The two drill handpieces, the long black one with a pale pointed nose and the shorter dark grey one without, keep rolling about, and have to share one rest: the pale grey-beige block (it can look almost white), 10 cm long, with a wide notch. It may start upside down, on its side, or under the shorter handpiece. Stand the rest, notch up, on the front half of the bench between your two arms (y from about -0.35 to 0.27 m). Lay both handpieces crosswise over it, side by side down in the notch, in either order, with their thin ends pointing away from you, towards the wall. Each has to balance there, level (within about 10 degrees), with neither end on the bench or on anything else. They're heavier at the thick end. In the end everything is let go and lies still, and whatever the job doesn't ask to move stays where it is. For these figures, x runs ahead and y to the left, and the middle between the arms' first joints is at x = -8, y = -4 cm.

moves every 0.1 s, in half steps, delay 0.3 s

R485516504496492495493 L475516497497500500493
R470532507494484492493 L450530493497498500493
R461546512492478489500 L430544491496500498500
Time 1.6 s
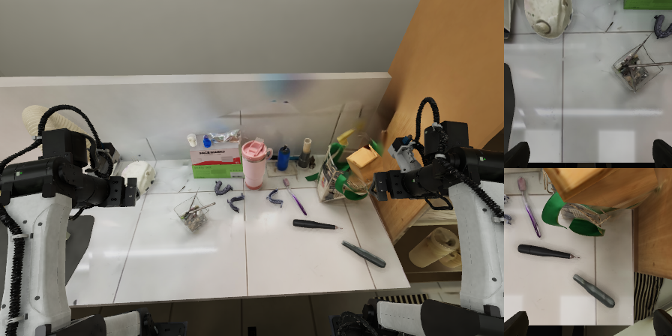C549 R590625344498589545600500504094 L413624340497588547600501504094

R470538510494482489500 L449534496
R475534514496482485492 L454528502502510499492
R474538515498480484492 L451530505502512499492
R465546517495476484500 L438542502500510497500
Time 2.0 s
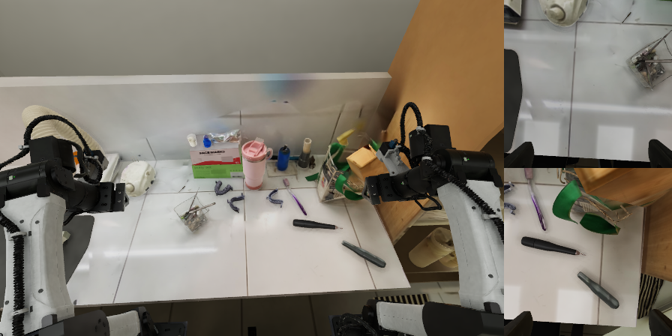C549 R585630345496591541599499513088 L404629337495590543599501511088

R475538514496480485500 L450536503500510497500
R478536517496480485493 L454534505500512497493
R475540517496478485493 L449534506503512498493
R465550517492474483500 L436542501500510497500
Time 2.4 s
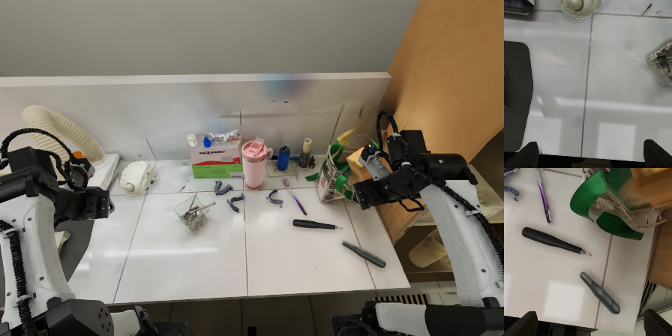C549 R579636346496593538597495524080 L394635335494591541599501512080

R474542515493480488500 L451536502500510497500
R474540515495480486493 L452534504502510496493
R474542515495478486493 L448536502503510498493
R464548515493474485500 L436544499502508496500
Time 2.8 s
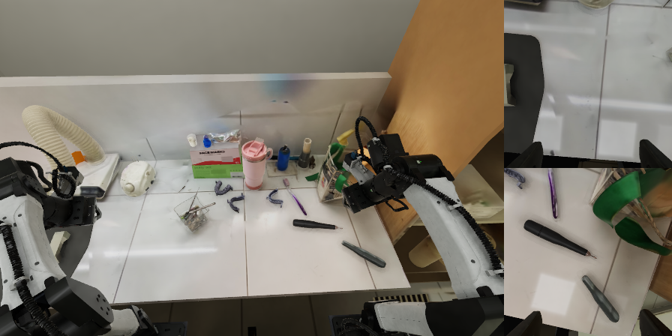C549 R573642348496594534593491536073 L384641334495592539599500513074

R473542513493478488500 L450538500500508497500
R474542512493478488492 L451538502500510497492
R473544513493476488492 L448538502502510496492
R464550512492472486500 L436544499501506494500
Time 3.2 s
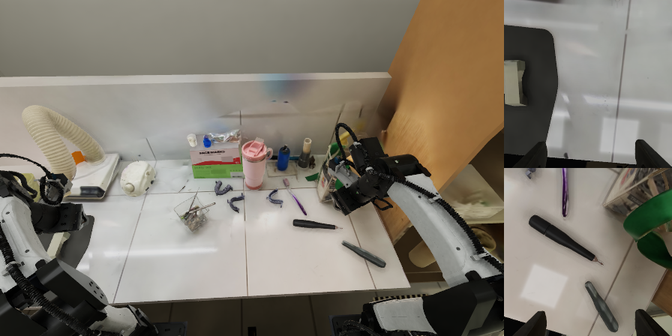C549 R568648350497595530588488547067 L374647332495593537599500513067

R472544509493478488500 L446534501502506496500
R474542509493476488500 L445528504504508499500
R474542509493474488500 L439520506504508502500
R469548509490470487500 L426524506504506502500
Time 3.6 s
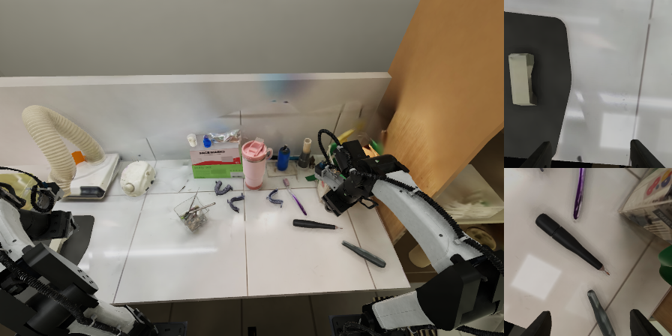C549 R562654352497596526581487557059 L364655330497594533599498514060

R478540504492478489500 L445518507506506501500
R480542503490474490500 L447522503503506500500
R478544504489470488500 L444524502503506500500
R475544504489470488500 L442522504501504502500
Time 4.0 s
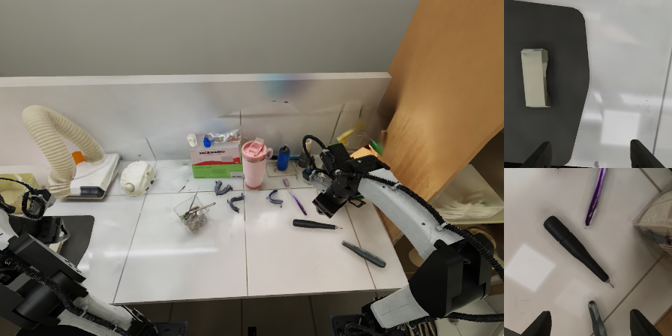C549 R557660353497597523573486567059 L355662329497595531599498514060

R470550503486462488500 L439534499500502500500
R469546506487458490500 L440538498497502500500
R476532505491466492500 L453524501
R475528507491464494500 L456526498496502501500
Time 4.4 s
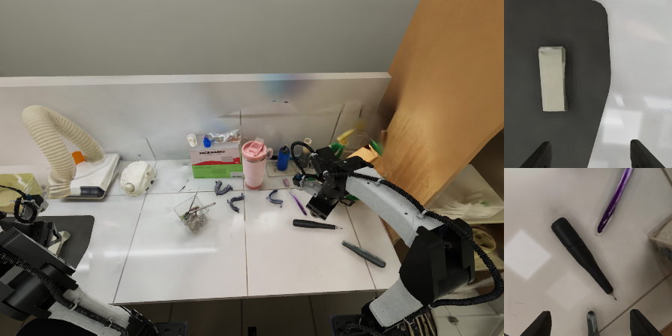C549 R553667354499599517563488577059 L346667329498595530599498514060

R474520509492462496500 L461524495
R476518508492466496500 L464522495496502501500
R475518507490466497500 L467524493494500499500
R477516503490468497500 L471522492493500500500
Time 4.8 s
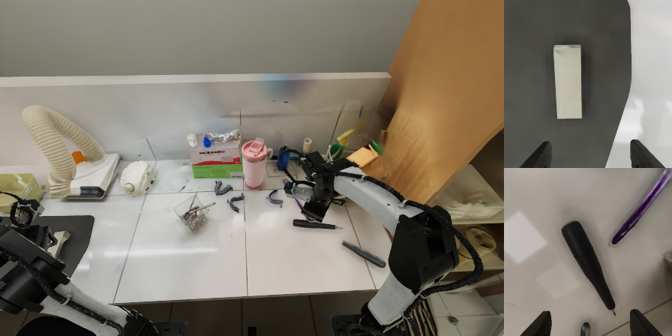C549 R550673355501599511549490587059 L340673329498596528599497515060

R477512503490468500500 L472518493
R478512501490472500500 L477516493
R479510499488472501500 L481510495
R479510496488472501500 L486504495
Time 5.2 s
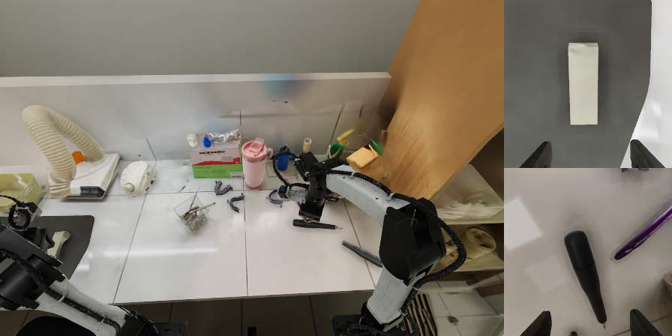C549 R548677357502600508535492593059 L336677328498597526599498516060

R480512493486472501500 L490500497
R480514490486472501500 L490500497
R483510488486478501500 L492500496
R488504484487484500500 L492500496
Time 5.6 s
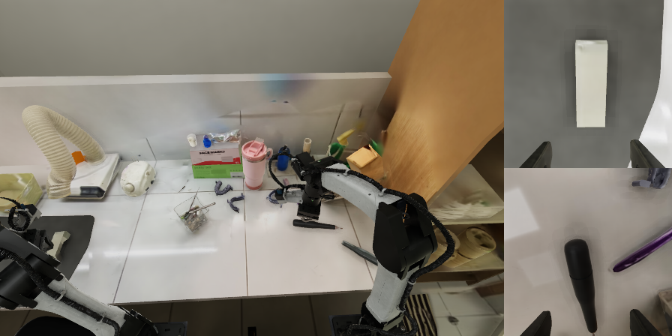C549 R546679358501600507525493597059 L334679328498597525599498516060

R489498483488490501500 L495500496
R491498482488492501500 L500502497
R493498480488494501500 L503502498
R493500480488496501500 L506502498
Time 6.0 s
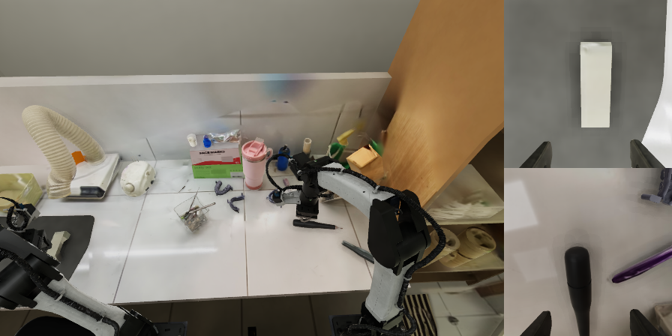C549 R544681359501600505515495599059 L333678328497597525599499516060

R497500482490496500500 L506502498
R499502486492498499500 L506500498
R500500490 L506502498
R501500494 L506502498
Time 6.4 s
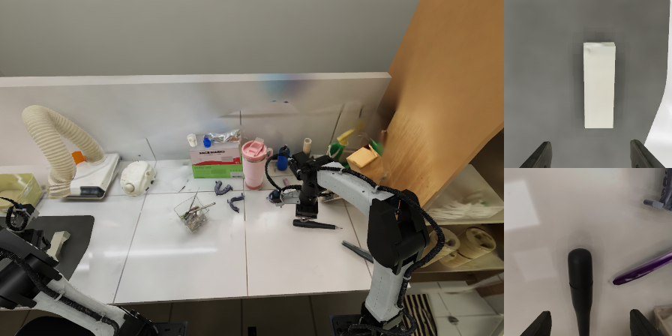C549 R544681359500600503513497599059 L332678328496597526599500515060

L506502498
L503500498
L503500498
hold
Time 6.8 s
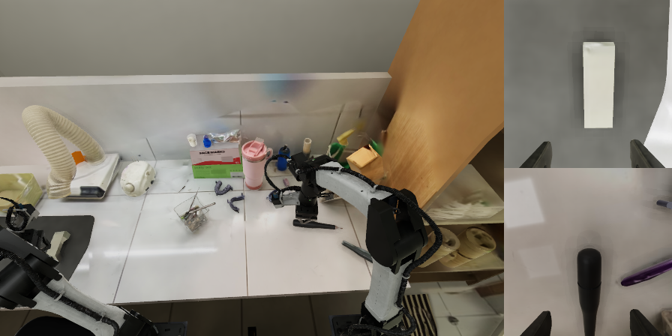C549 R543681357501600500512500599059 L332678328497597525599500515060

hold
hold
R501520502 L506518511
R501540502 L511536522499498498500
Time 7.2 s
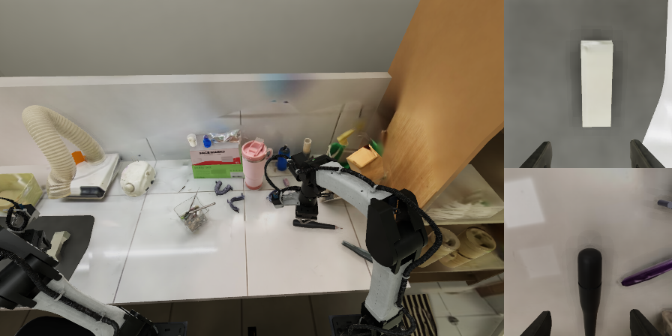C549 R543681357501600500512500599059 L333678328497597525599499515060

R501556502 L511550527
R503566500 L507556530
R501552504 L503546530
R499544508 L499540528
R497536510507500502500 L497534525
R499538506 L495534524
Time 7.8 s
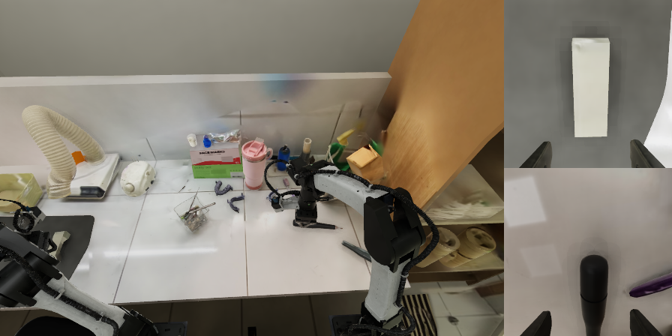C549 R544687356501600498512502599059 L334684328500597523599497515060

R500534503 L500532523
R501532504 L500530523
R501532504 L501528522
R501534502 L501530522
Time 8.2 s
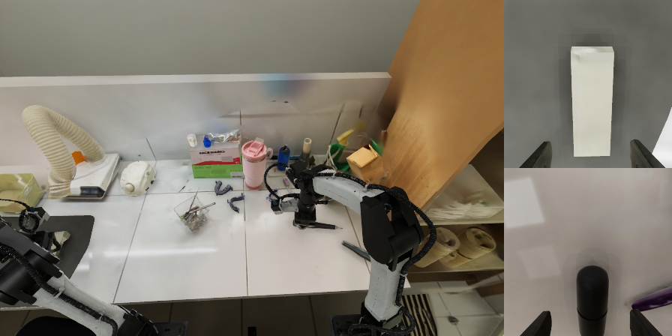C549 R544691356501600499512500599059 L334687330499597524599497516060

R503534500 L503530520
R503528500 L505526519
R503522500 L505522516
R501516502 L504518515
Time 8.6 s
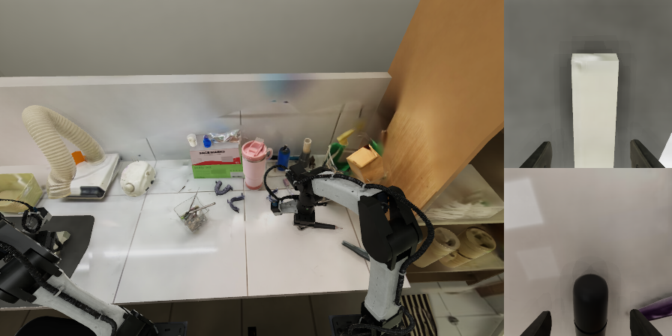C549 R543693357500600500512500599059 L333689331499597524599498516060

R503516500 L504516515
R502514499 L505516514
R503508500 L505516514
R501504502 L504514512
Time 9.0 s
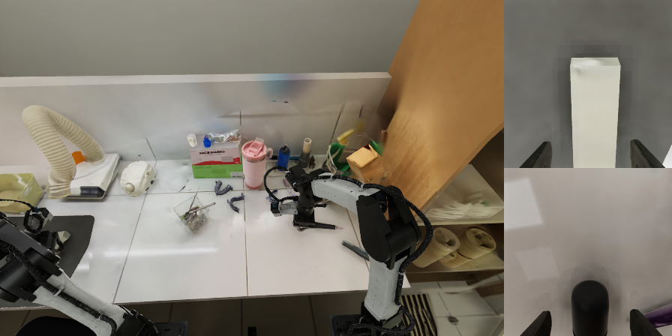C549 R543695357500600501512499599059 L333690332498597524599498516060

L500508507
L497502502
hold
hold
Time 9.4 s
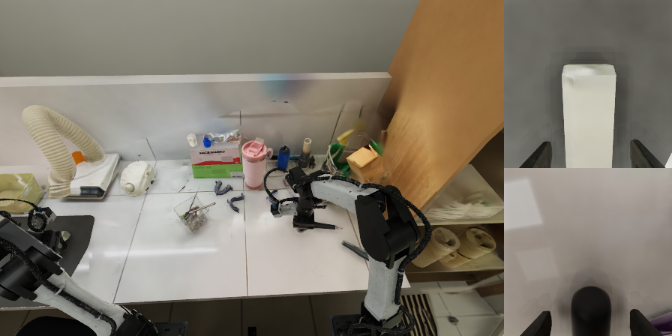C549 R543696357500600501512499599059 L334692333499597524599498516060

hold
hold
R502500499499500498460 L502500499500500500460
R502500499499500498460 L502500499500500500460
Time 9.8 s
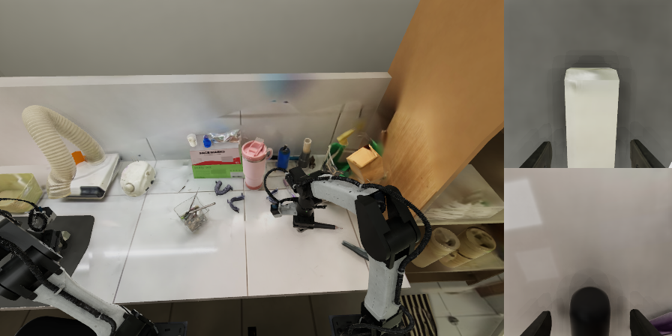C549 R543696357500600501512499599059 L334693334498597524599498516060

R502500499499500498461 L502500499500500500460
R502498499499500498473 L502498499500500500470
R502498499499500498473 L502498499500500500470
R502498499499500498473 L502498499500500500470
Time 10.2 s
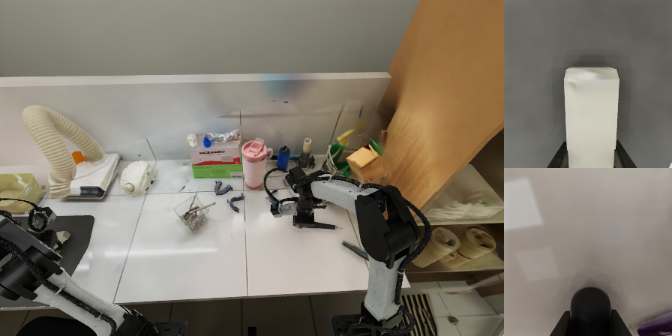C549 R543696357500600501512499599028 L334693334498597524599498516031

R502488499 L502488496
R502478499 L502480496
R503458500 L503458490
R501436502 L502436489
R499410488 L514408479
R499394468 L526382475
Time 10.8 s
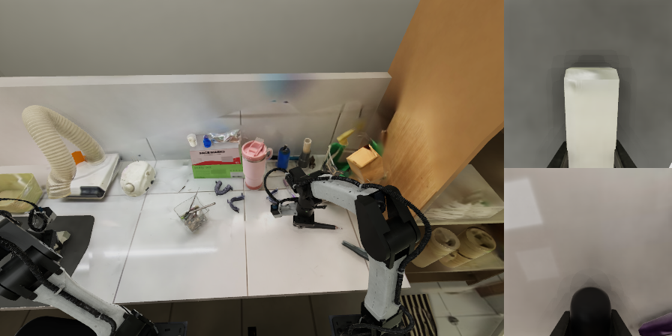C549 R544696356501600500512500599028 L334693334498597524599498516031

R502408466 L518390481502502506490
R500420477508500504490 L506406488504502509490
R500442493508504504490 L497434492503502508490
R502458499507504502490 L498452494502502506490
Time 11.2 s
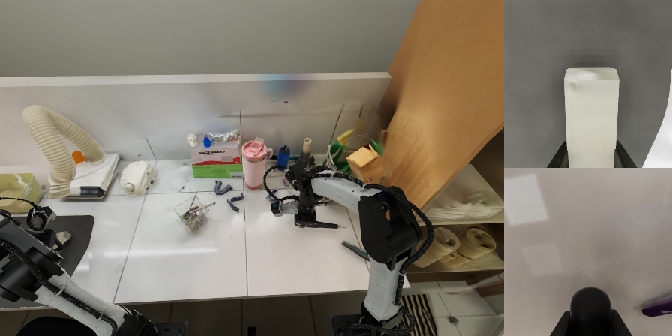C549 R544690354502600497511503599028 L337688332501598522599495516031

R498462501508504504490 L495454494502502506490
R498462504508504504490 L492454496503502508490
R496462505508504504490 L492456499504502509490
R496470505508502504490 L493466498505502506490
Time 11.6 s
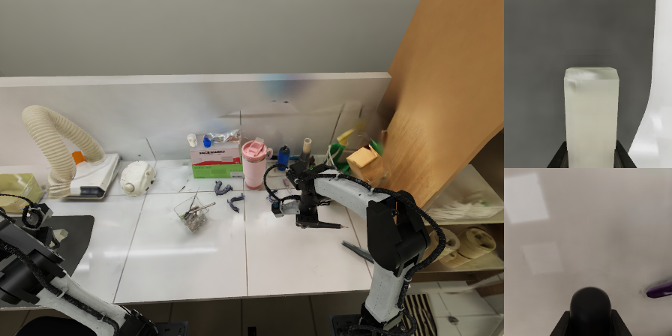C549 R544686351502600496510503599028 L338683331501598522599495516031

R496482505505502504490 L496478498
R498494504 L497494500
hold
R500502503 L501506502
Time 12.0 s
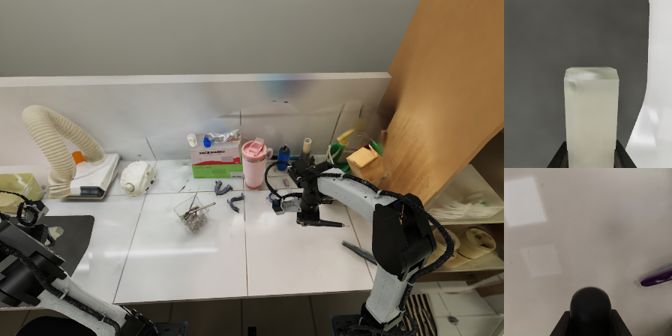C549 R544682351501600499512500599028 L337678331498597524599498516031

R498502504 L501506502
R498504501 L501504502
R498504501 L501504502
R498504501 L501504502
R498504501 L501504502
R500504500 L501504502
R500504500 L501504502
L501504502
R516486488500496500490 L532502499503508500490
R532468476500492500490 L562502495506516501490
R546452462499488498490 L588498493508524501490
R547454459499490498490 L564486501512522506490
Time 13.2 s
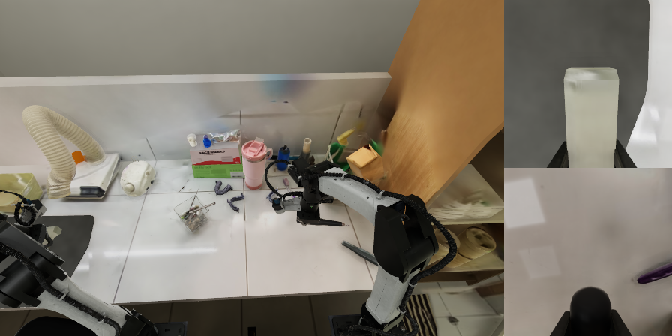C549 R544681352500600500512500599028 L337677330498597524599499515031

R555466450495484496490 L560482512517526509490
R559482442492478496490 L568488516517530509490
R567488436491472494490 L587496512516534508490
R556490448492476496490 L568494513515528506490
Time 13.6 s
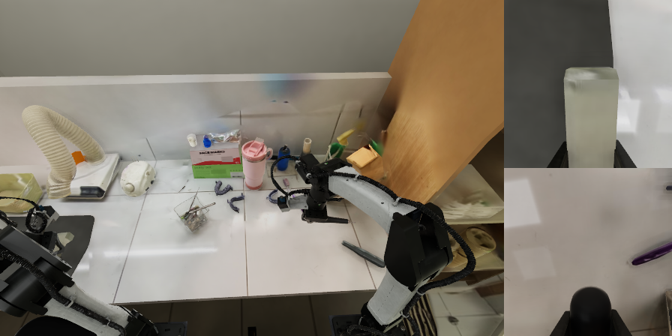C549 R547674350499600504509496600028 L349677326502597524600496508031

R551492451495474496490 L564490514516528508490
R549500452495470496490 L568492513517528509490
R556506445493468498490 L589496508516532508490
R546504455493474498490 L571494511515526506490
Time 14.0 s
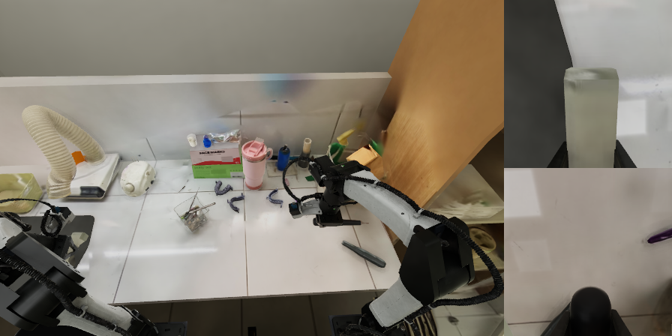C549 R555670344499600503500497600028 L360676325504596529600497495031

R541504458495472496490 L568494511516526508490
R538506458495470496490 L573498510516526508490
R543510454493468498490 L592500505518530507490
R538508461493474498490 L572496508515526506490
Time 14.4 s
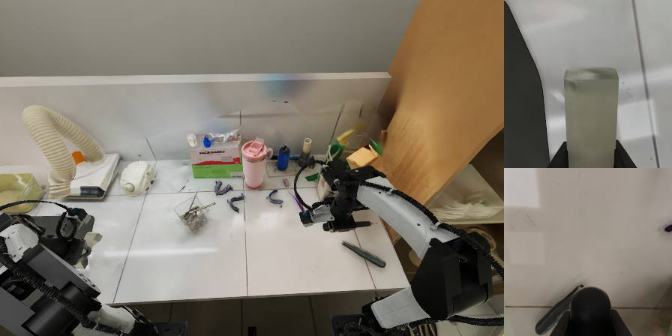C549 R562669339500600503489497599028 L372675324505594534599501483031

R535508463494472499490 L567496509516526505490
R534510462493470498490 L573500507516526505490
R536510458493468498490 L592502502516530505490
R529508463494474499490 L574498504515524506490
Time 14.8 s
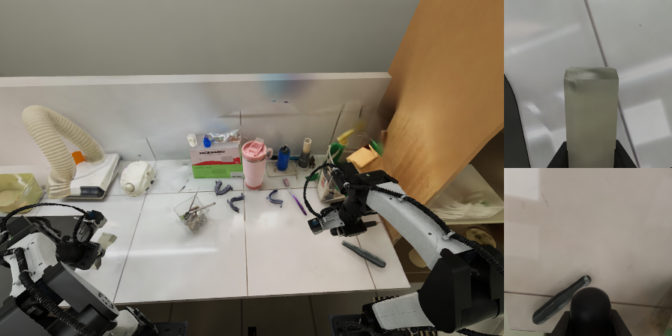C549 R567669336500600502477498597028 L384674323506592539596505472031

R528508464494472499490 L570496507515524506490
R528510464493470498490 L578502503515524506490
R528512461493468498490 L593506500516528505490
R523512465493474498490 L571502501515520503490
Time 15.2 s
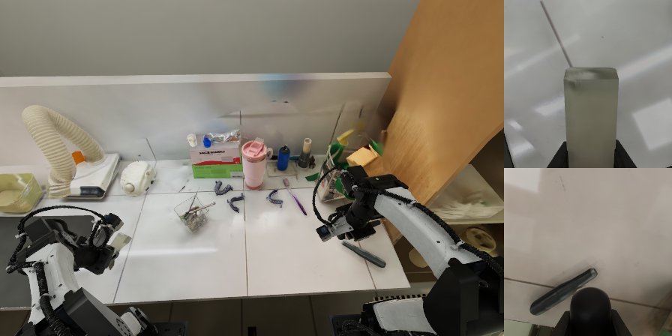C549 R571669333500600503466497594028 L395673322508590543591511461031

R517510469493482498490 L568500506515518503490
R510510477493488498490 L575504506512518503490
R509512478493492498490 L591508504514520505490
R509512478493494498490 L564506504512512503490
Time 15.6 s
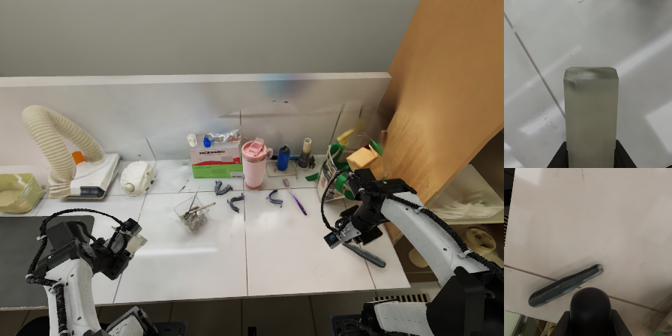C549 R574669330500600503456497590028 L407672321510587548584518449031

R509512478493496498490 L553510507512506506490
R507508482494498499490 L555512513512506509490
R506504491 L572516515514510512490
R504502495 L548508516516502511490
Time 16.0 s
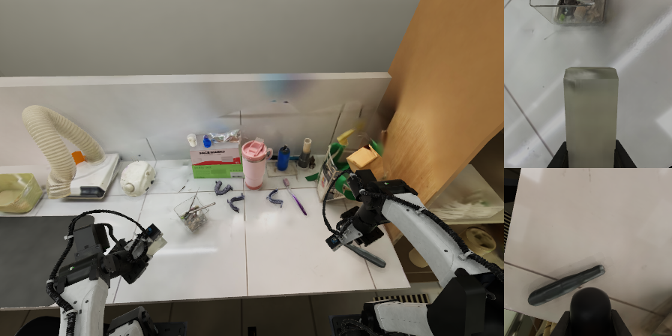C549 R574669329500600502452498588028 L422672320516584552575524439031

L541504524518496511490
L545504529521496511490
L566506530523502513490
L544500532522494509490
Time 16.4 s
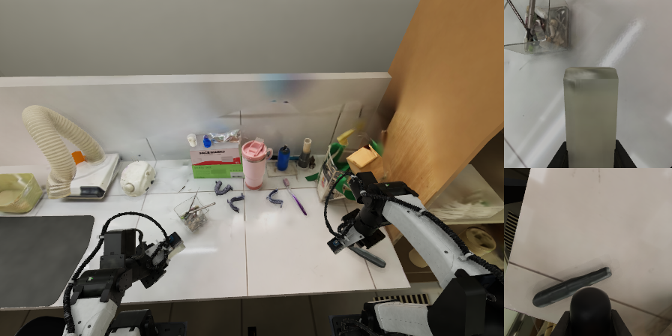C549 R575670328500600500452500588028 L434674319521582552565528429031

L542494538526490508490
L548496544527490509490
L572502538528500511490
L554498537526494508490
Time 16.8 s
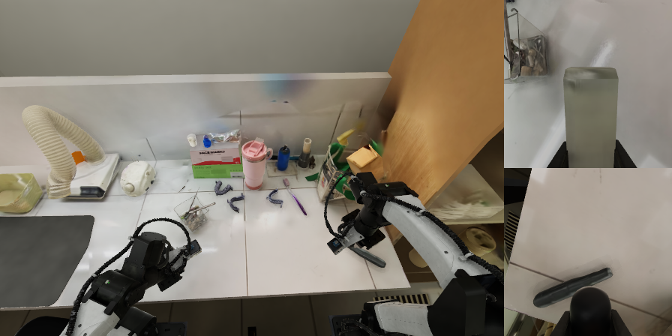C549 R575670327500600500452500588028 L446675318523581555555536424031

L553494543531492504490
L561488544534496505490
L578490539535502506490
L584494547537506509490
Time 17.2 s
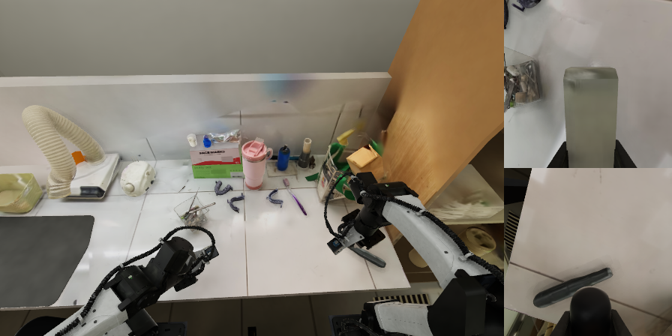C549 R575670327500600500452500588028 L456678318522580556545543421031

L586486557542508506490
L572474558540504500490
L573468565544510502490
L577466572546516505490
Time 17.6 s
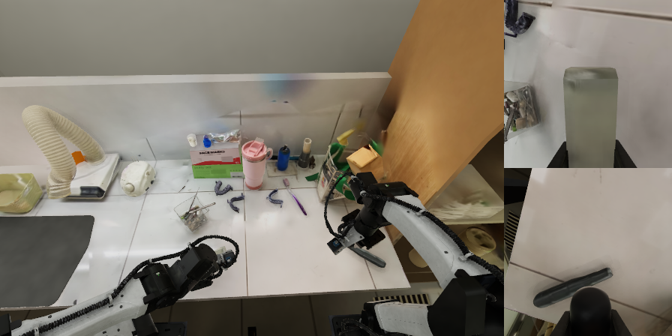C549 R575670327500600500452500588028 L466682320518578560532553421031

L579476573551520511490
L576478570553524513490
L558468556545516503490
L546476548544514504490
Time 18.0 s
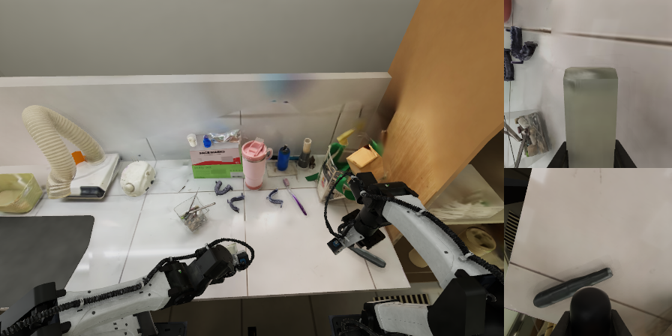C549 R575670327500600500452500588028 L474686326518573566520563425031

L536486538543514507490
L525498529537510509490
L513504520528506507490
L512496519523500497490
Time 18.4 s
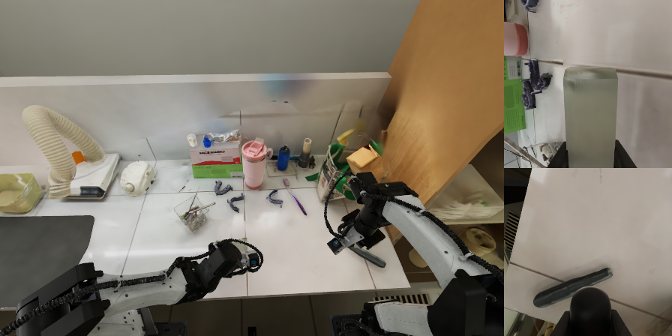C549 R575670327500600500452500588028 L482686332522564574506574433031

L511496517520496493490
L505498514517494492490
L503502510515494493490
L502502509514494495490
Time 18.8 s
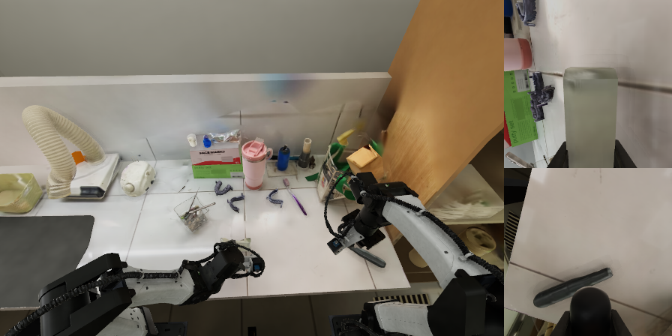C549 R575670327500600500452500588028 L484690334523560576497579439031

L499504508514492495490
L499504508514492495490
L498500507512494496490
L495500504510494497490
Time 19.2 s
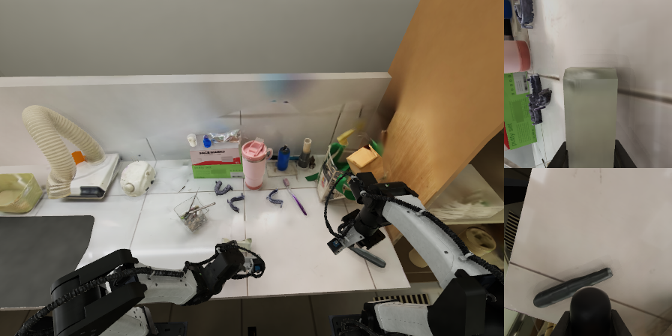C549 R575670327500600500452500588028 L485692335524559577497580440031

L493500500509494498490
L493500500509494498490
L493500500509494498490
L493500500509494498490
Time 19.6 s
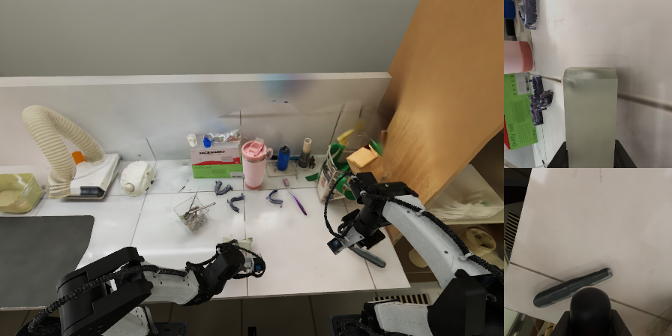C549 R575670327500600500452500588028 L485692335524557578499581441031

L494498502507494500490
L495498504504496499490
L495498504
hold
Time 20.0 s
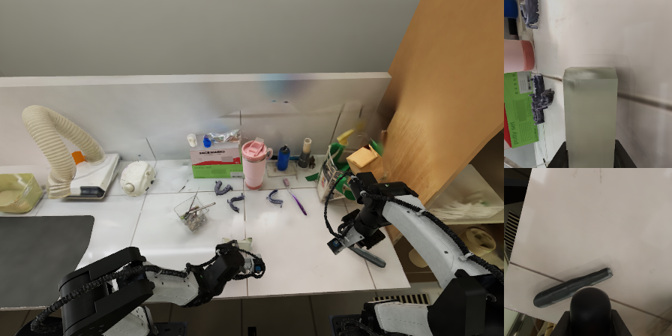C549 R575670327500600500452500588028 L485692335524556579499582442031

hold
hold
hold
L502494503502500499514
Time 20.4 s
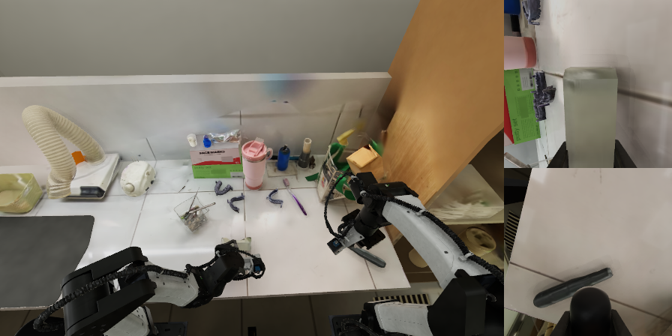C549 R575670327500600500452500588028 L484692335523555581500583444031

L502490506502500499506
L501490502502500499514
L502490499502500499505
L503492488502500499505
L503492478
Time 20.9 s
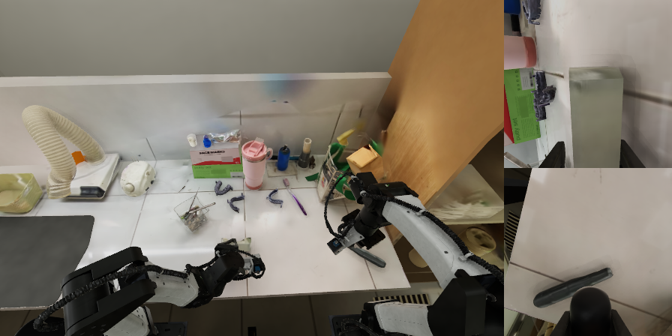C549 R575670327500600500452500588028 L484692335522555581500583444040

L503492468
L501492462
L497484460
L494478459
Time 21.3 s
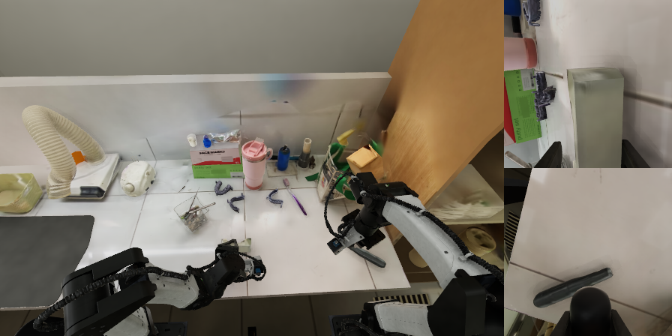C549 R575670327500600500452500588028 L485692334523554581499583445045

L490446467
L487418477497494500500
L487428493480494503500
L494452505464496505500
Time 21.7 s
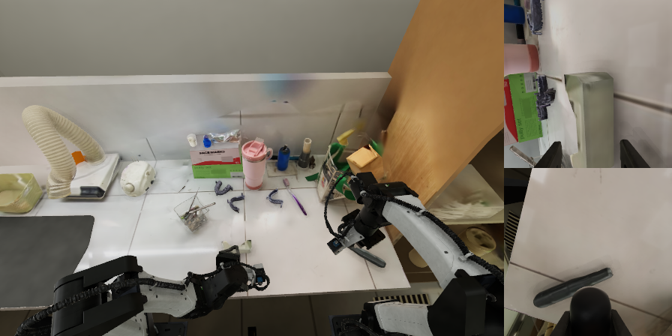C549 R575670327500600500452500588028 L486691328525553581499584446045

L491486504447498510500
L484510499435502514500
L489512488431504512500
L495512484428504512500
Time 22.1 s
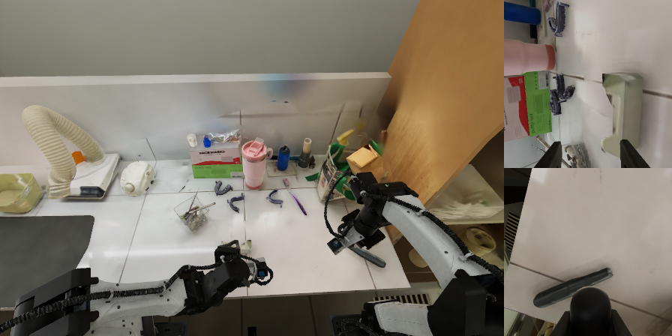C549 R575670327500600500452500588028 L487678328524556579503581441045

L494516479427504513500
L492516476425502514500
L489512473425500514500
L490506470425498514500
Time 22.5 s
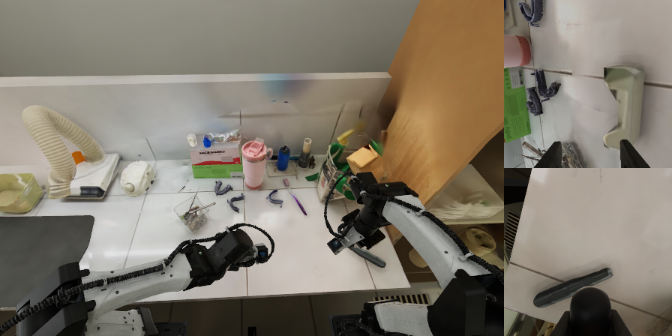C549 R575670327500600500452500588028 L486677332519576562501563423045

L487504467427496516500
L484502462428496517500
L480500460427494520500
L477496457426494521500
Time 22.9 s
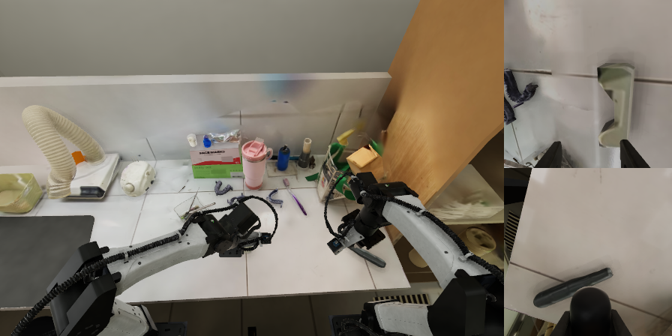C549 R575670327500600500452500588028 L487677335512591539501540408045

L478494454442496516500
L476494448456498511500
L475492444468500507500
L483490455475500504500
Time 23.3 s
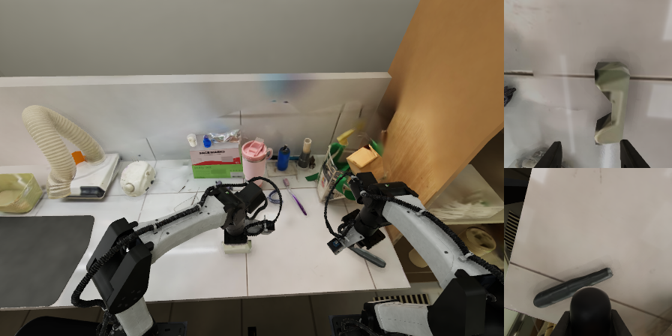C549 R575670327500600500452500588028 L488678338504598518502518402045

L488488464478500501500
L490488467480500500500
L491490472483500501500
L490494477487500503500
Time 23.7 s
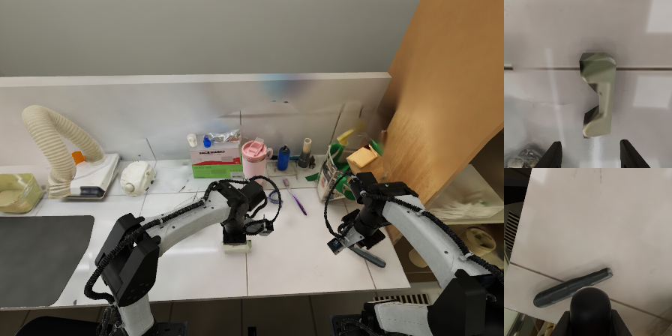C549 R575670327500600500452500588028 L486678335499600508503508400045

L489498483490500503500
L492498489494500502500
L495500496
hold
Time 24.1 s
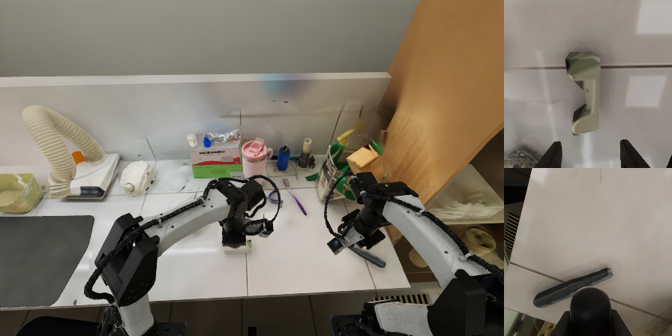C549 R575670327500600500452500588028 L486677332500600501503501400045

hold
hold
L501522504
L499544506501502502500
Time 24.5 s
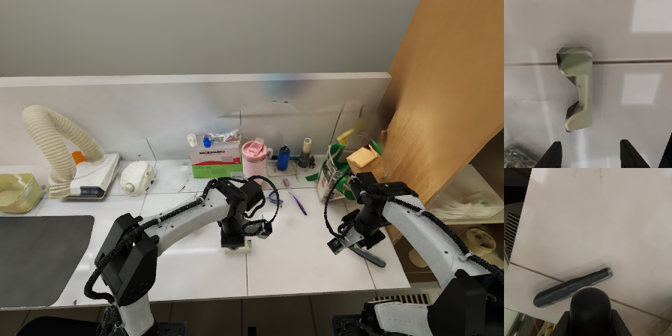C549 R575670327500600500452500588028 L485677331499600499504499400045

L499542506
L499556506
L502556509
L502550509
L502548509
L502544509
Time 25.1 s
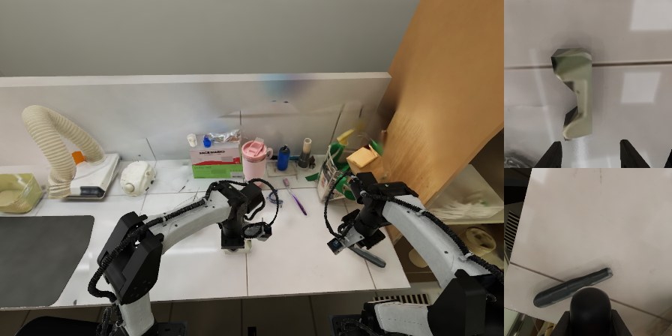C549 R575670327500600500452500588028 L485681331499600498503498400045

L502542509
L500538507
L500536507
L499536506
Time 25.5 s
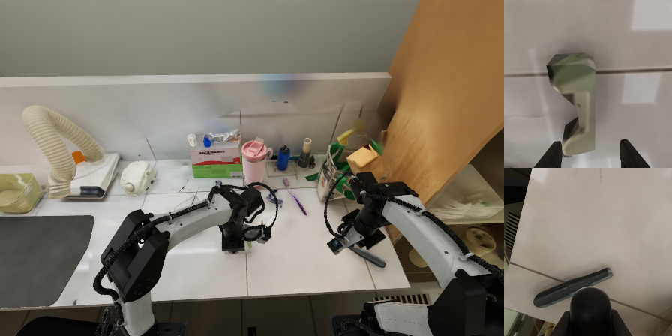C549 R575670327500600500452500588028 L485686331499600498503498400045

L496538505
L495538504
L497530502
L500524503
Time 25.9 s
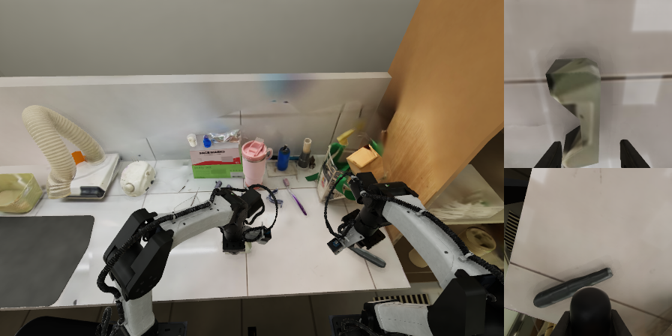C549 R575670327500600500452500588028 L485689332499600498503498400045

L500520503
L498520501
L498520501
L497520500
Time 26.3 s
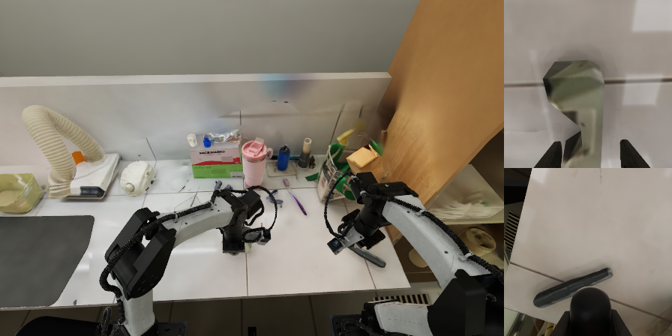C549 R575670327500600500452500588028 L485691332499600498503499400045

L497516500
L498510501
L500504503
hold
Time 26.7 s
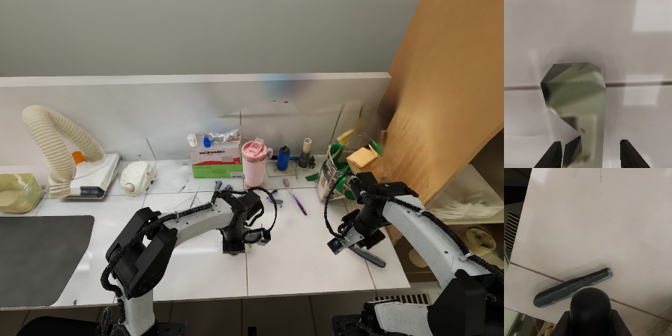C549 R575670327500600500452500588028 L485692332499600498503498400045

hold
hold
hold
L497498500501502502460
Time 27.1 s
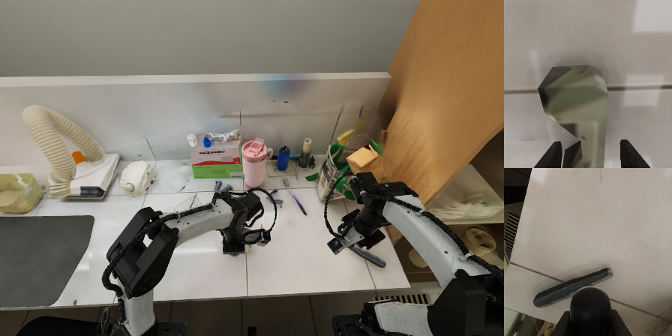C549 R575670327500600500452500588028 L485693332500600499503499400045

L497498500501502502460
L499498498501502502476
L499498498500500500486
L499498498500500500486
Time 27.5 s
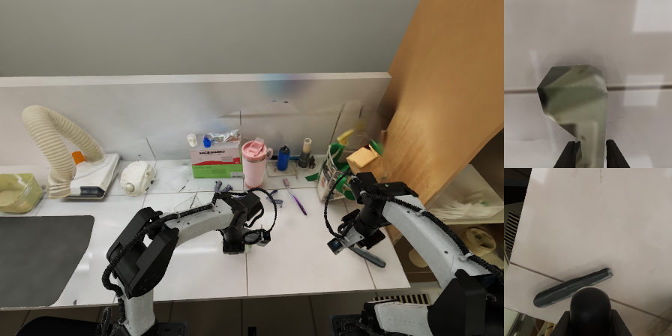C549 R575670327500600500452500588028 L485693332500600499503499400019

L497498500500500500486
L499488498
L499478498
L499458498
L499436498
L500424500
L504418505
L502432503
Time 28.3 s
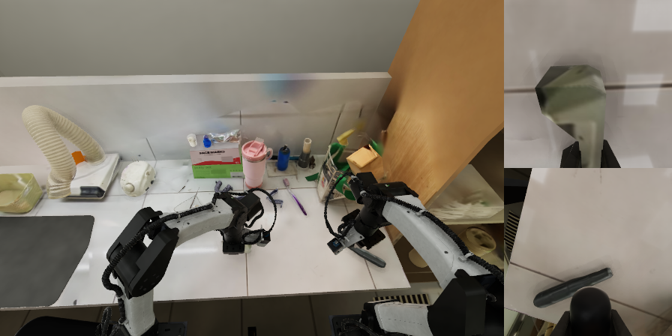C549 R575670327500600500452500588028 L484693332499600498502498400014

L500446500
L500456500
L501460502505500496490
L504460505506500495490
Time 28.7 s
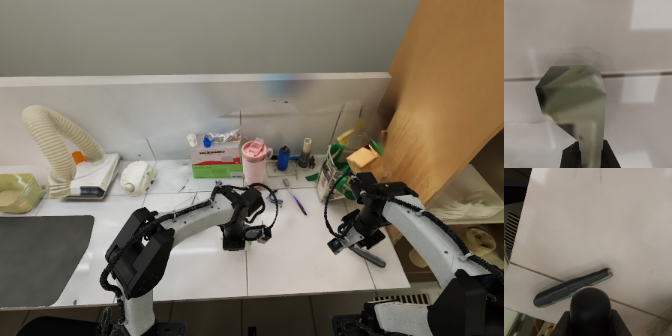C549 R575670327500600500452500588028 L485687332498600497502497400014

L506464505506500495490
L504476505
L501492502
hold
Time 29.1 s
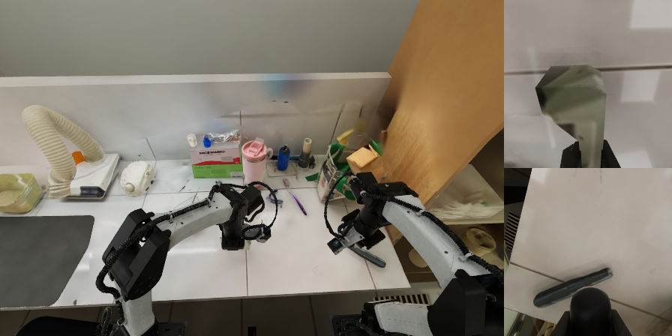C549 R575670327500600500452500588028 L484684332498600498502498400014

L499504498
L500504500
L500504500
hold
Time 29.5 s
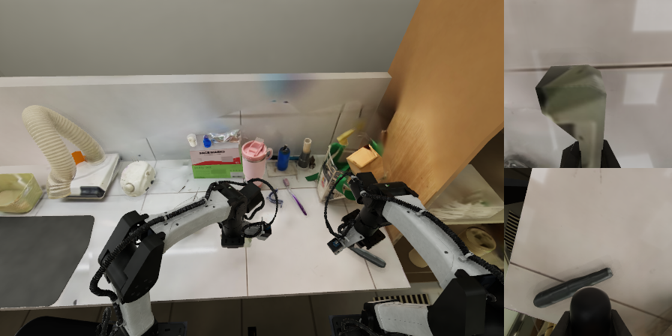C549 R575670327500600500452500588028 L485682332499600499502499400014

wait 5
L519500485516500501490
L538496471532500499490
L552494463546500498490
L562486465554498494490
L558490484558492491490
L551498494560488489490
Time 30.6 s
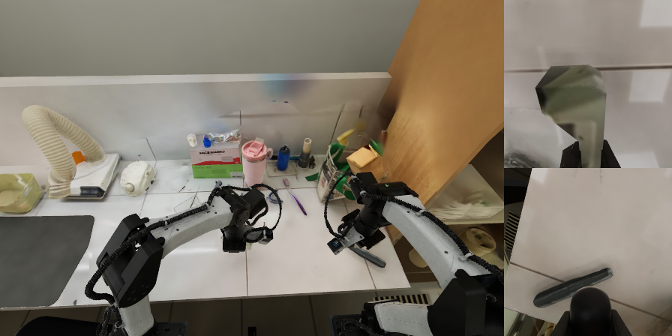C549 R575670327500600500452500588028 L486682329497600506500506400014

L540512502561488491490
L536518511563488490490
L527520519564488489490
L525520526566488487490
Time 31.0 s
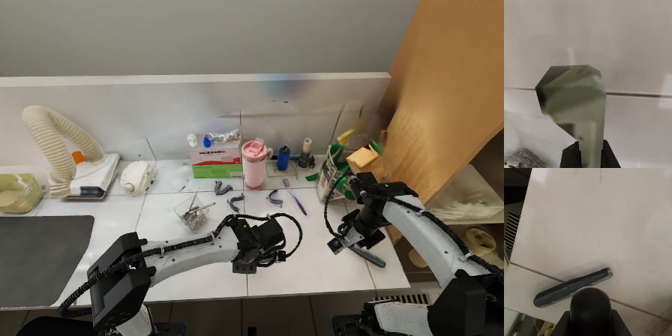C549 R575670327500600500452500588028 L494683321496596529495529404014

L522518529567490486490
L522518529565490486490
L519514525552490488490
L515514523547490489490
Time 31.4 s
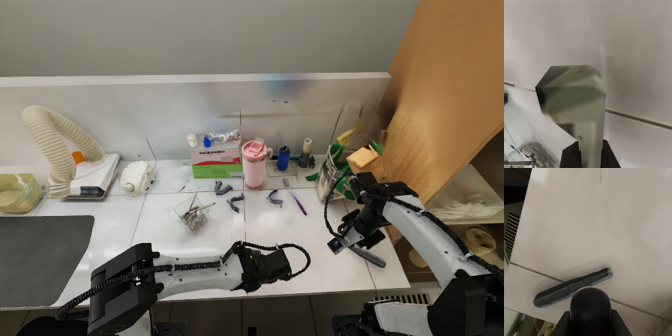C549 R575670327500600500452500588028 L496688319496585553495553415014

L514510522546492490490
L509514516545494493490
L507516512536494495490
L507516512530494493490
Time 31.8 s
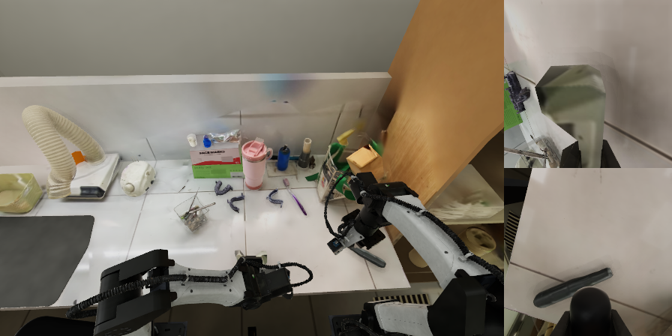C549 R575670327500600500452500588028 L497690321497571570496570429014

L504514512524494492490
L504512509520494493490
L502510506515496493490
L504506505514496495490
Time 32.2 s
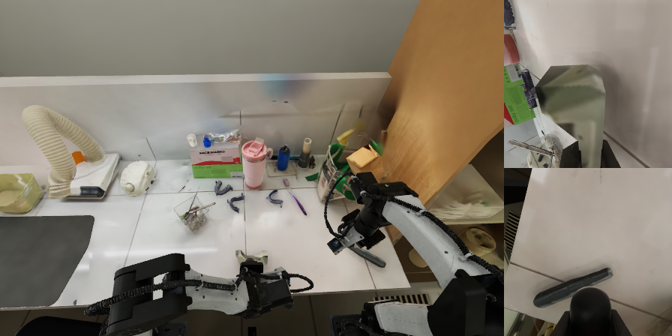C549 R575670327500600500452500588028 L498693322496561579496579439014

L501506504511496494490
L500506503509496496490
L500508503509498496490
L498508501508498497490
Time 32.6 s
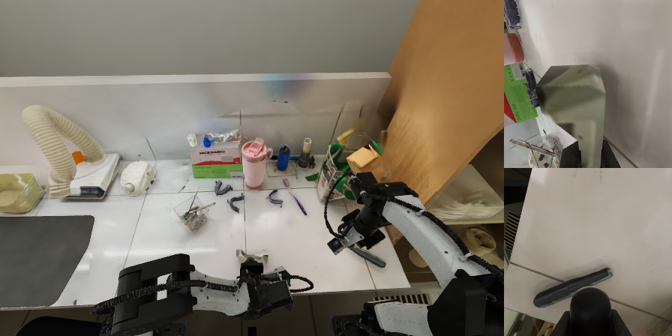C549 R575670327500600500452500588028 L498693323497559581498581441014

L500504500506498498490
hold
hold
hold
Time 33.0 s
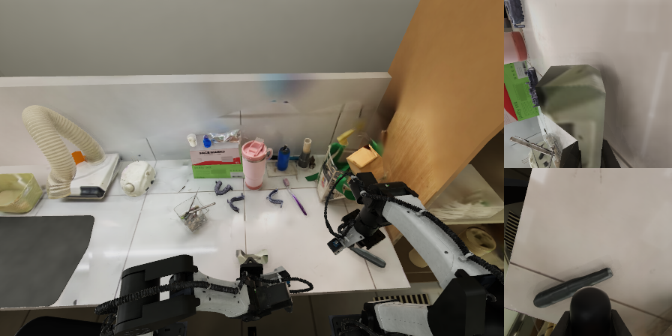C549 R575670327500600500452500588028 L498694323497556583500583444014

hold
L500496503498500501514
L499492506498500501506
L500492500498500501513
L500492497498500501505
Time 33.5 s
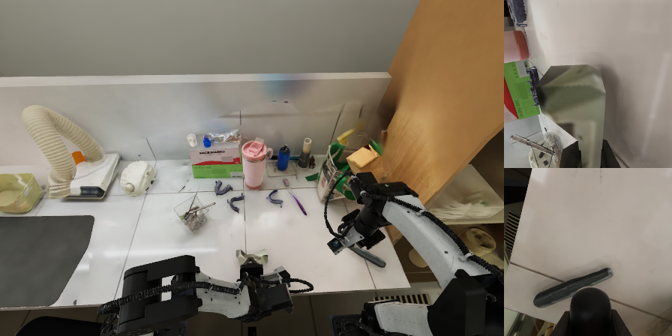C549 R575670327500600500452500588028 L498694323497555584501584445014

L500492487498500501505
L500492477
L502492466
L501492464
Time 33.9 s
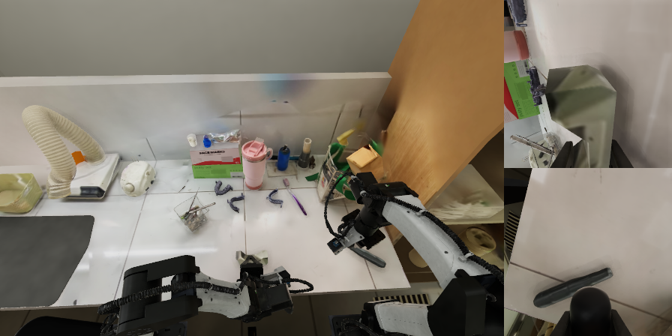C549 R575670327500600500452500588028 L498694323497555584501584445027

L499484463
L499478463
L497450472
L494424482
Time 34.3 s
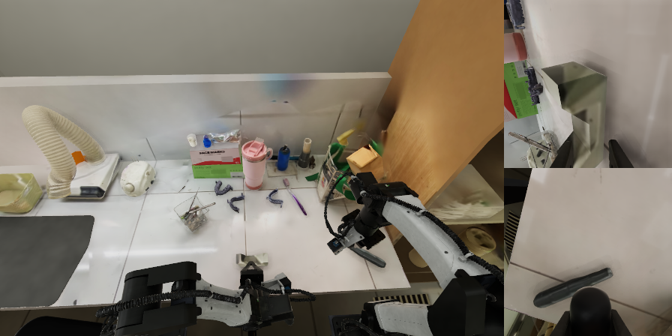C549 R575670327500600500452500588028 L499694318498555583501584445028

L491420492
L467424503493490490500
L442438509484484479500
L420452513474478472505
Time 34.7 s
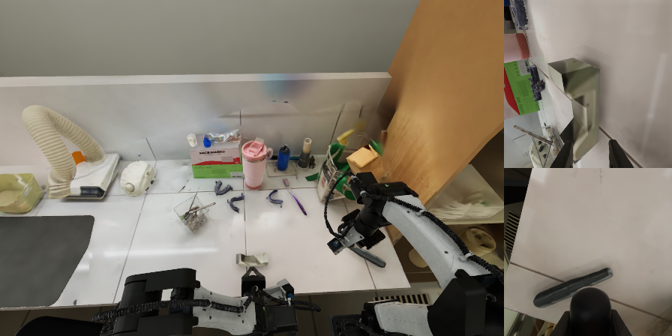C549 R575670327500600500452500588028 L500690313497555583500583445028

L405468514468474471505
L406480512463472471511
L409486506461474472509
L412488504458474472514
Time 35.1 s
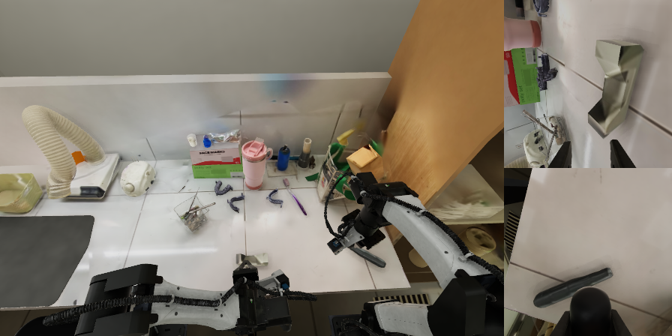C549 R575670327500600500452500588028 L493680315499558581515580442031

L413490501458472472510
R471500495500490500490 L425494494461476475514
R442500489500480500490 L436498489464480479509
R417500483500472500490 L443500485467484483505
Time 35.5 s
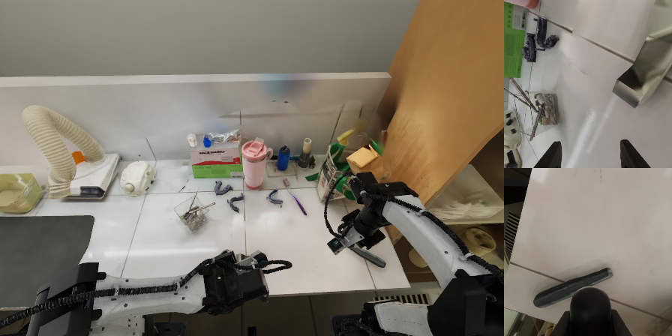C549 R575670327500600500452500588028 L480676319497569572538568437047

R432500487500480500490 L458502484472490486500
R435500487500482500490 L456500486472488486509
R427500487500482500490 L455498487472488483509
R412500487500476500490 L449494489471484482505
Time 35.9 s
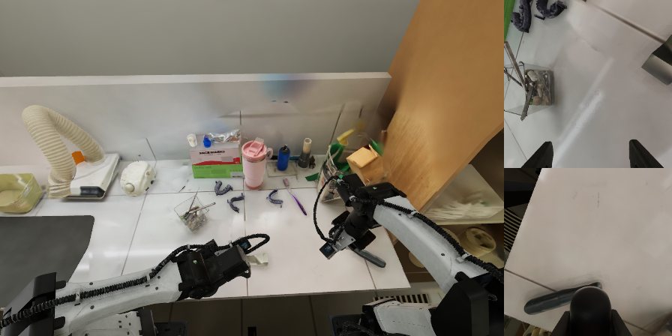C549 R568670326500600500443500582028 L471674321496577564552556436058

R430500493500482500490 L462492486475490484500
R427498500501484502490 L467492483476492485510
R418496502504482502490 L468490484475492484510
R403494501504476502490 L463482491475488481505
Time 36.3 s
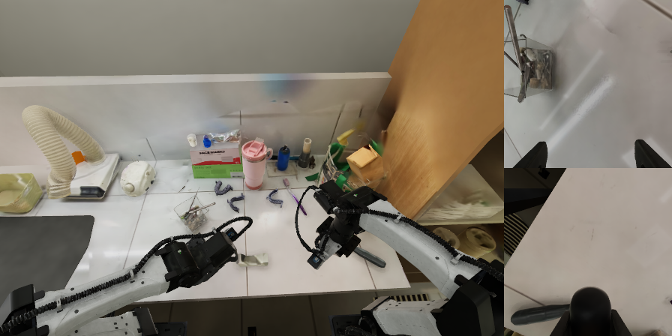C549 R556671321501600499431501572028 L463673323494583556564546438067

R420496503504480502490 L474478489479494483500
R419496506505482504490 L481474492480494480509
R414496503505478504490 L481472492479492479509
R397496500504472505490 L472470496477486477505
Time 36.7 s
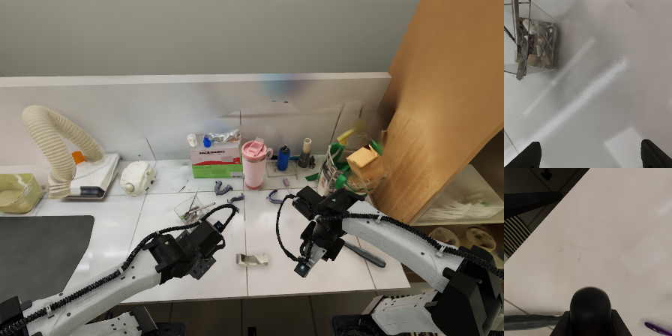C549 R545671319502600498423503563028 L455674323492588547572538442076

R421498502504480505490 L486472491483494481500
R422502504504478505490 L486474488481492479509
R416506499504472505490 L482476489477488480509
R413506498504470505490 L481476492479486479505
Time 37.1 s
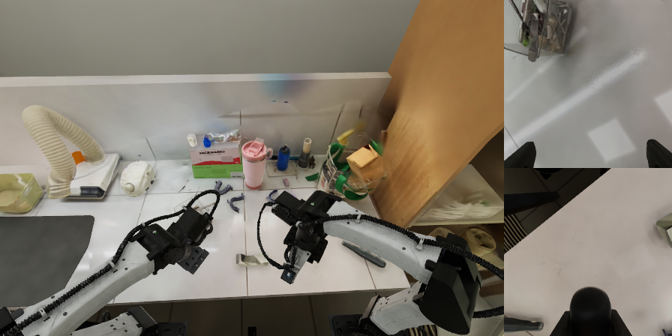C549 R533671317503600498415503552028 L449672325492592539581529449085

R410514494504462505490 L478476494474482479500
R409520496504456505490 L477478490470480477500
R408526498502450506490 L473476491467474477500
R410532498503446508490 L473474488467470477500
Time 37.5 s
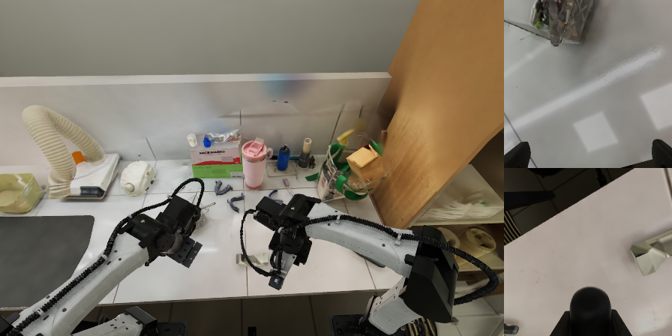C549 R524672315503600498409503542028 L444670326492594532588522457093

R422534499503444508490 L478476484466470478500
R430534501503444508490 L481478482467468480500
R442524504503456508490 L494482479474476482500
R455514507503470508490 L494480479477478483500
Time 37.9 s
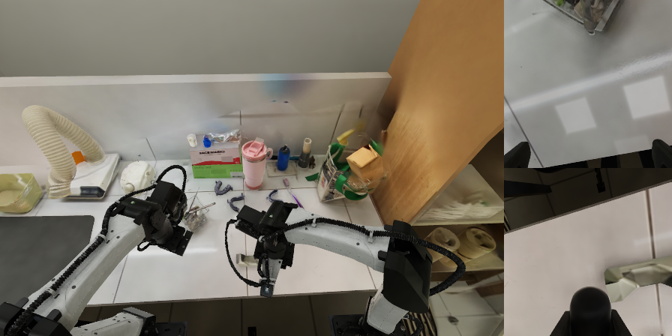C549 R514676313504600498402504521028 L436668328492598519595513472093

R465504507503482508490 L493478480479480483500
R469500506503488508490 L491478484482480483500
R471502505503490508490 L495478484486488485500
R471502505502492506490 L499480483489494486500
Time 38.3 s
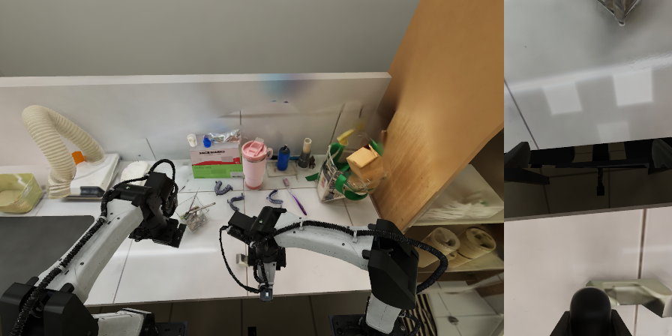C549 R510680313504600498400504504028 L432667329493599507598508484093

R475502504504494505490 L499480486492498486500
R482502503 L497480487493500485500
R493502500 L497480487493502485500
L502480489493504485500
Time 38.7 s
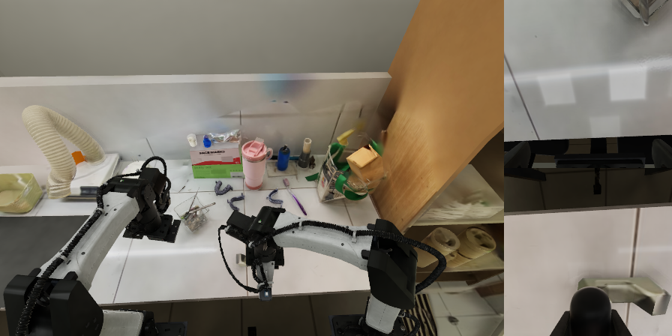C549 R507680314501600499400501500028 L428666329493600502599507492093

L509482488495504486500
L515484486496506485500
L516484485496506485500
L516484485496504485500
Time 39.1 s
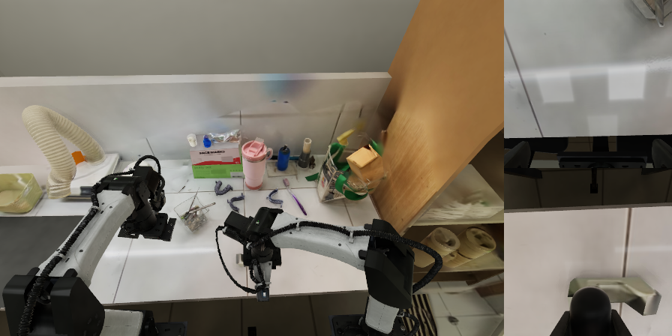C549 R506680314500600500400500499028 L426665329493600501600507494093

L516484485496504485500
L513486487497504487500
L511490492498502491500
L508492494500502493500
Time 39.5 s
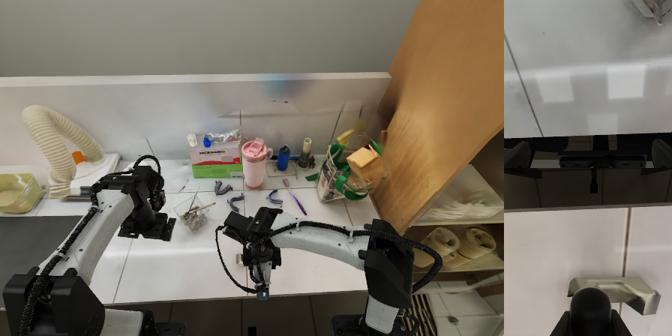C549 R506680314500600500400500499028 L426665329494600500600506493093

L505494496
L502496499
hold
hold
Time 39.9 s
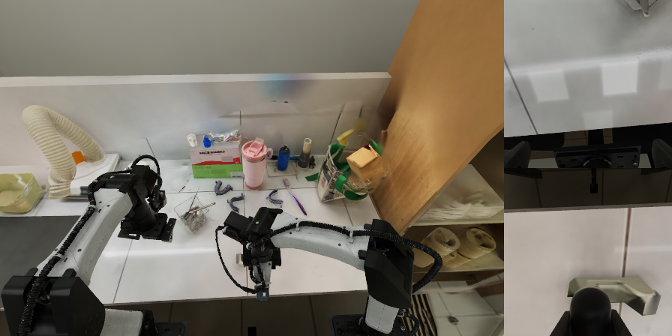C549 R505680314500600500400500499028 L427664328499600498600501491093

hold
hold
hold
hold
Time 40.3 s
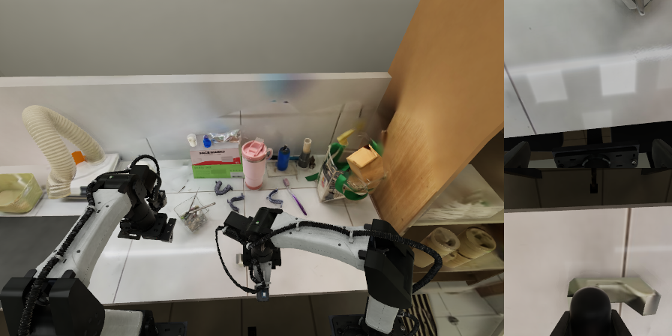C549 R505680314500600500400500499028 L428663328500600499600500491093

hold
R484506499
R466512498
R456518498498498501490
R458522497
R472524499
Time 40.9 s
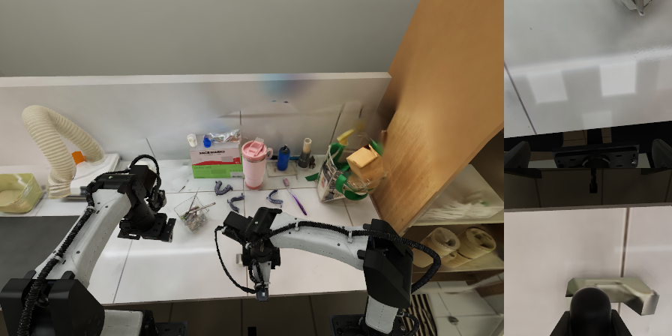C549 R504680314500600500400500498028 L427663328500600499600500491093

R478526501
R487528500
R493528500
R497524500
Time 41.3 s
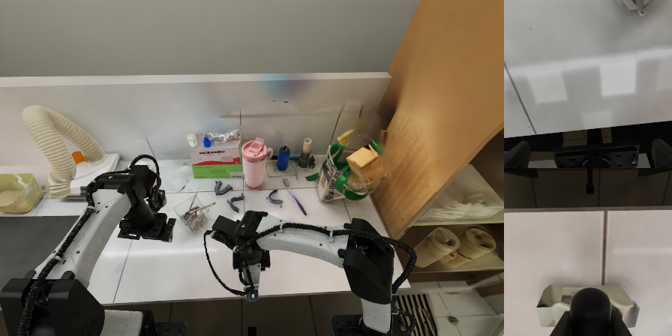C549 R498684313501600500400501497028 L427663328500600499600500491093

R503526498
R509530496
R512534493496500495490
R514536492496500495490
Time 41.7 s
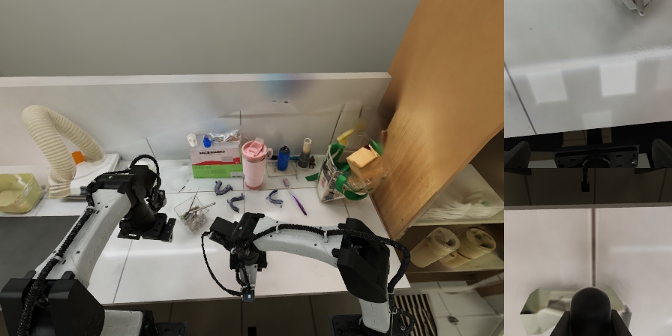C549 R496686314498600501400498497028 L427663328500600499600500491093

R514536492496500495490
R514532492496502495490
R514526492
R514520492
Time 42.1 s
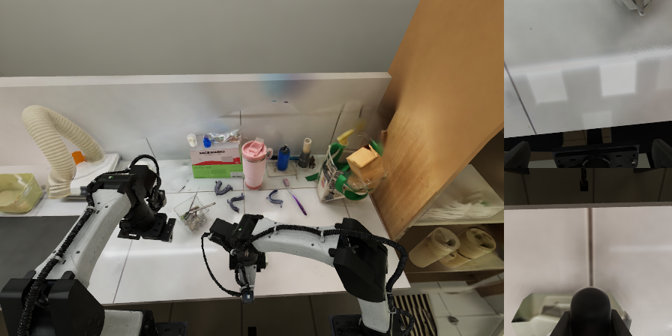C549 R495688314498600501400498497028 L427663328500600499600500491093

R517518492
R517518492496502495490
R517518492496500495490
R514514492
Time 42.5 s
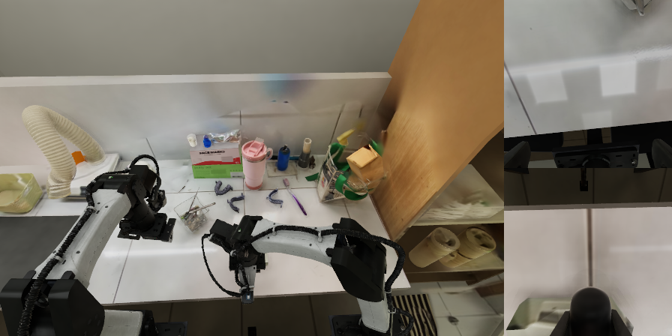C549 R495690315498600501400498497028 L427663328500600499600500491093

R506508495
hold
hold
hold
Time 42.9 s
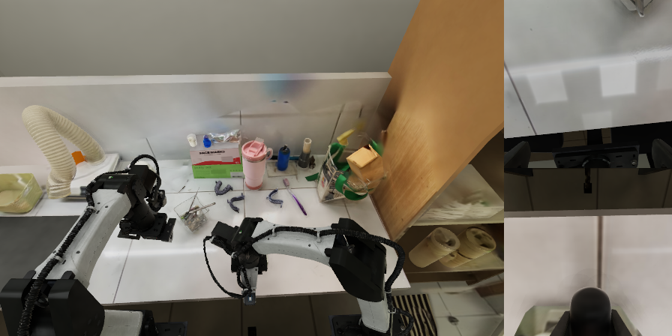C549 R497692314500600500400500497028 L427663328500600499600500491093

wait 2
R502500499500500500514
R502500499500500500509
R502498499500500500508
hold
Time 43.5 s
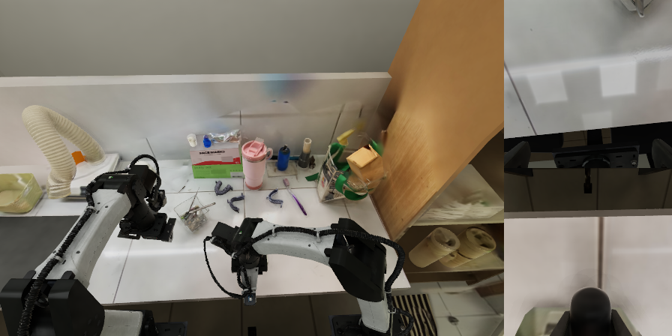C549 R497692314500600500400500497028 L427663328500600499600500491093

hold
hold
hold
R502492499
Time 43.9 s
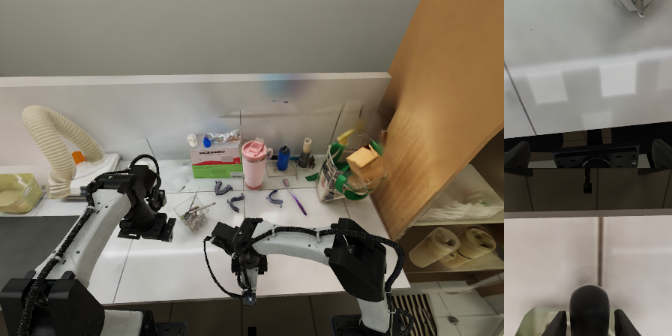C549 R497692314500600500400500497036 L427663328500600499600500491093

R502482499
R500466500
R500450500
R498428501
R496410501
R530402503501518502500
R564400501501534502500
R590412502500546500505
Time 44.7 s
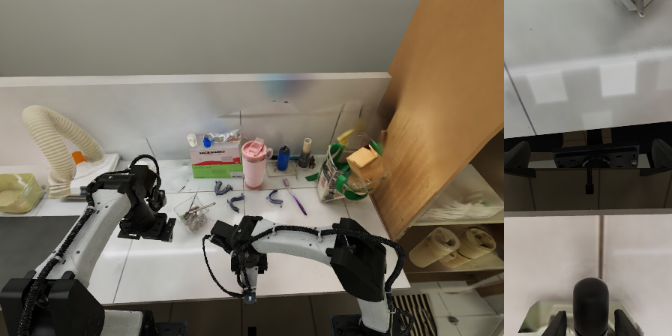C549 R497689314501600500400501497036 L427663328500600499600500491093

R605432506499550498505
R592460505496544495500
R589476505495542494500
R591482504496544495500
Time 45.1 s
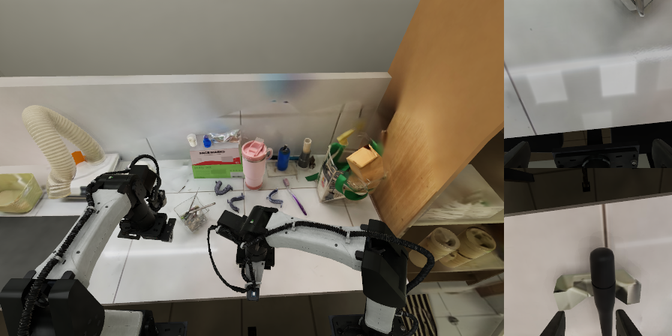C549 R501677314498600501400498507038 L427663328500600499600500491093

R582482503498538497500
R584480504500540500505
R584482504501542502505
R578486503500538500500
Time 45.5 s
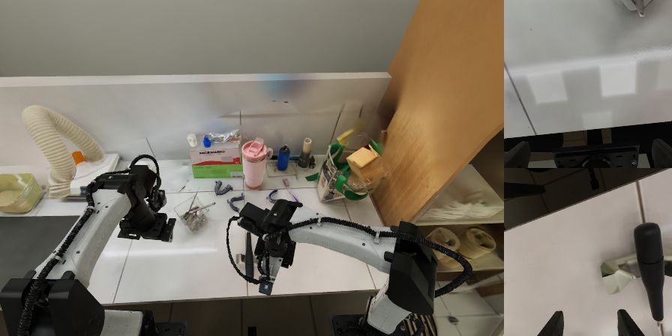C549 R516674315501600500405501531041 L427663328500600499600500491093

R578486506500540500500
R580488507500542500500
R575490503500538500500
R580488502500538500506
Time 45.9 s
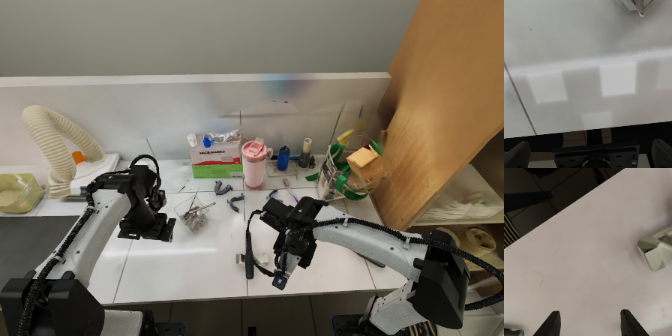C549 R529673316500600500413500549045 L427663328500600499600500491093

R584488501500540500506
R577490499499536498500
R582490498499538498500
R583492497499538498500
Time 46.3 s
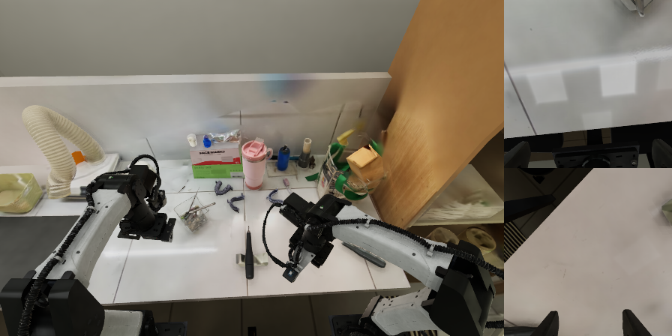C549 R540672318500600500425500566050 L427663328500600499600500491093

R578492496499534498500
R579492495499536498505
R583492497499536498505
R576494495496532498500
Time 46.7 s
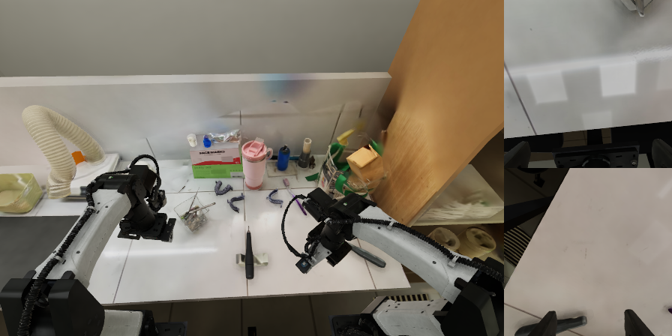C549 R552672319500600501440499580051 L427663328500600499600500491093

R578492493496532498500
R581494494497532500500
R572494493497528500500
R572494493499530498500
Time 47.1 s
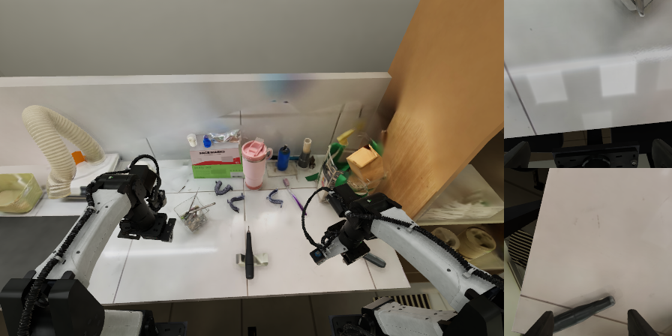C549 R565672320500600501459499591056 L427663328500600499600500491093

R575494493499534498500
R558496491497526500500
R558498491497528500500
R557502492497532500500
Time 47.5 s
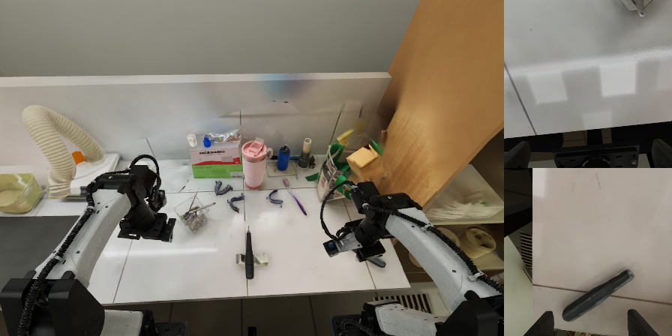C549 R576672321500600501479499598056 L427663328500600499600500491093

R566508495497542500500
R566516497499546498500
R558522501499548498500
R552524506502548499500
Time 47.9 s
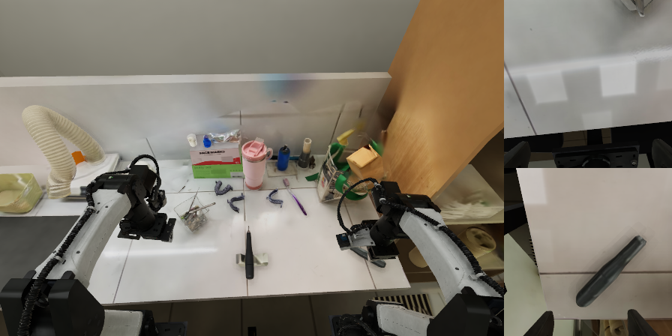C549 R587672321500600501499499600056 L427663328500600499600500491093

R537516509502536499500
R533516510503534498500
R527516509503534498500
R528516507503534498500
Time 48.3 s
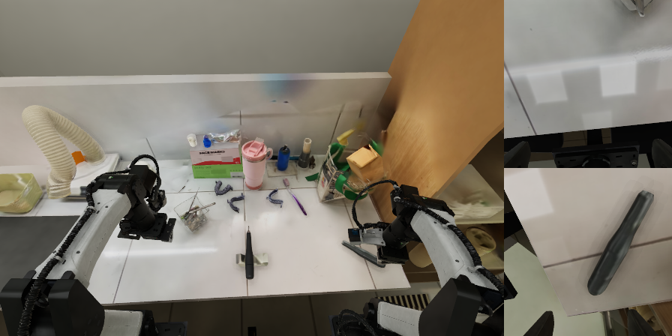C549 R595675320500600499523501597056 L427663328500600499600500491093

R523512507502528499500
R522512509502528499500
R520512507502528499500
R522512506502530499500
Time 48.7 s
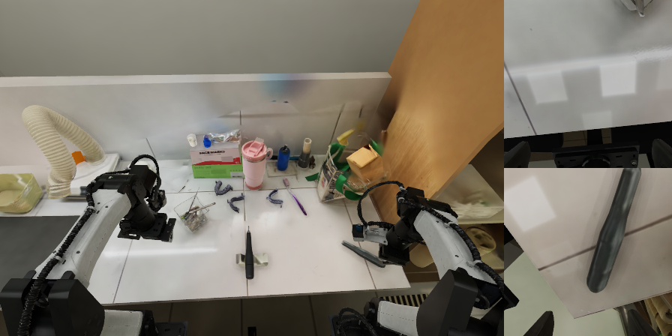C549 R599677321500600499537501593056 L427663328500600499600500491093

R521514504502530499500
R516510505502524499500
R512508506502516499500
R509504506502510499500
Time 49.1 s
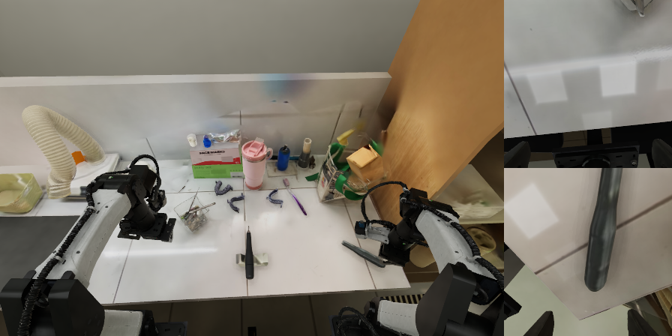C549 R601679321500600499549501587056 L427663328500600499600500491093

R510502503502506499500
R510502503
R508502501
R507502502
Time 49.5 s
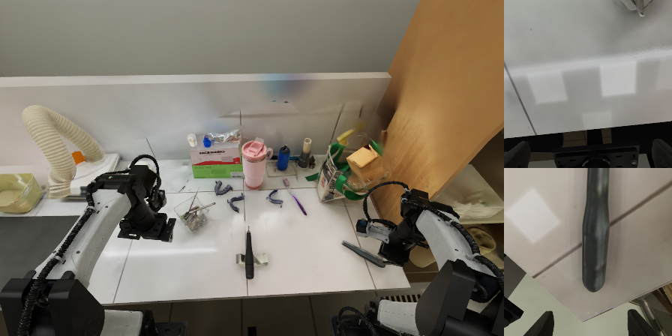C549 R602680321500600499554501584056 L427663328500600499600500491093

hold
hold
hold
hold
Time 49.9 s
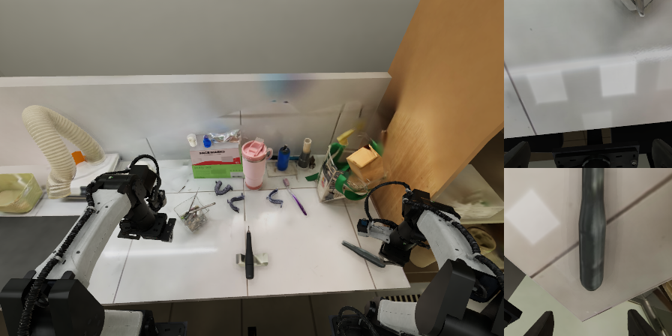C549 R603680322500600500556500583056 L427663328500600499600500491093

hold
R500520500
R502542499
R502556499
R505550504
R507532512505500496500
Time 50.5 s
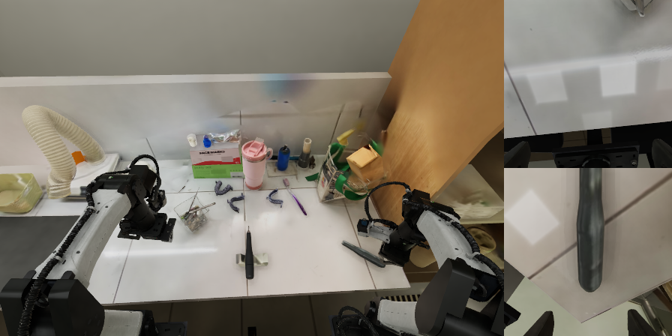C549 R603682321500600499556500583056 L427663328500600499600500491093

R508524514506500495500
R506522511505500496500
R504524505
R504518505
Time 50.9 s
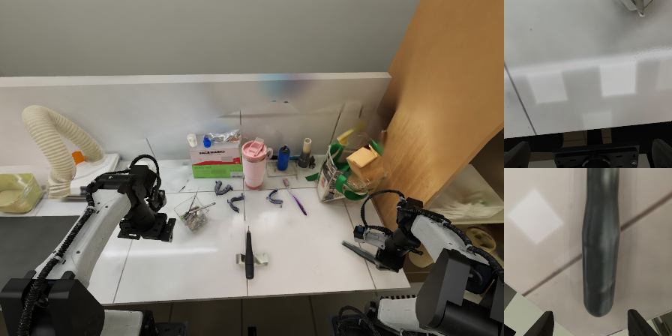C549 R603690320499600498556502583056 L427663328500600499600500491093

R504516505
R504516505
R502518503
R504518502
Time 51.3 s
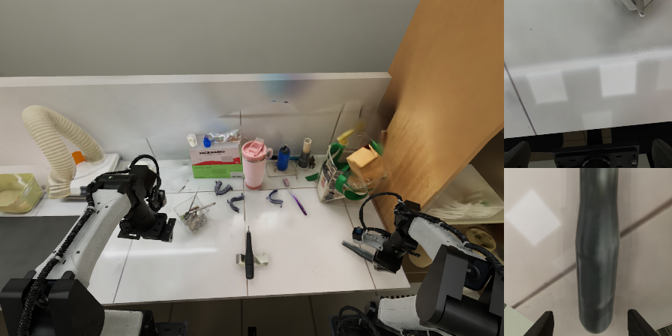C549 R603693321500600499556501583056 L427663328500600499600500491093

R502510503
R502504503
hold
hold
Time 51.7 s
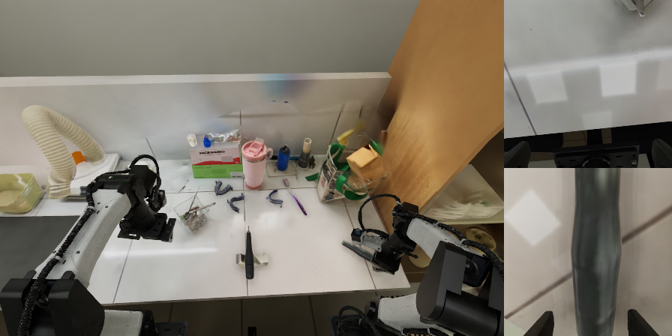C549 R603696321500600499556501583056 L427663328500600499600500491093

hold
hold
R502500499500500500460
R502500499500500500460
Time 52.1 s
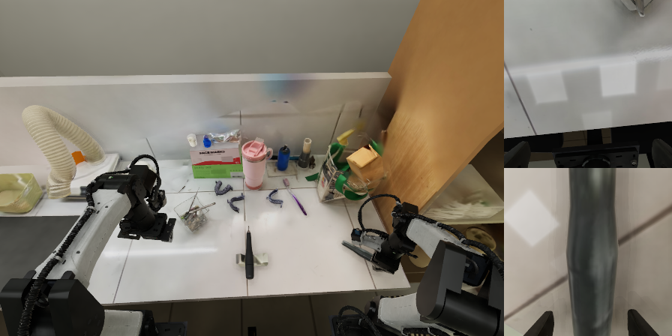C549 R603696321500600500557500583056 L427663328500600499600500491093

R502500499500500500464
R502500499500500500473
R502500499500500500473
R502500499500500500473
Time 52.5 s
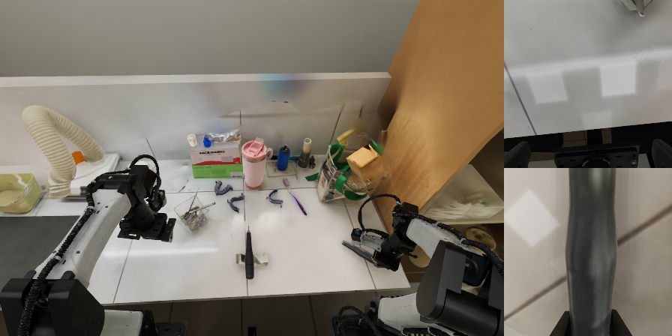C549 R603696322500600500557500582028 L427663328500600499600500491093

R502490499
R500480500
R500458500
R500438500
R484410502
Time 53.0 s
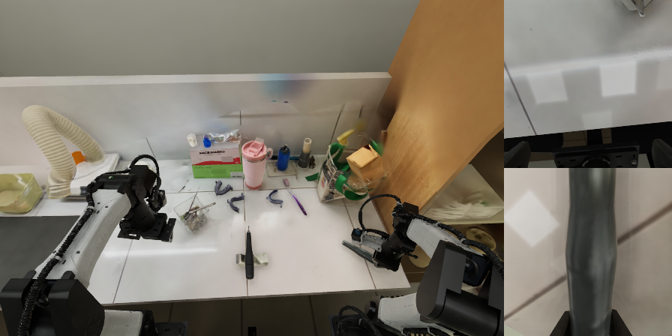C549 R603696321500600500557500582028 L427663328500600499600500491093

R473392508
R472416503
R476446495
R486472491
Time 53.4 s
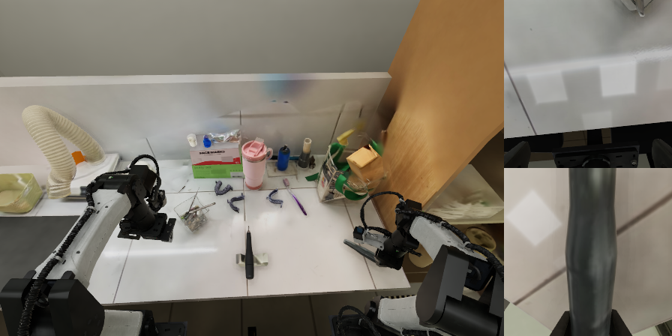C549 R603690321500600499557501582028 L427663328500600499600500491093

R492476496
R495476504
R495476506
R496478508
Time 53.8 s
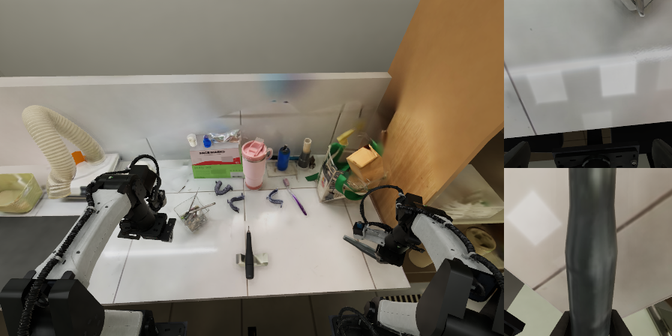C549 R600684321500600499557501582028 L427663328500600499600500491093

R498482507
R500490503
hold
hold
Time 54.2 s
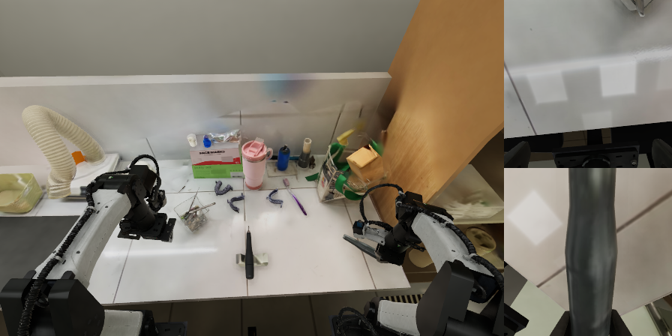C549 R600682321500600499557501582028 L427663328500600499600500491093

hold
hold
hold
hold
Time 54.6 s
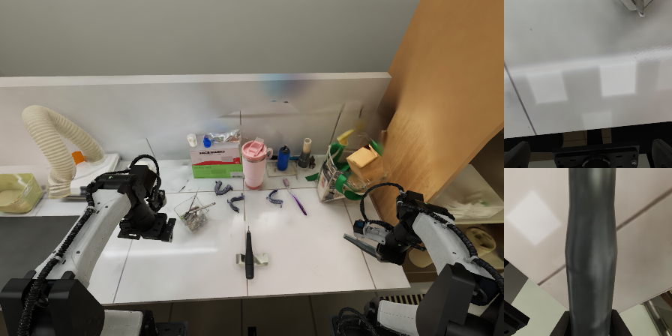C549 R600681321500600499557501582028 L427663328500600499600500491093

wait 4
R466470501501510504490
R430442498500520507490
R408438492500528510490
R401452480497534515490
R404474470491538517490
R435488474488532514490
R433492481491532514490
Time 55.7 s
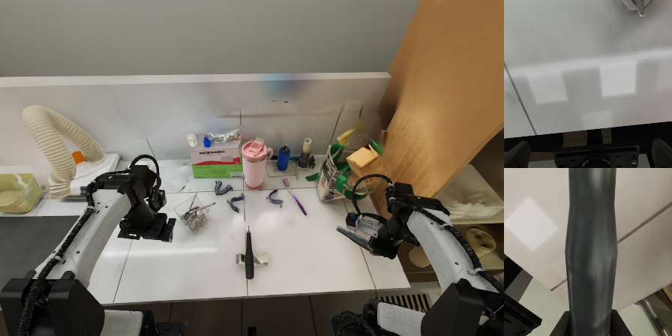C549 R590673323500600504560497580028 L427663328500600499600500491093

R426496486494532515490
R409496486495532514490
R432498489497526512490
R433500491495530514490
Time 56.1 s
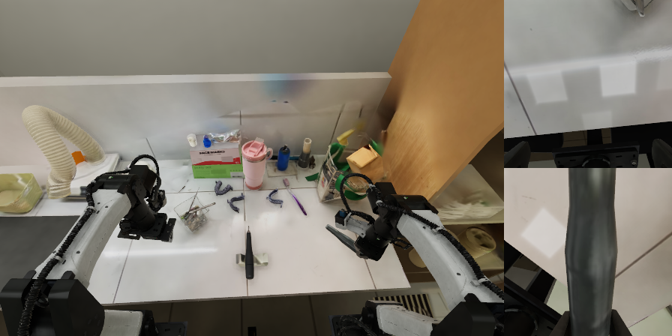C549 R579671320495600500569503573028 L427663328500600499600500491093

R428500495495534514490
R410500494495532514490
R430500501498526514490
R429502509500530513490
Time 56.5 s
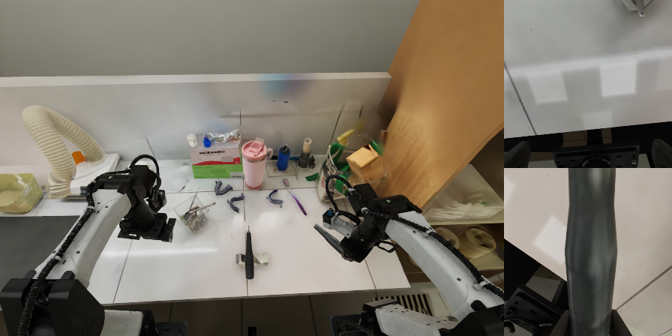C549 R568670318492600499575507566028 L427663328500600499600500491093

R421502512500532513490
R401504512498532514490
R423504514500526513490
R422504517498530514490
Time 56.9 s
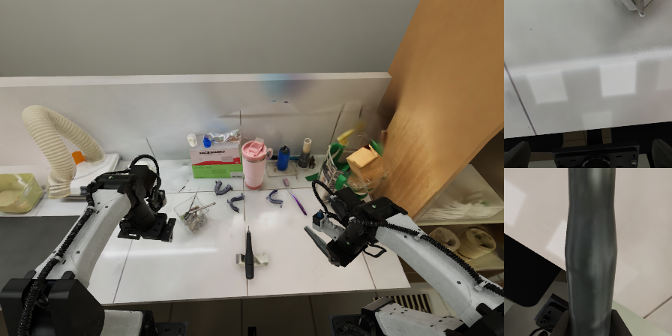C549 R557670315488599497580511558028 L427663328500600499600500491093

R415504514498532514490
R407504513499530516490
R398506512496534518490
R398508515496540521490
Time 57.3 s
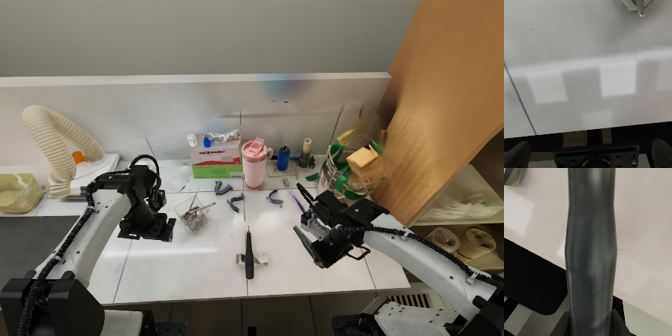C549 R546670314485599497586514550028 L427663328500600499600500491093

R417506516498534517490
R417510516496534518490
R419512516496534518490
R428512517498528517490
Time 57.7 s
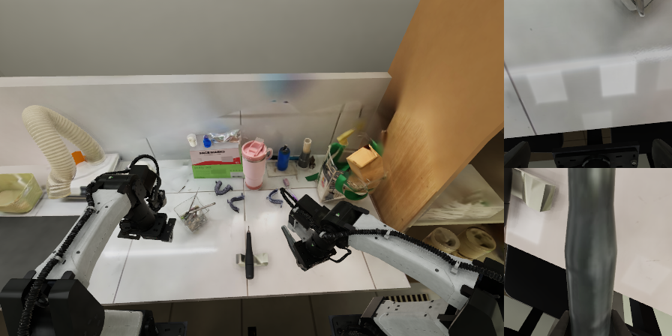C549 R534671313481598497590519538028 L427663328500600499600500491093

R432512517496526518490
R438512517496526518490
R441514518498524517490
R448514514499520516490
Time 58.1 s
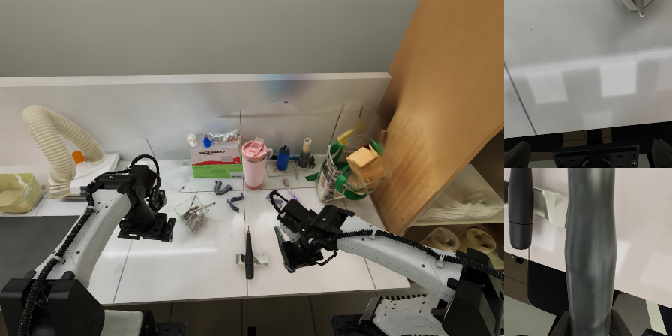C549 R526673312476597497594524525028 L427663328500600499600500491093

R454514512498518514490
R460516513497516512490
R463520511496514511490
R464524509496514511490
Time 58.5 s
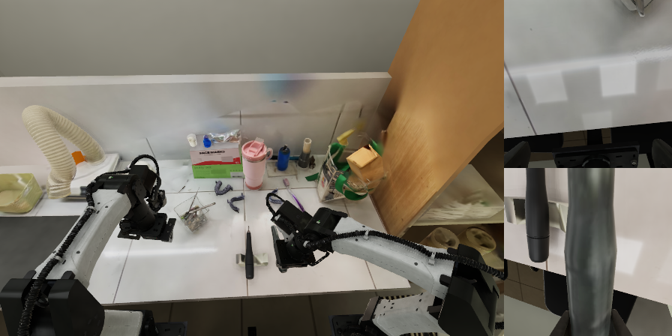C549 R520673313471596498595529515028 L427663328500600499600500491093

R465524507496514511490
R469524506497512510490
R476526505498508507490
R484526505496504505490
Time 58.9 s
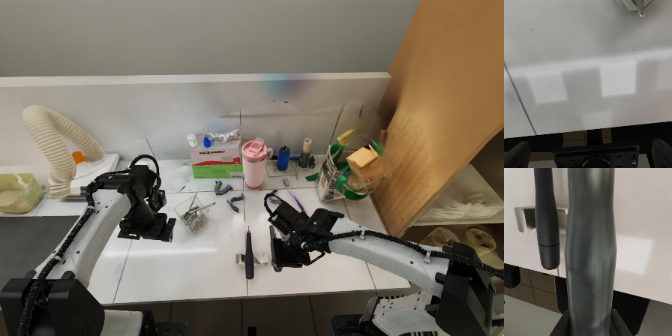C549 R517674313469595498595531508028 L427663328500600499600500491093

R488526504
R490526503
R491524504
R492520506
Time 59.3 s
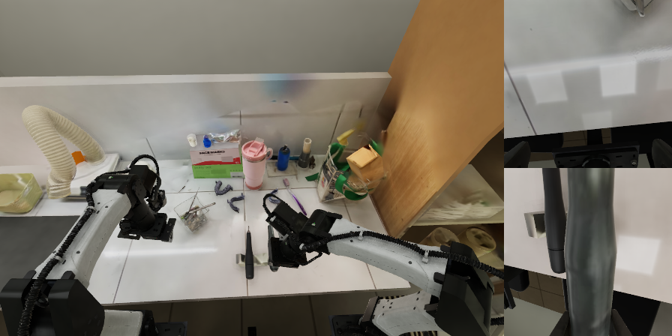C549 R514674313466594499594535503028 L427663328500600499600500491093

R492510506
R492502506
R495498504
hold
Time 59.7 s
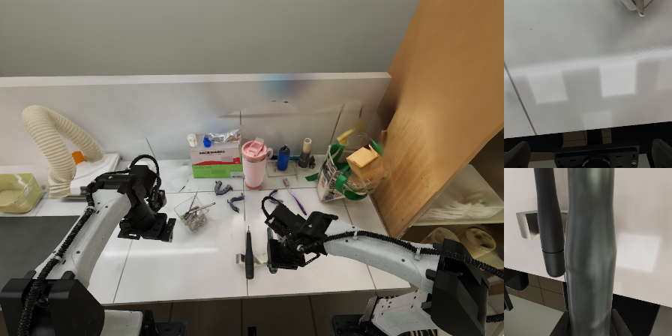C549 R514677313465594498594535503028 L427663328500600499600500491093

hold
hold
hold
R484508499
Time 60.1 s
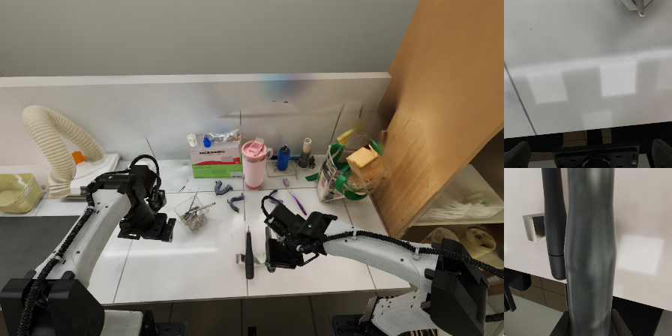C549 R513677314464593498593536503028 L427663328500600499600500491093

R469516499
R456520501
R450514503
R453508511506502505490
R458506517510504507490
R465506519510504507490
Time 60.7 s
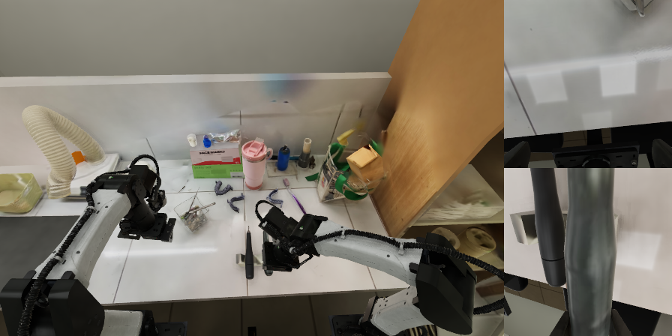C549 R510682312467594495594533503028 L427663328500600499600500491093

R472508516509504506490
R483508513508502504490
R490512510507502502490
R495516506507502500490
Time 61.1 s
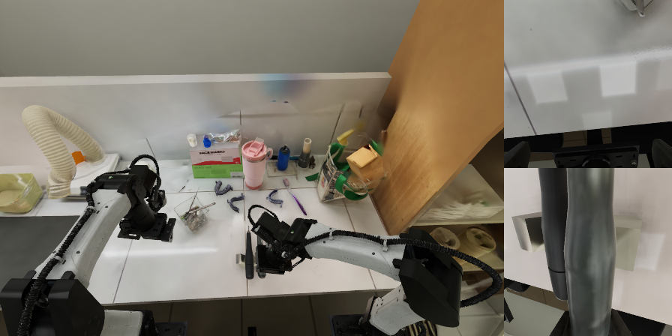C549 R506685312465594495594535502028 L427663328500600499600500491093

R496518505
R496520505
R498520507
R498516507506502498490
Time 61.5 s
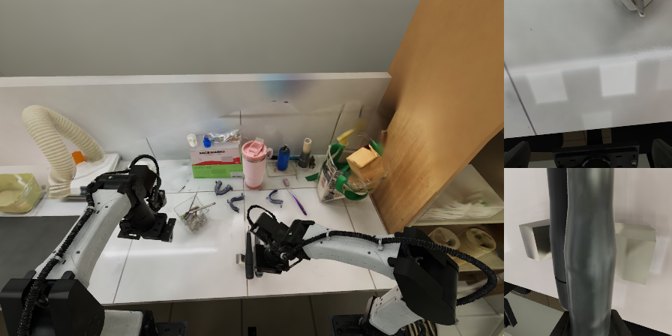C549 R504686313463593496593537502028 L427663328500600499600500491093

R500510507
R500504507506500498490
R500504507506500498490
R502504506505500496490
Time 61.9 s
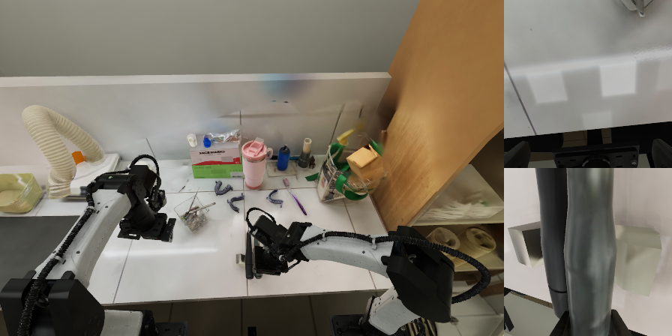C549 R503689313463593496593537502028 L427663328500600499600500491093

R502504506
R504504505
R501502504
hold
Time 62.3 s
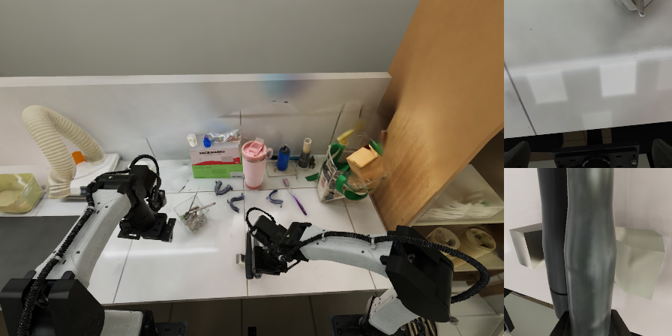C549 R503689313463593497593537502028 L427663328500600499600500491093

hold
hold
hold
hold
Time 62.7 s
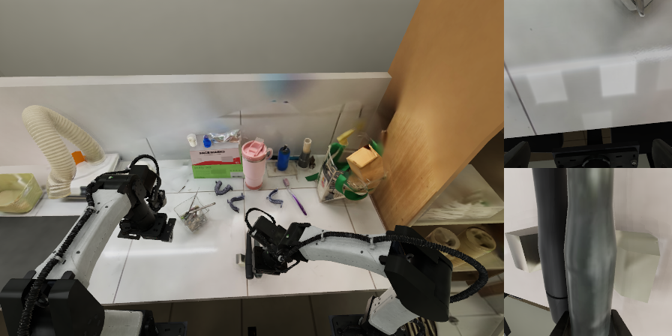C549 R503690314464593498593536502028 L427663328500600499600500491093

R502498499501500502514
R504500499
R504500499501500502507
R508502497
R512502496
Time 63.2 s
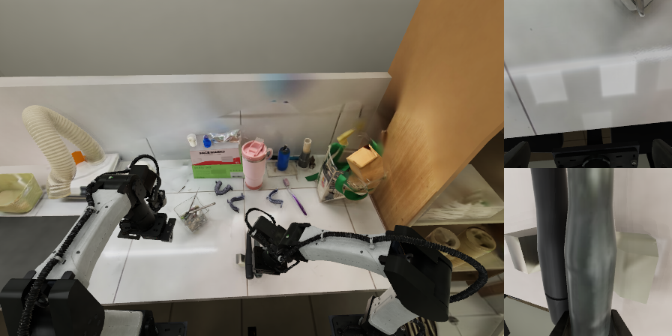C549 R503690314464593499593536502034 L427663328500600499600500491093

R514504495
R511502494
R508498497
R507488500
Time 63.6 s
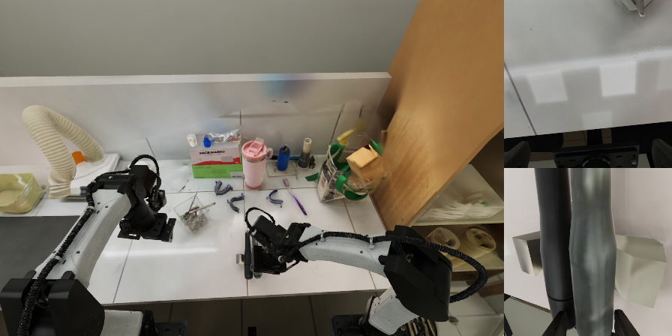C549 R503689314463593499593537502036 L427663328500600499600500491093

R510480500
R516466498
R520456497
R526444498
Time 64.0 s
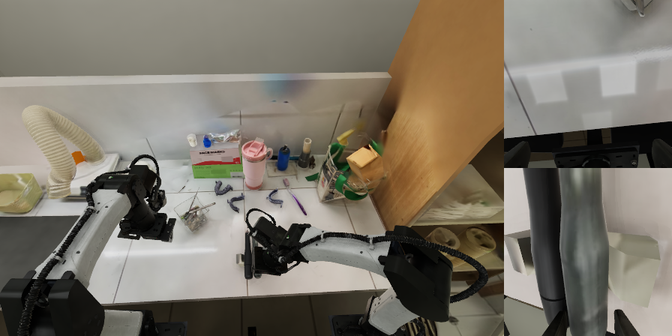C549 R503690314463593499593537502036 L427663328500600499600500491093

R528432501
R524420505499498483529
R518414504500494470529
R517416502502492456540
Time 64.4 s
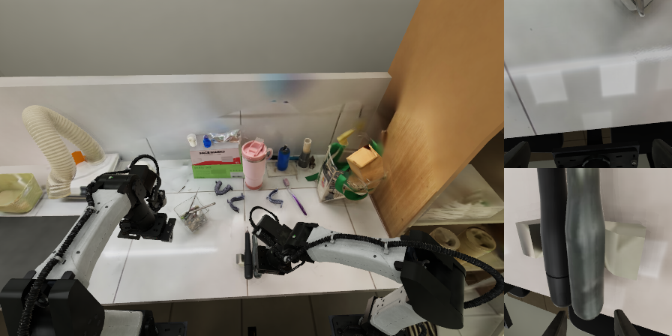C549 R506685313464593499593536503036 L427663328500600499600500491093

R530436493498492444530
R539478482493494448517
R545502483491496459500
R542512486493498470500
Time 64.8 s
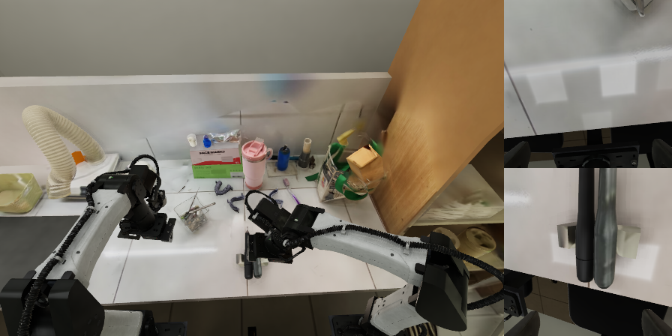C549 R504668316469595503595531506084 L427663328500600499600500491093

R527508492494500479500
R515506496495500486500
R508504497497500490500
R504502499497498492500
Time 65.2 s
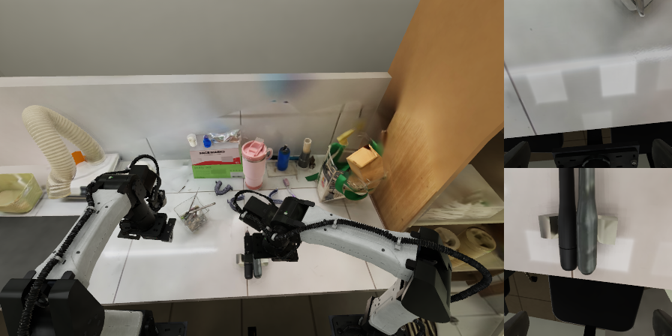C549 R508667314484599501598516507093 L427663328500600499600500491093

hold
hold
hold
hold
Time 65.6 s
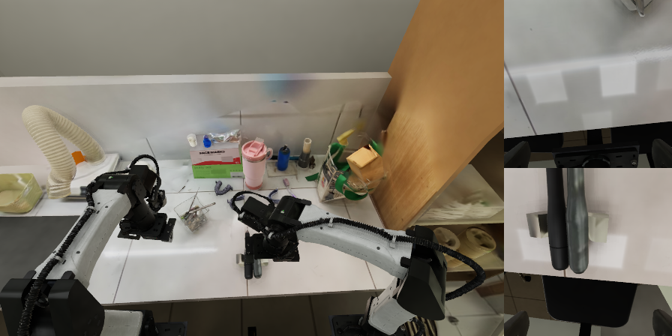C549 R510667314489599500599511507093 L427663328500600499600500491093

hold
hold
hold
hold
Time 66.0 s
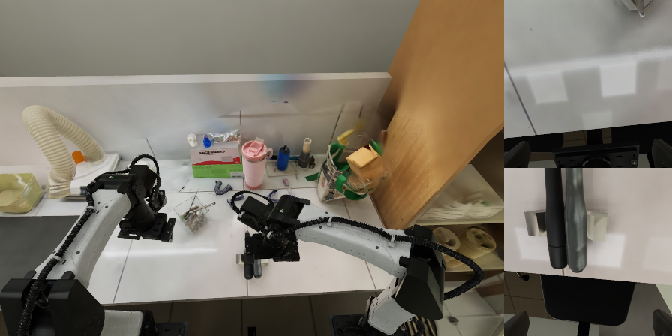C549 R510667314490599499599510508093 L427663328500600499600500491093

hold
hold
hold
hold
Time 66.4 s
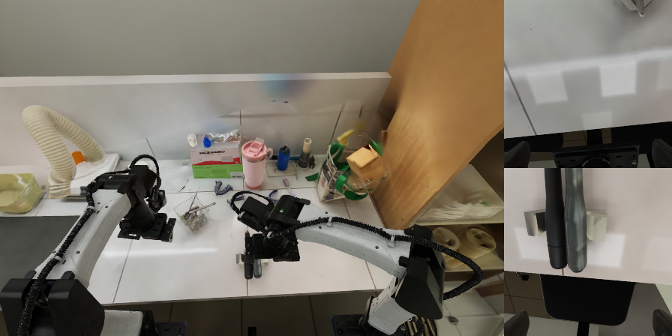C549 R510667314490599499599510508093 L427663328500600499600500491093

hold
hold
hold
hold
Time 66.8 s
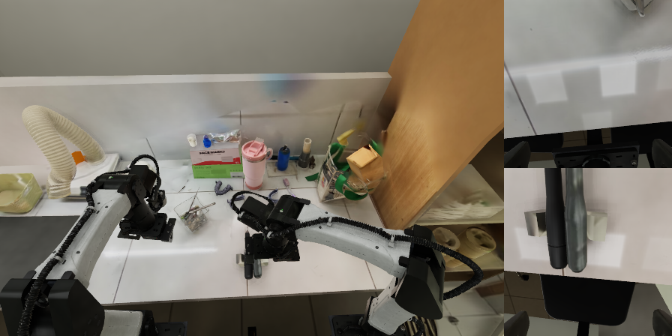C549 R510667314490599499599510508093 L427663328500600499600500491093

done
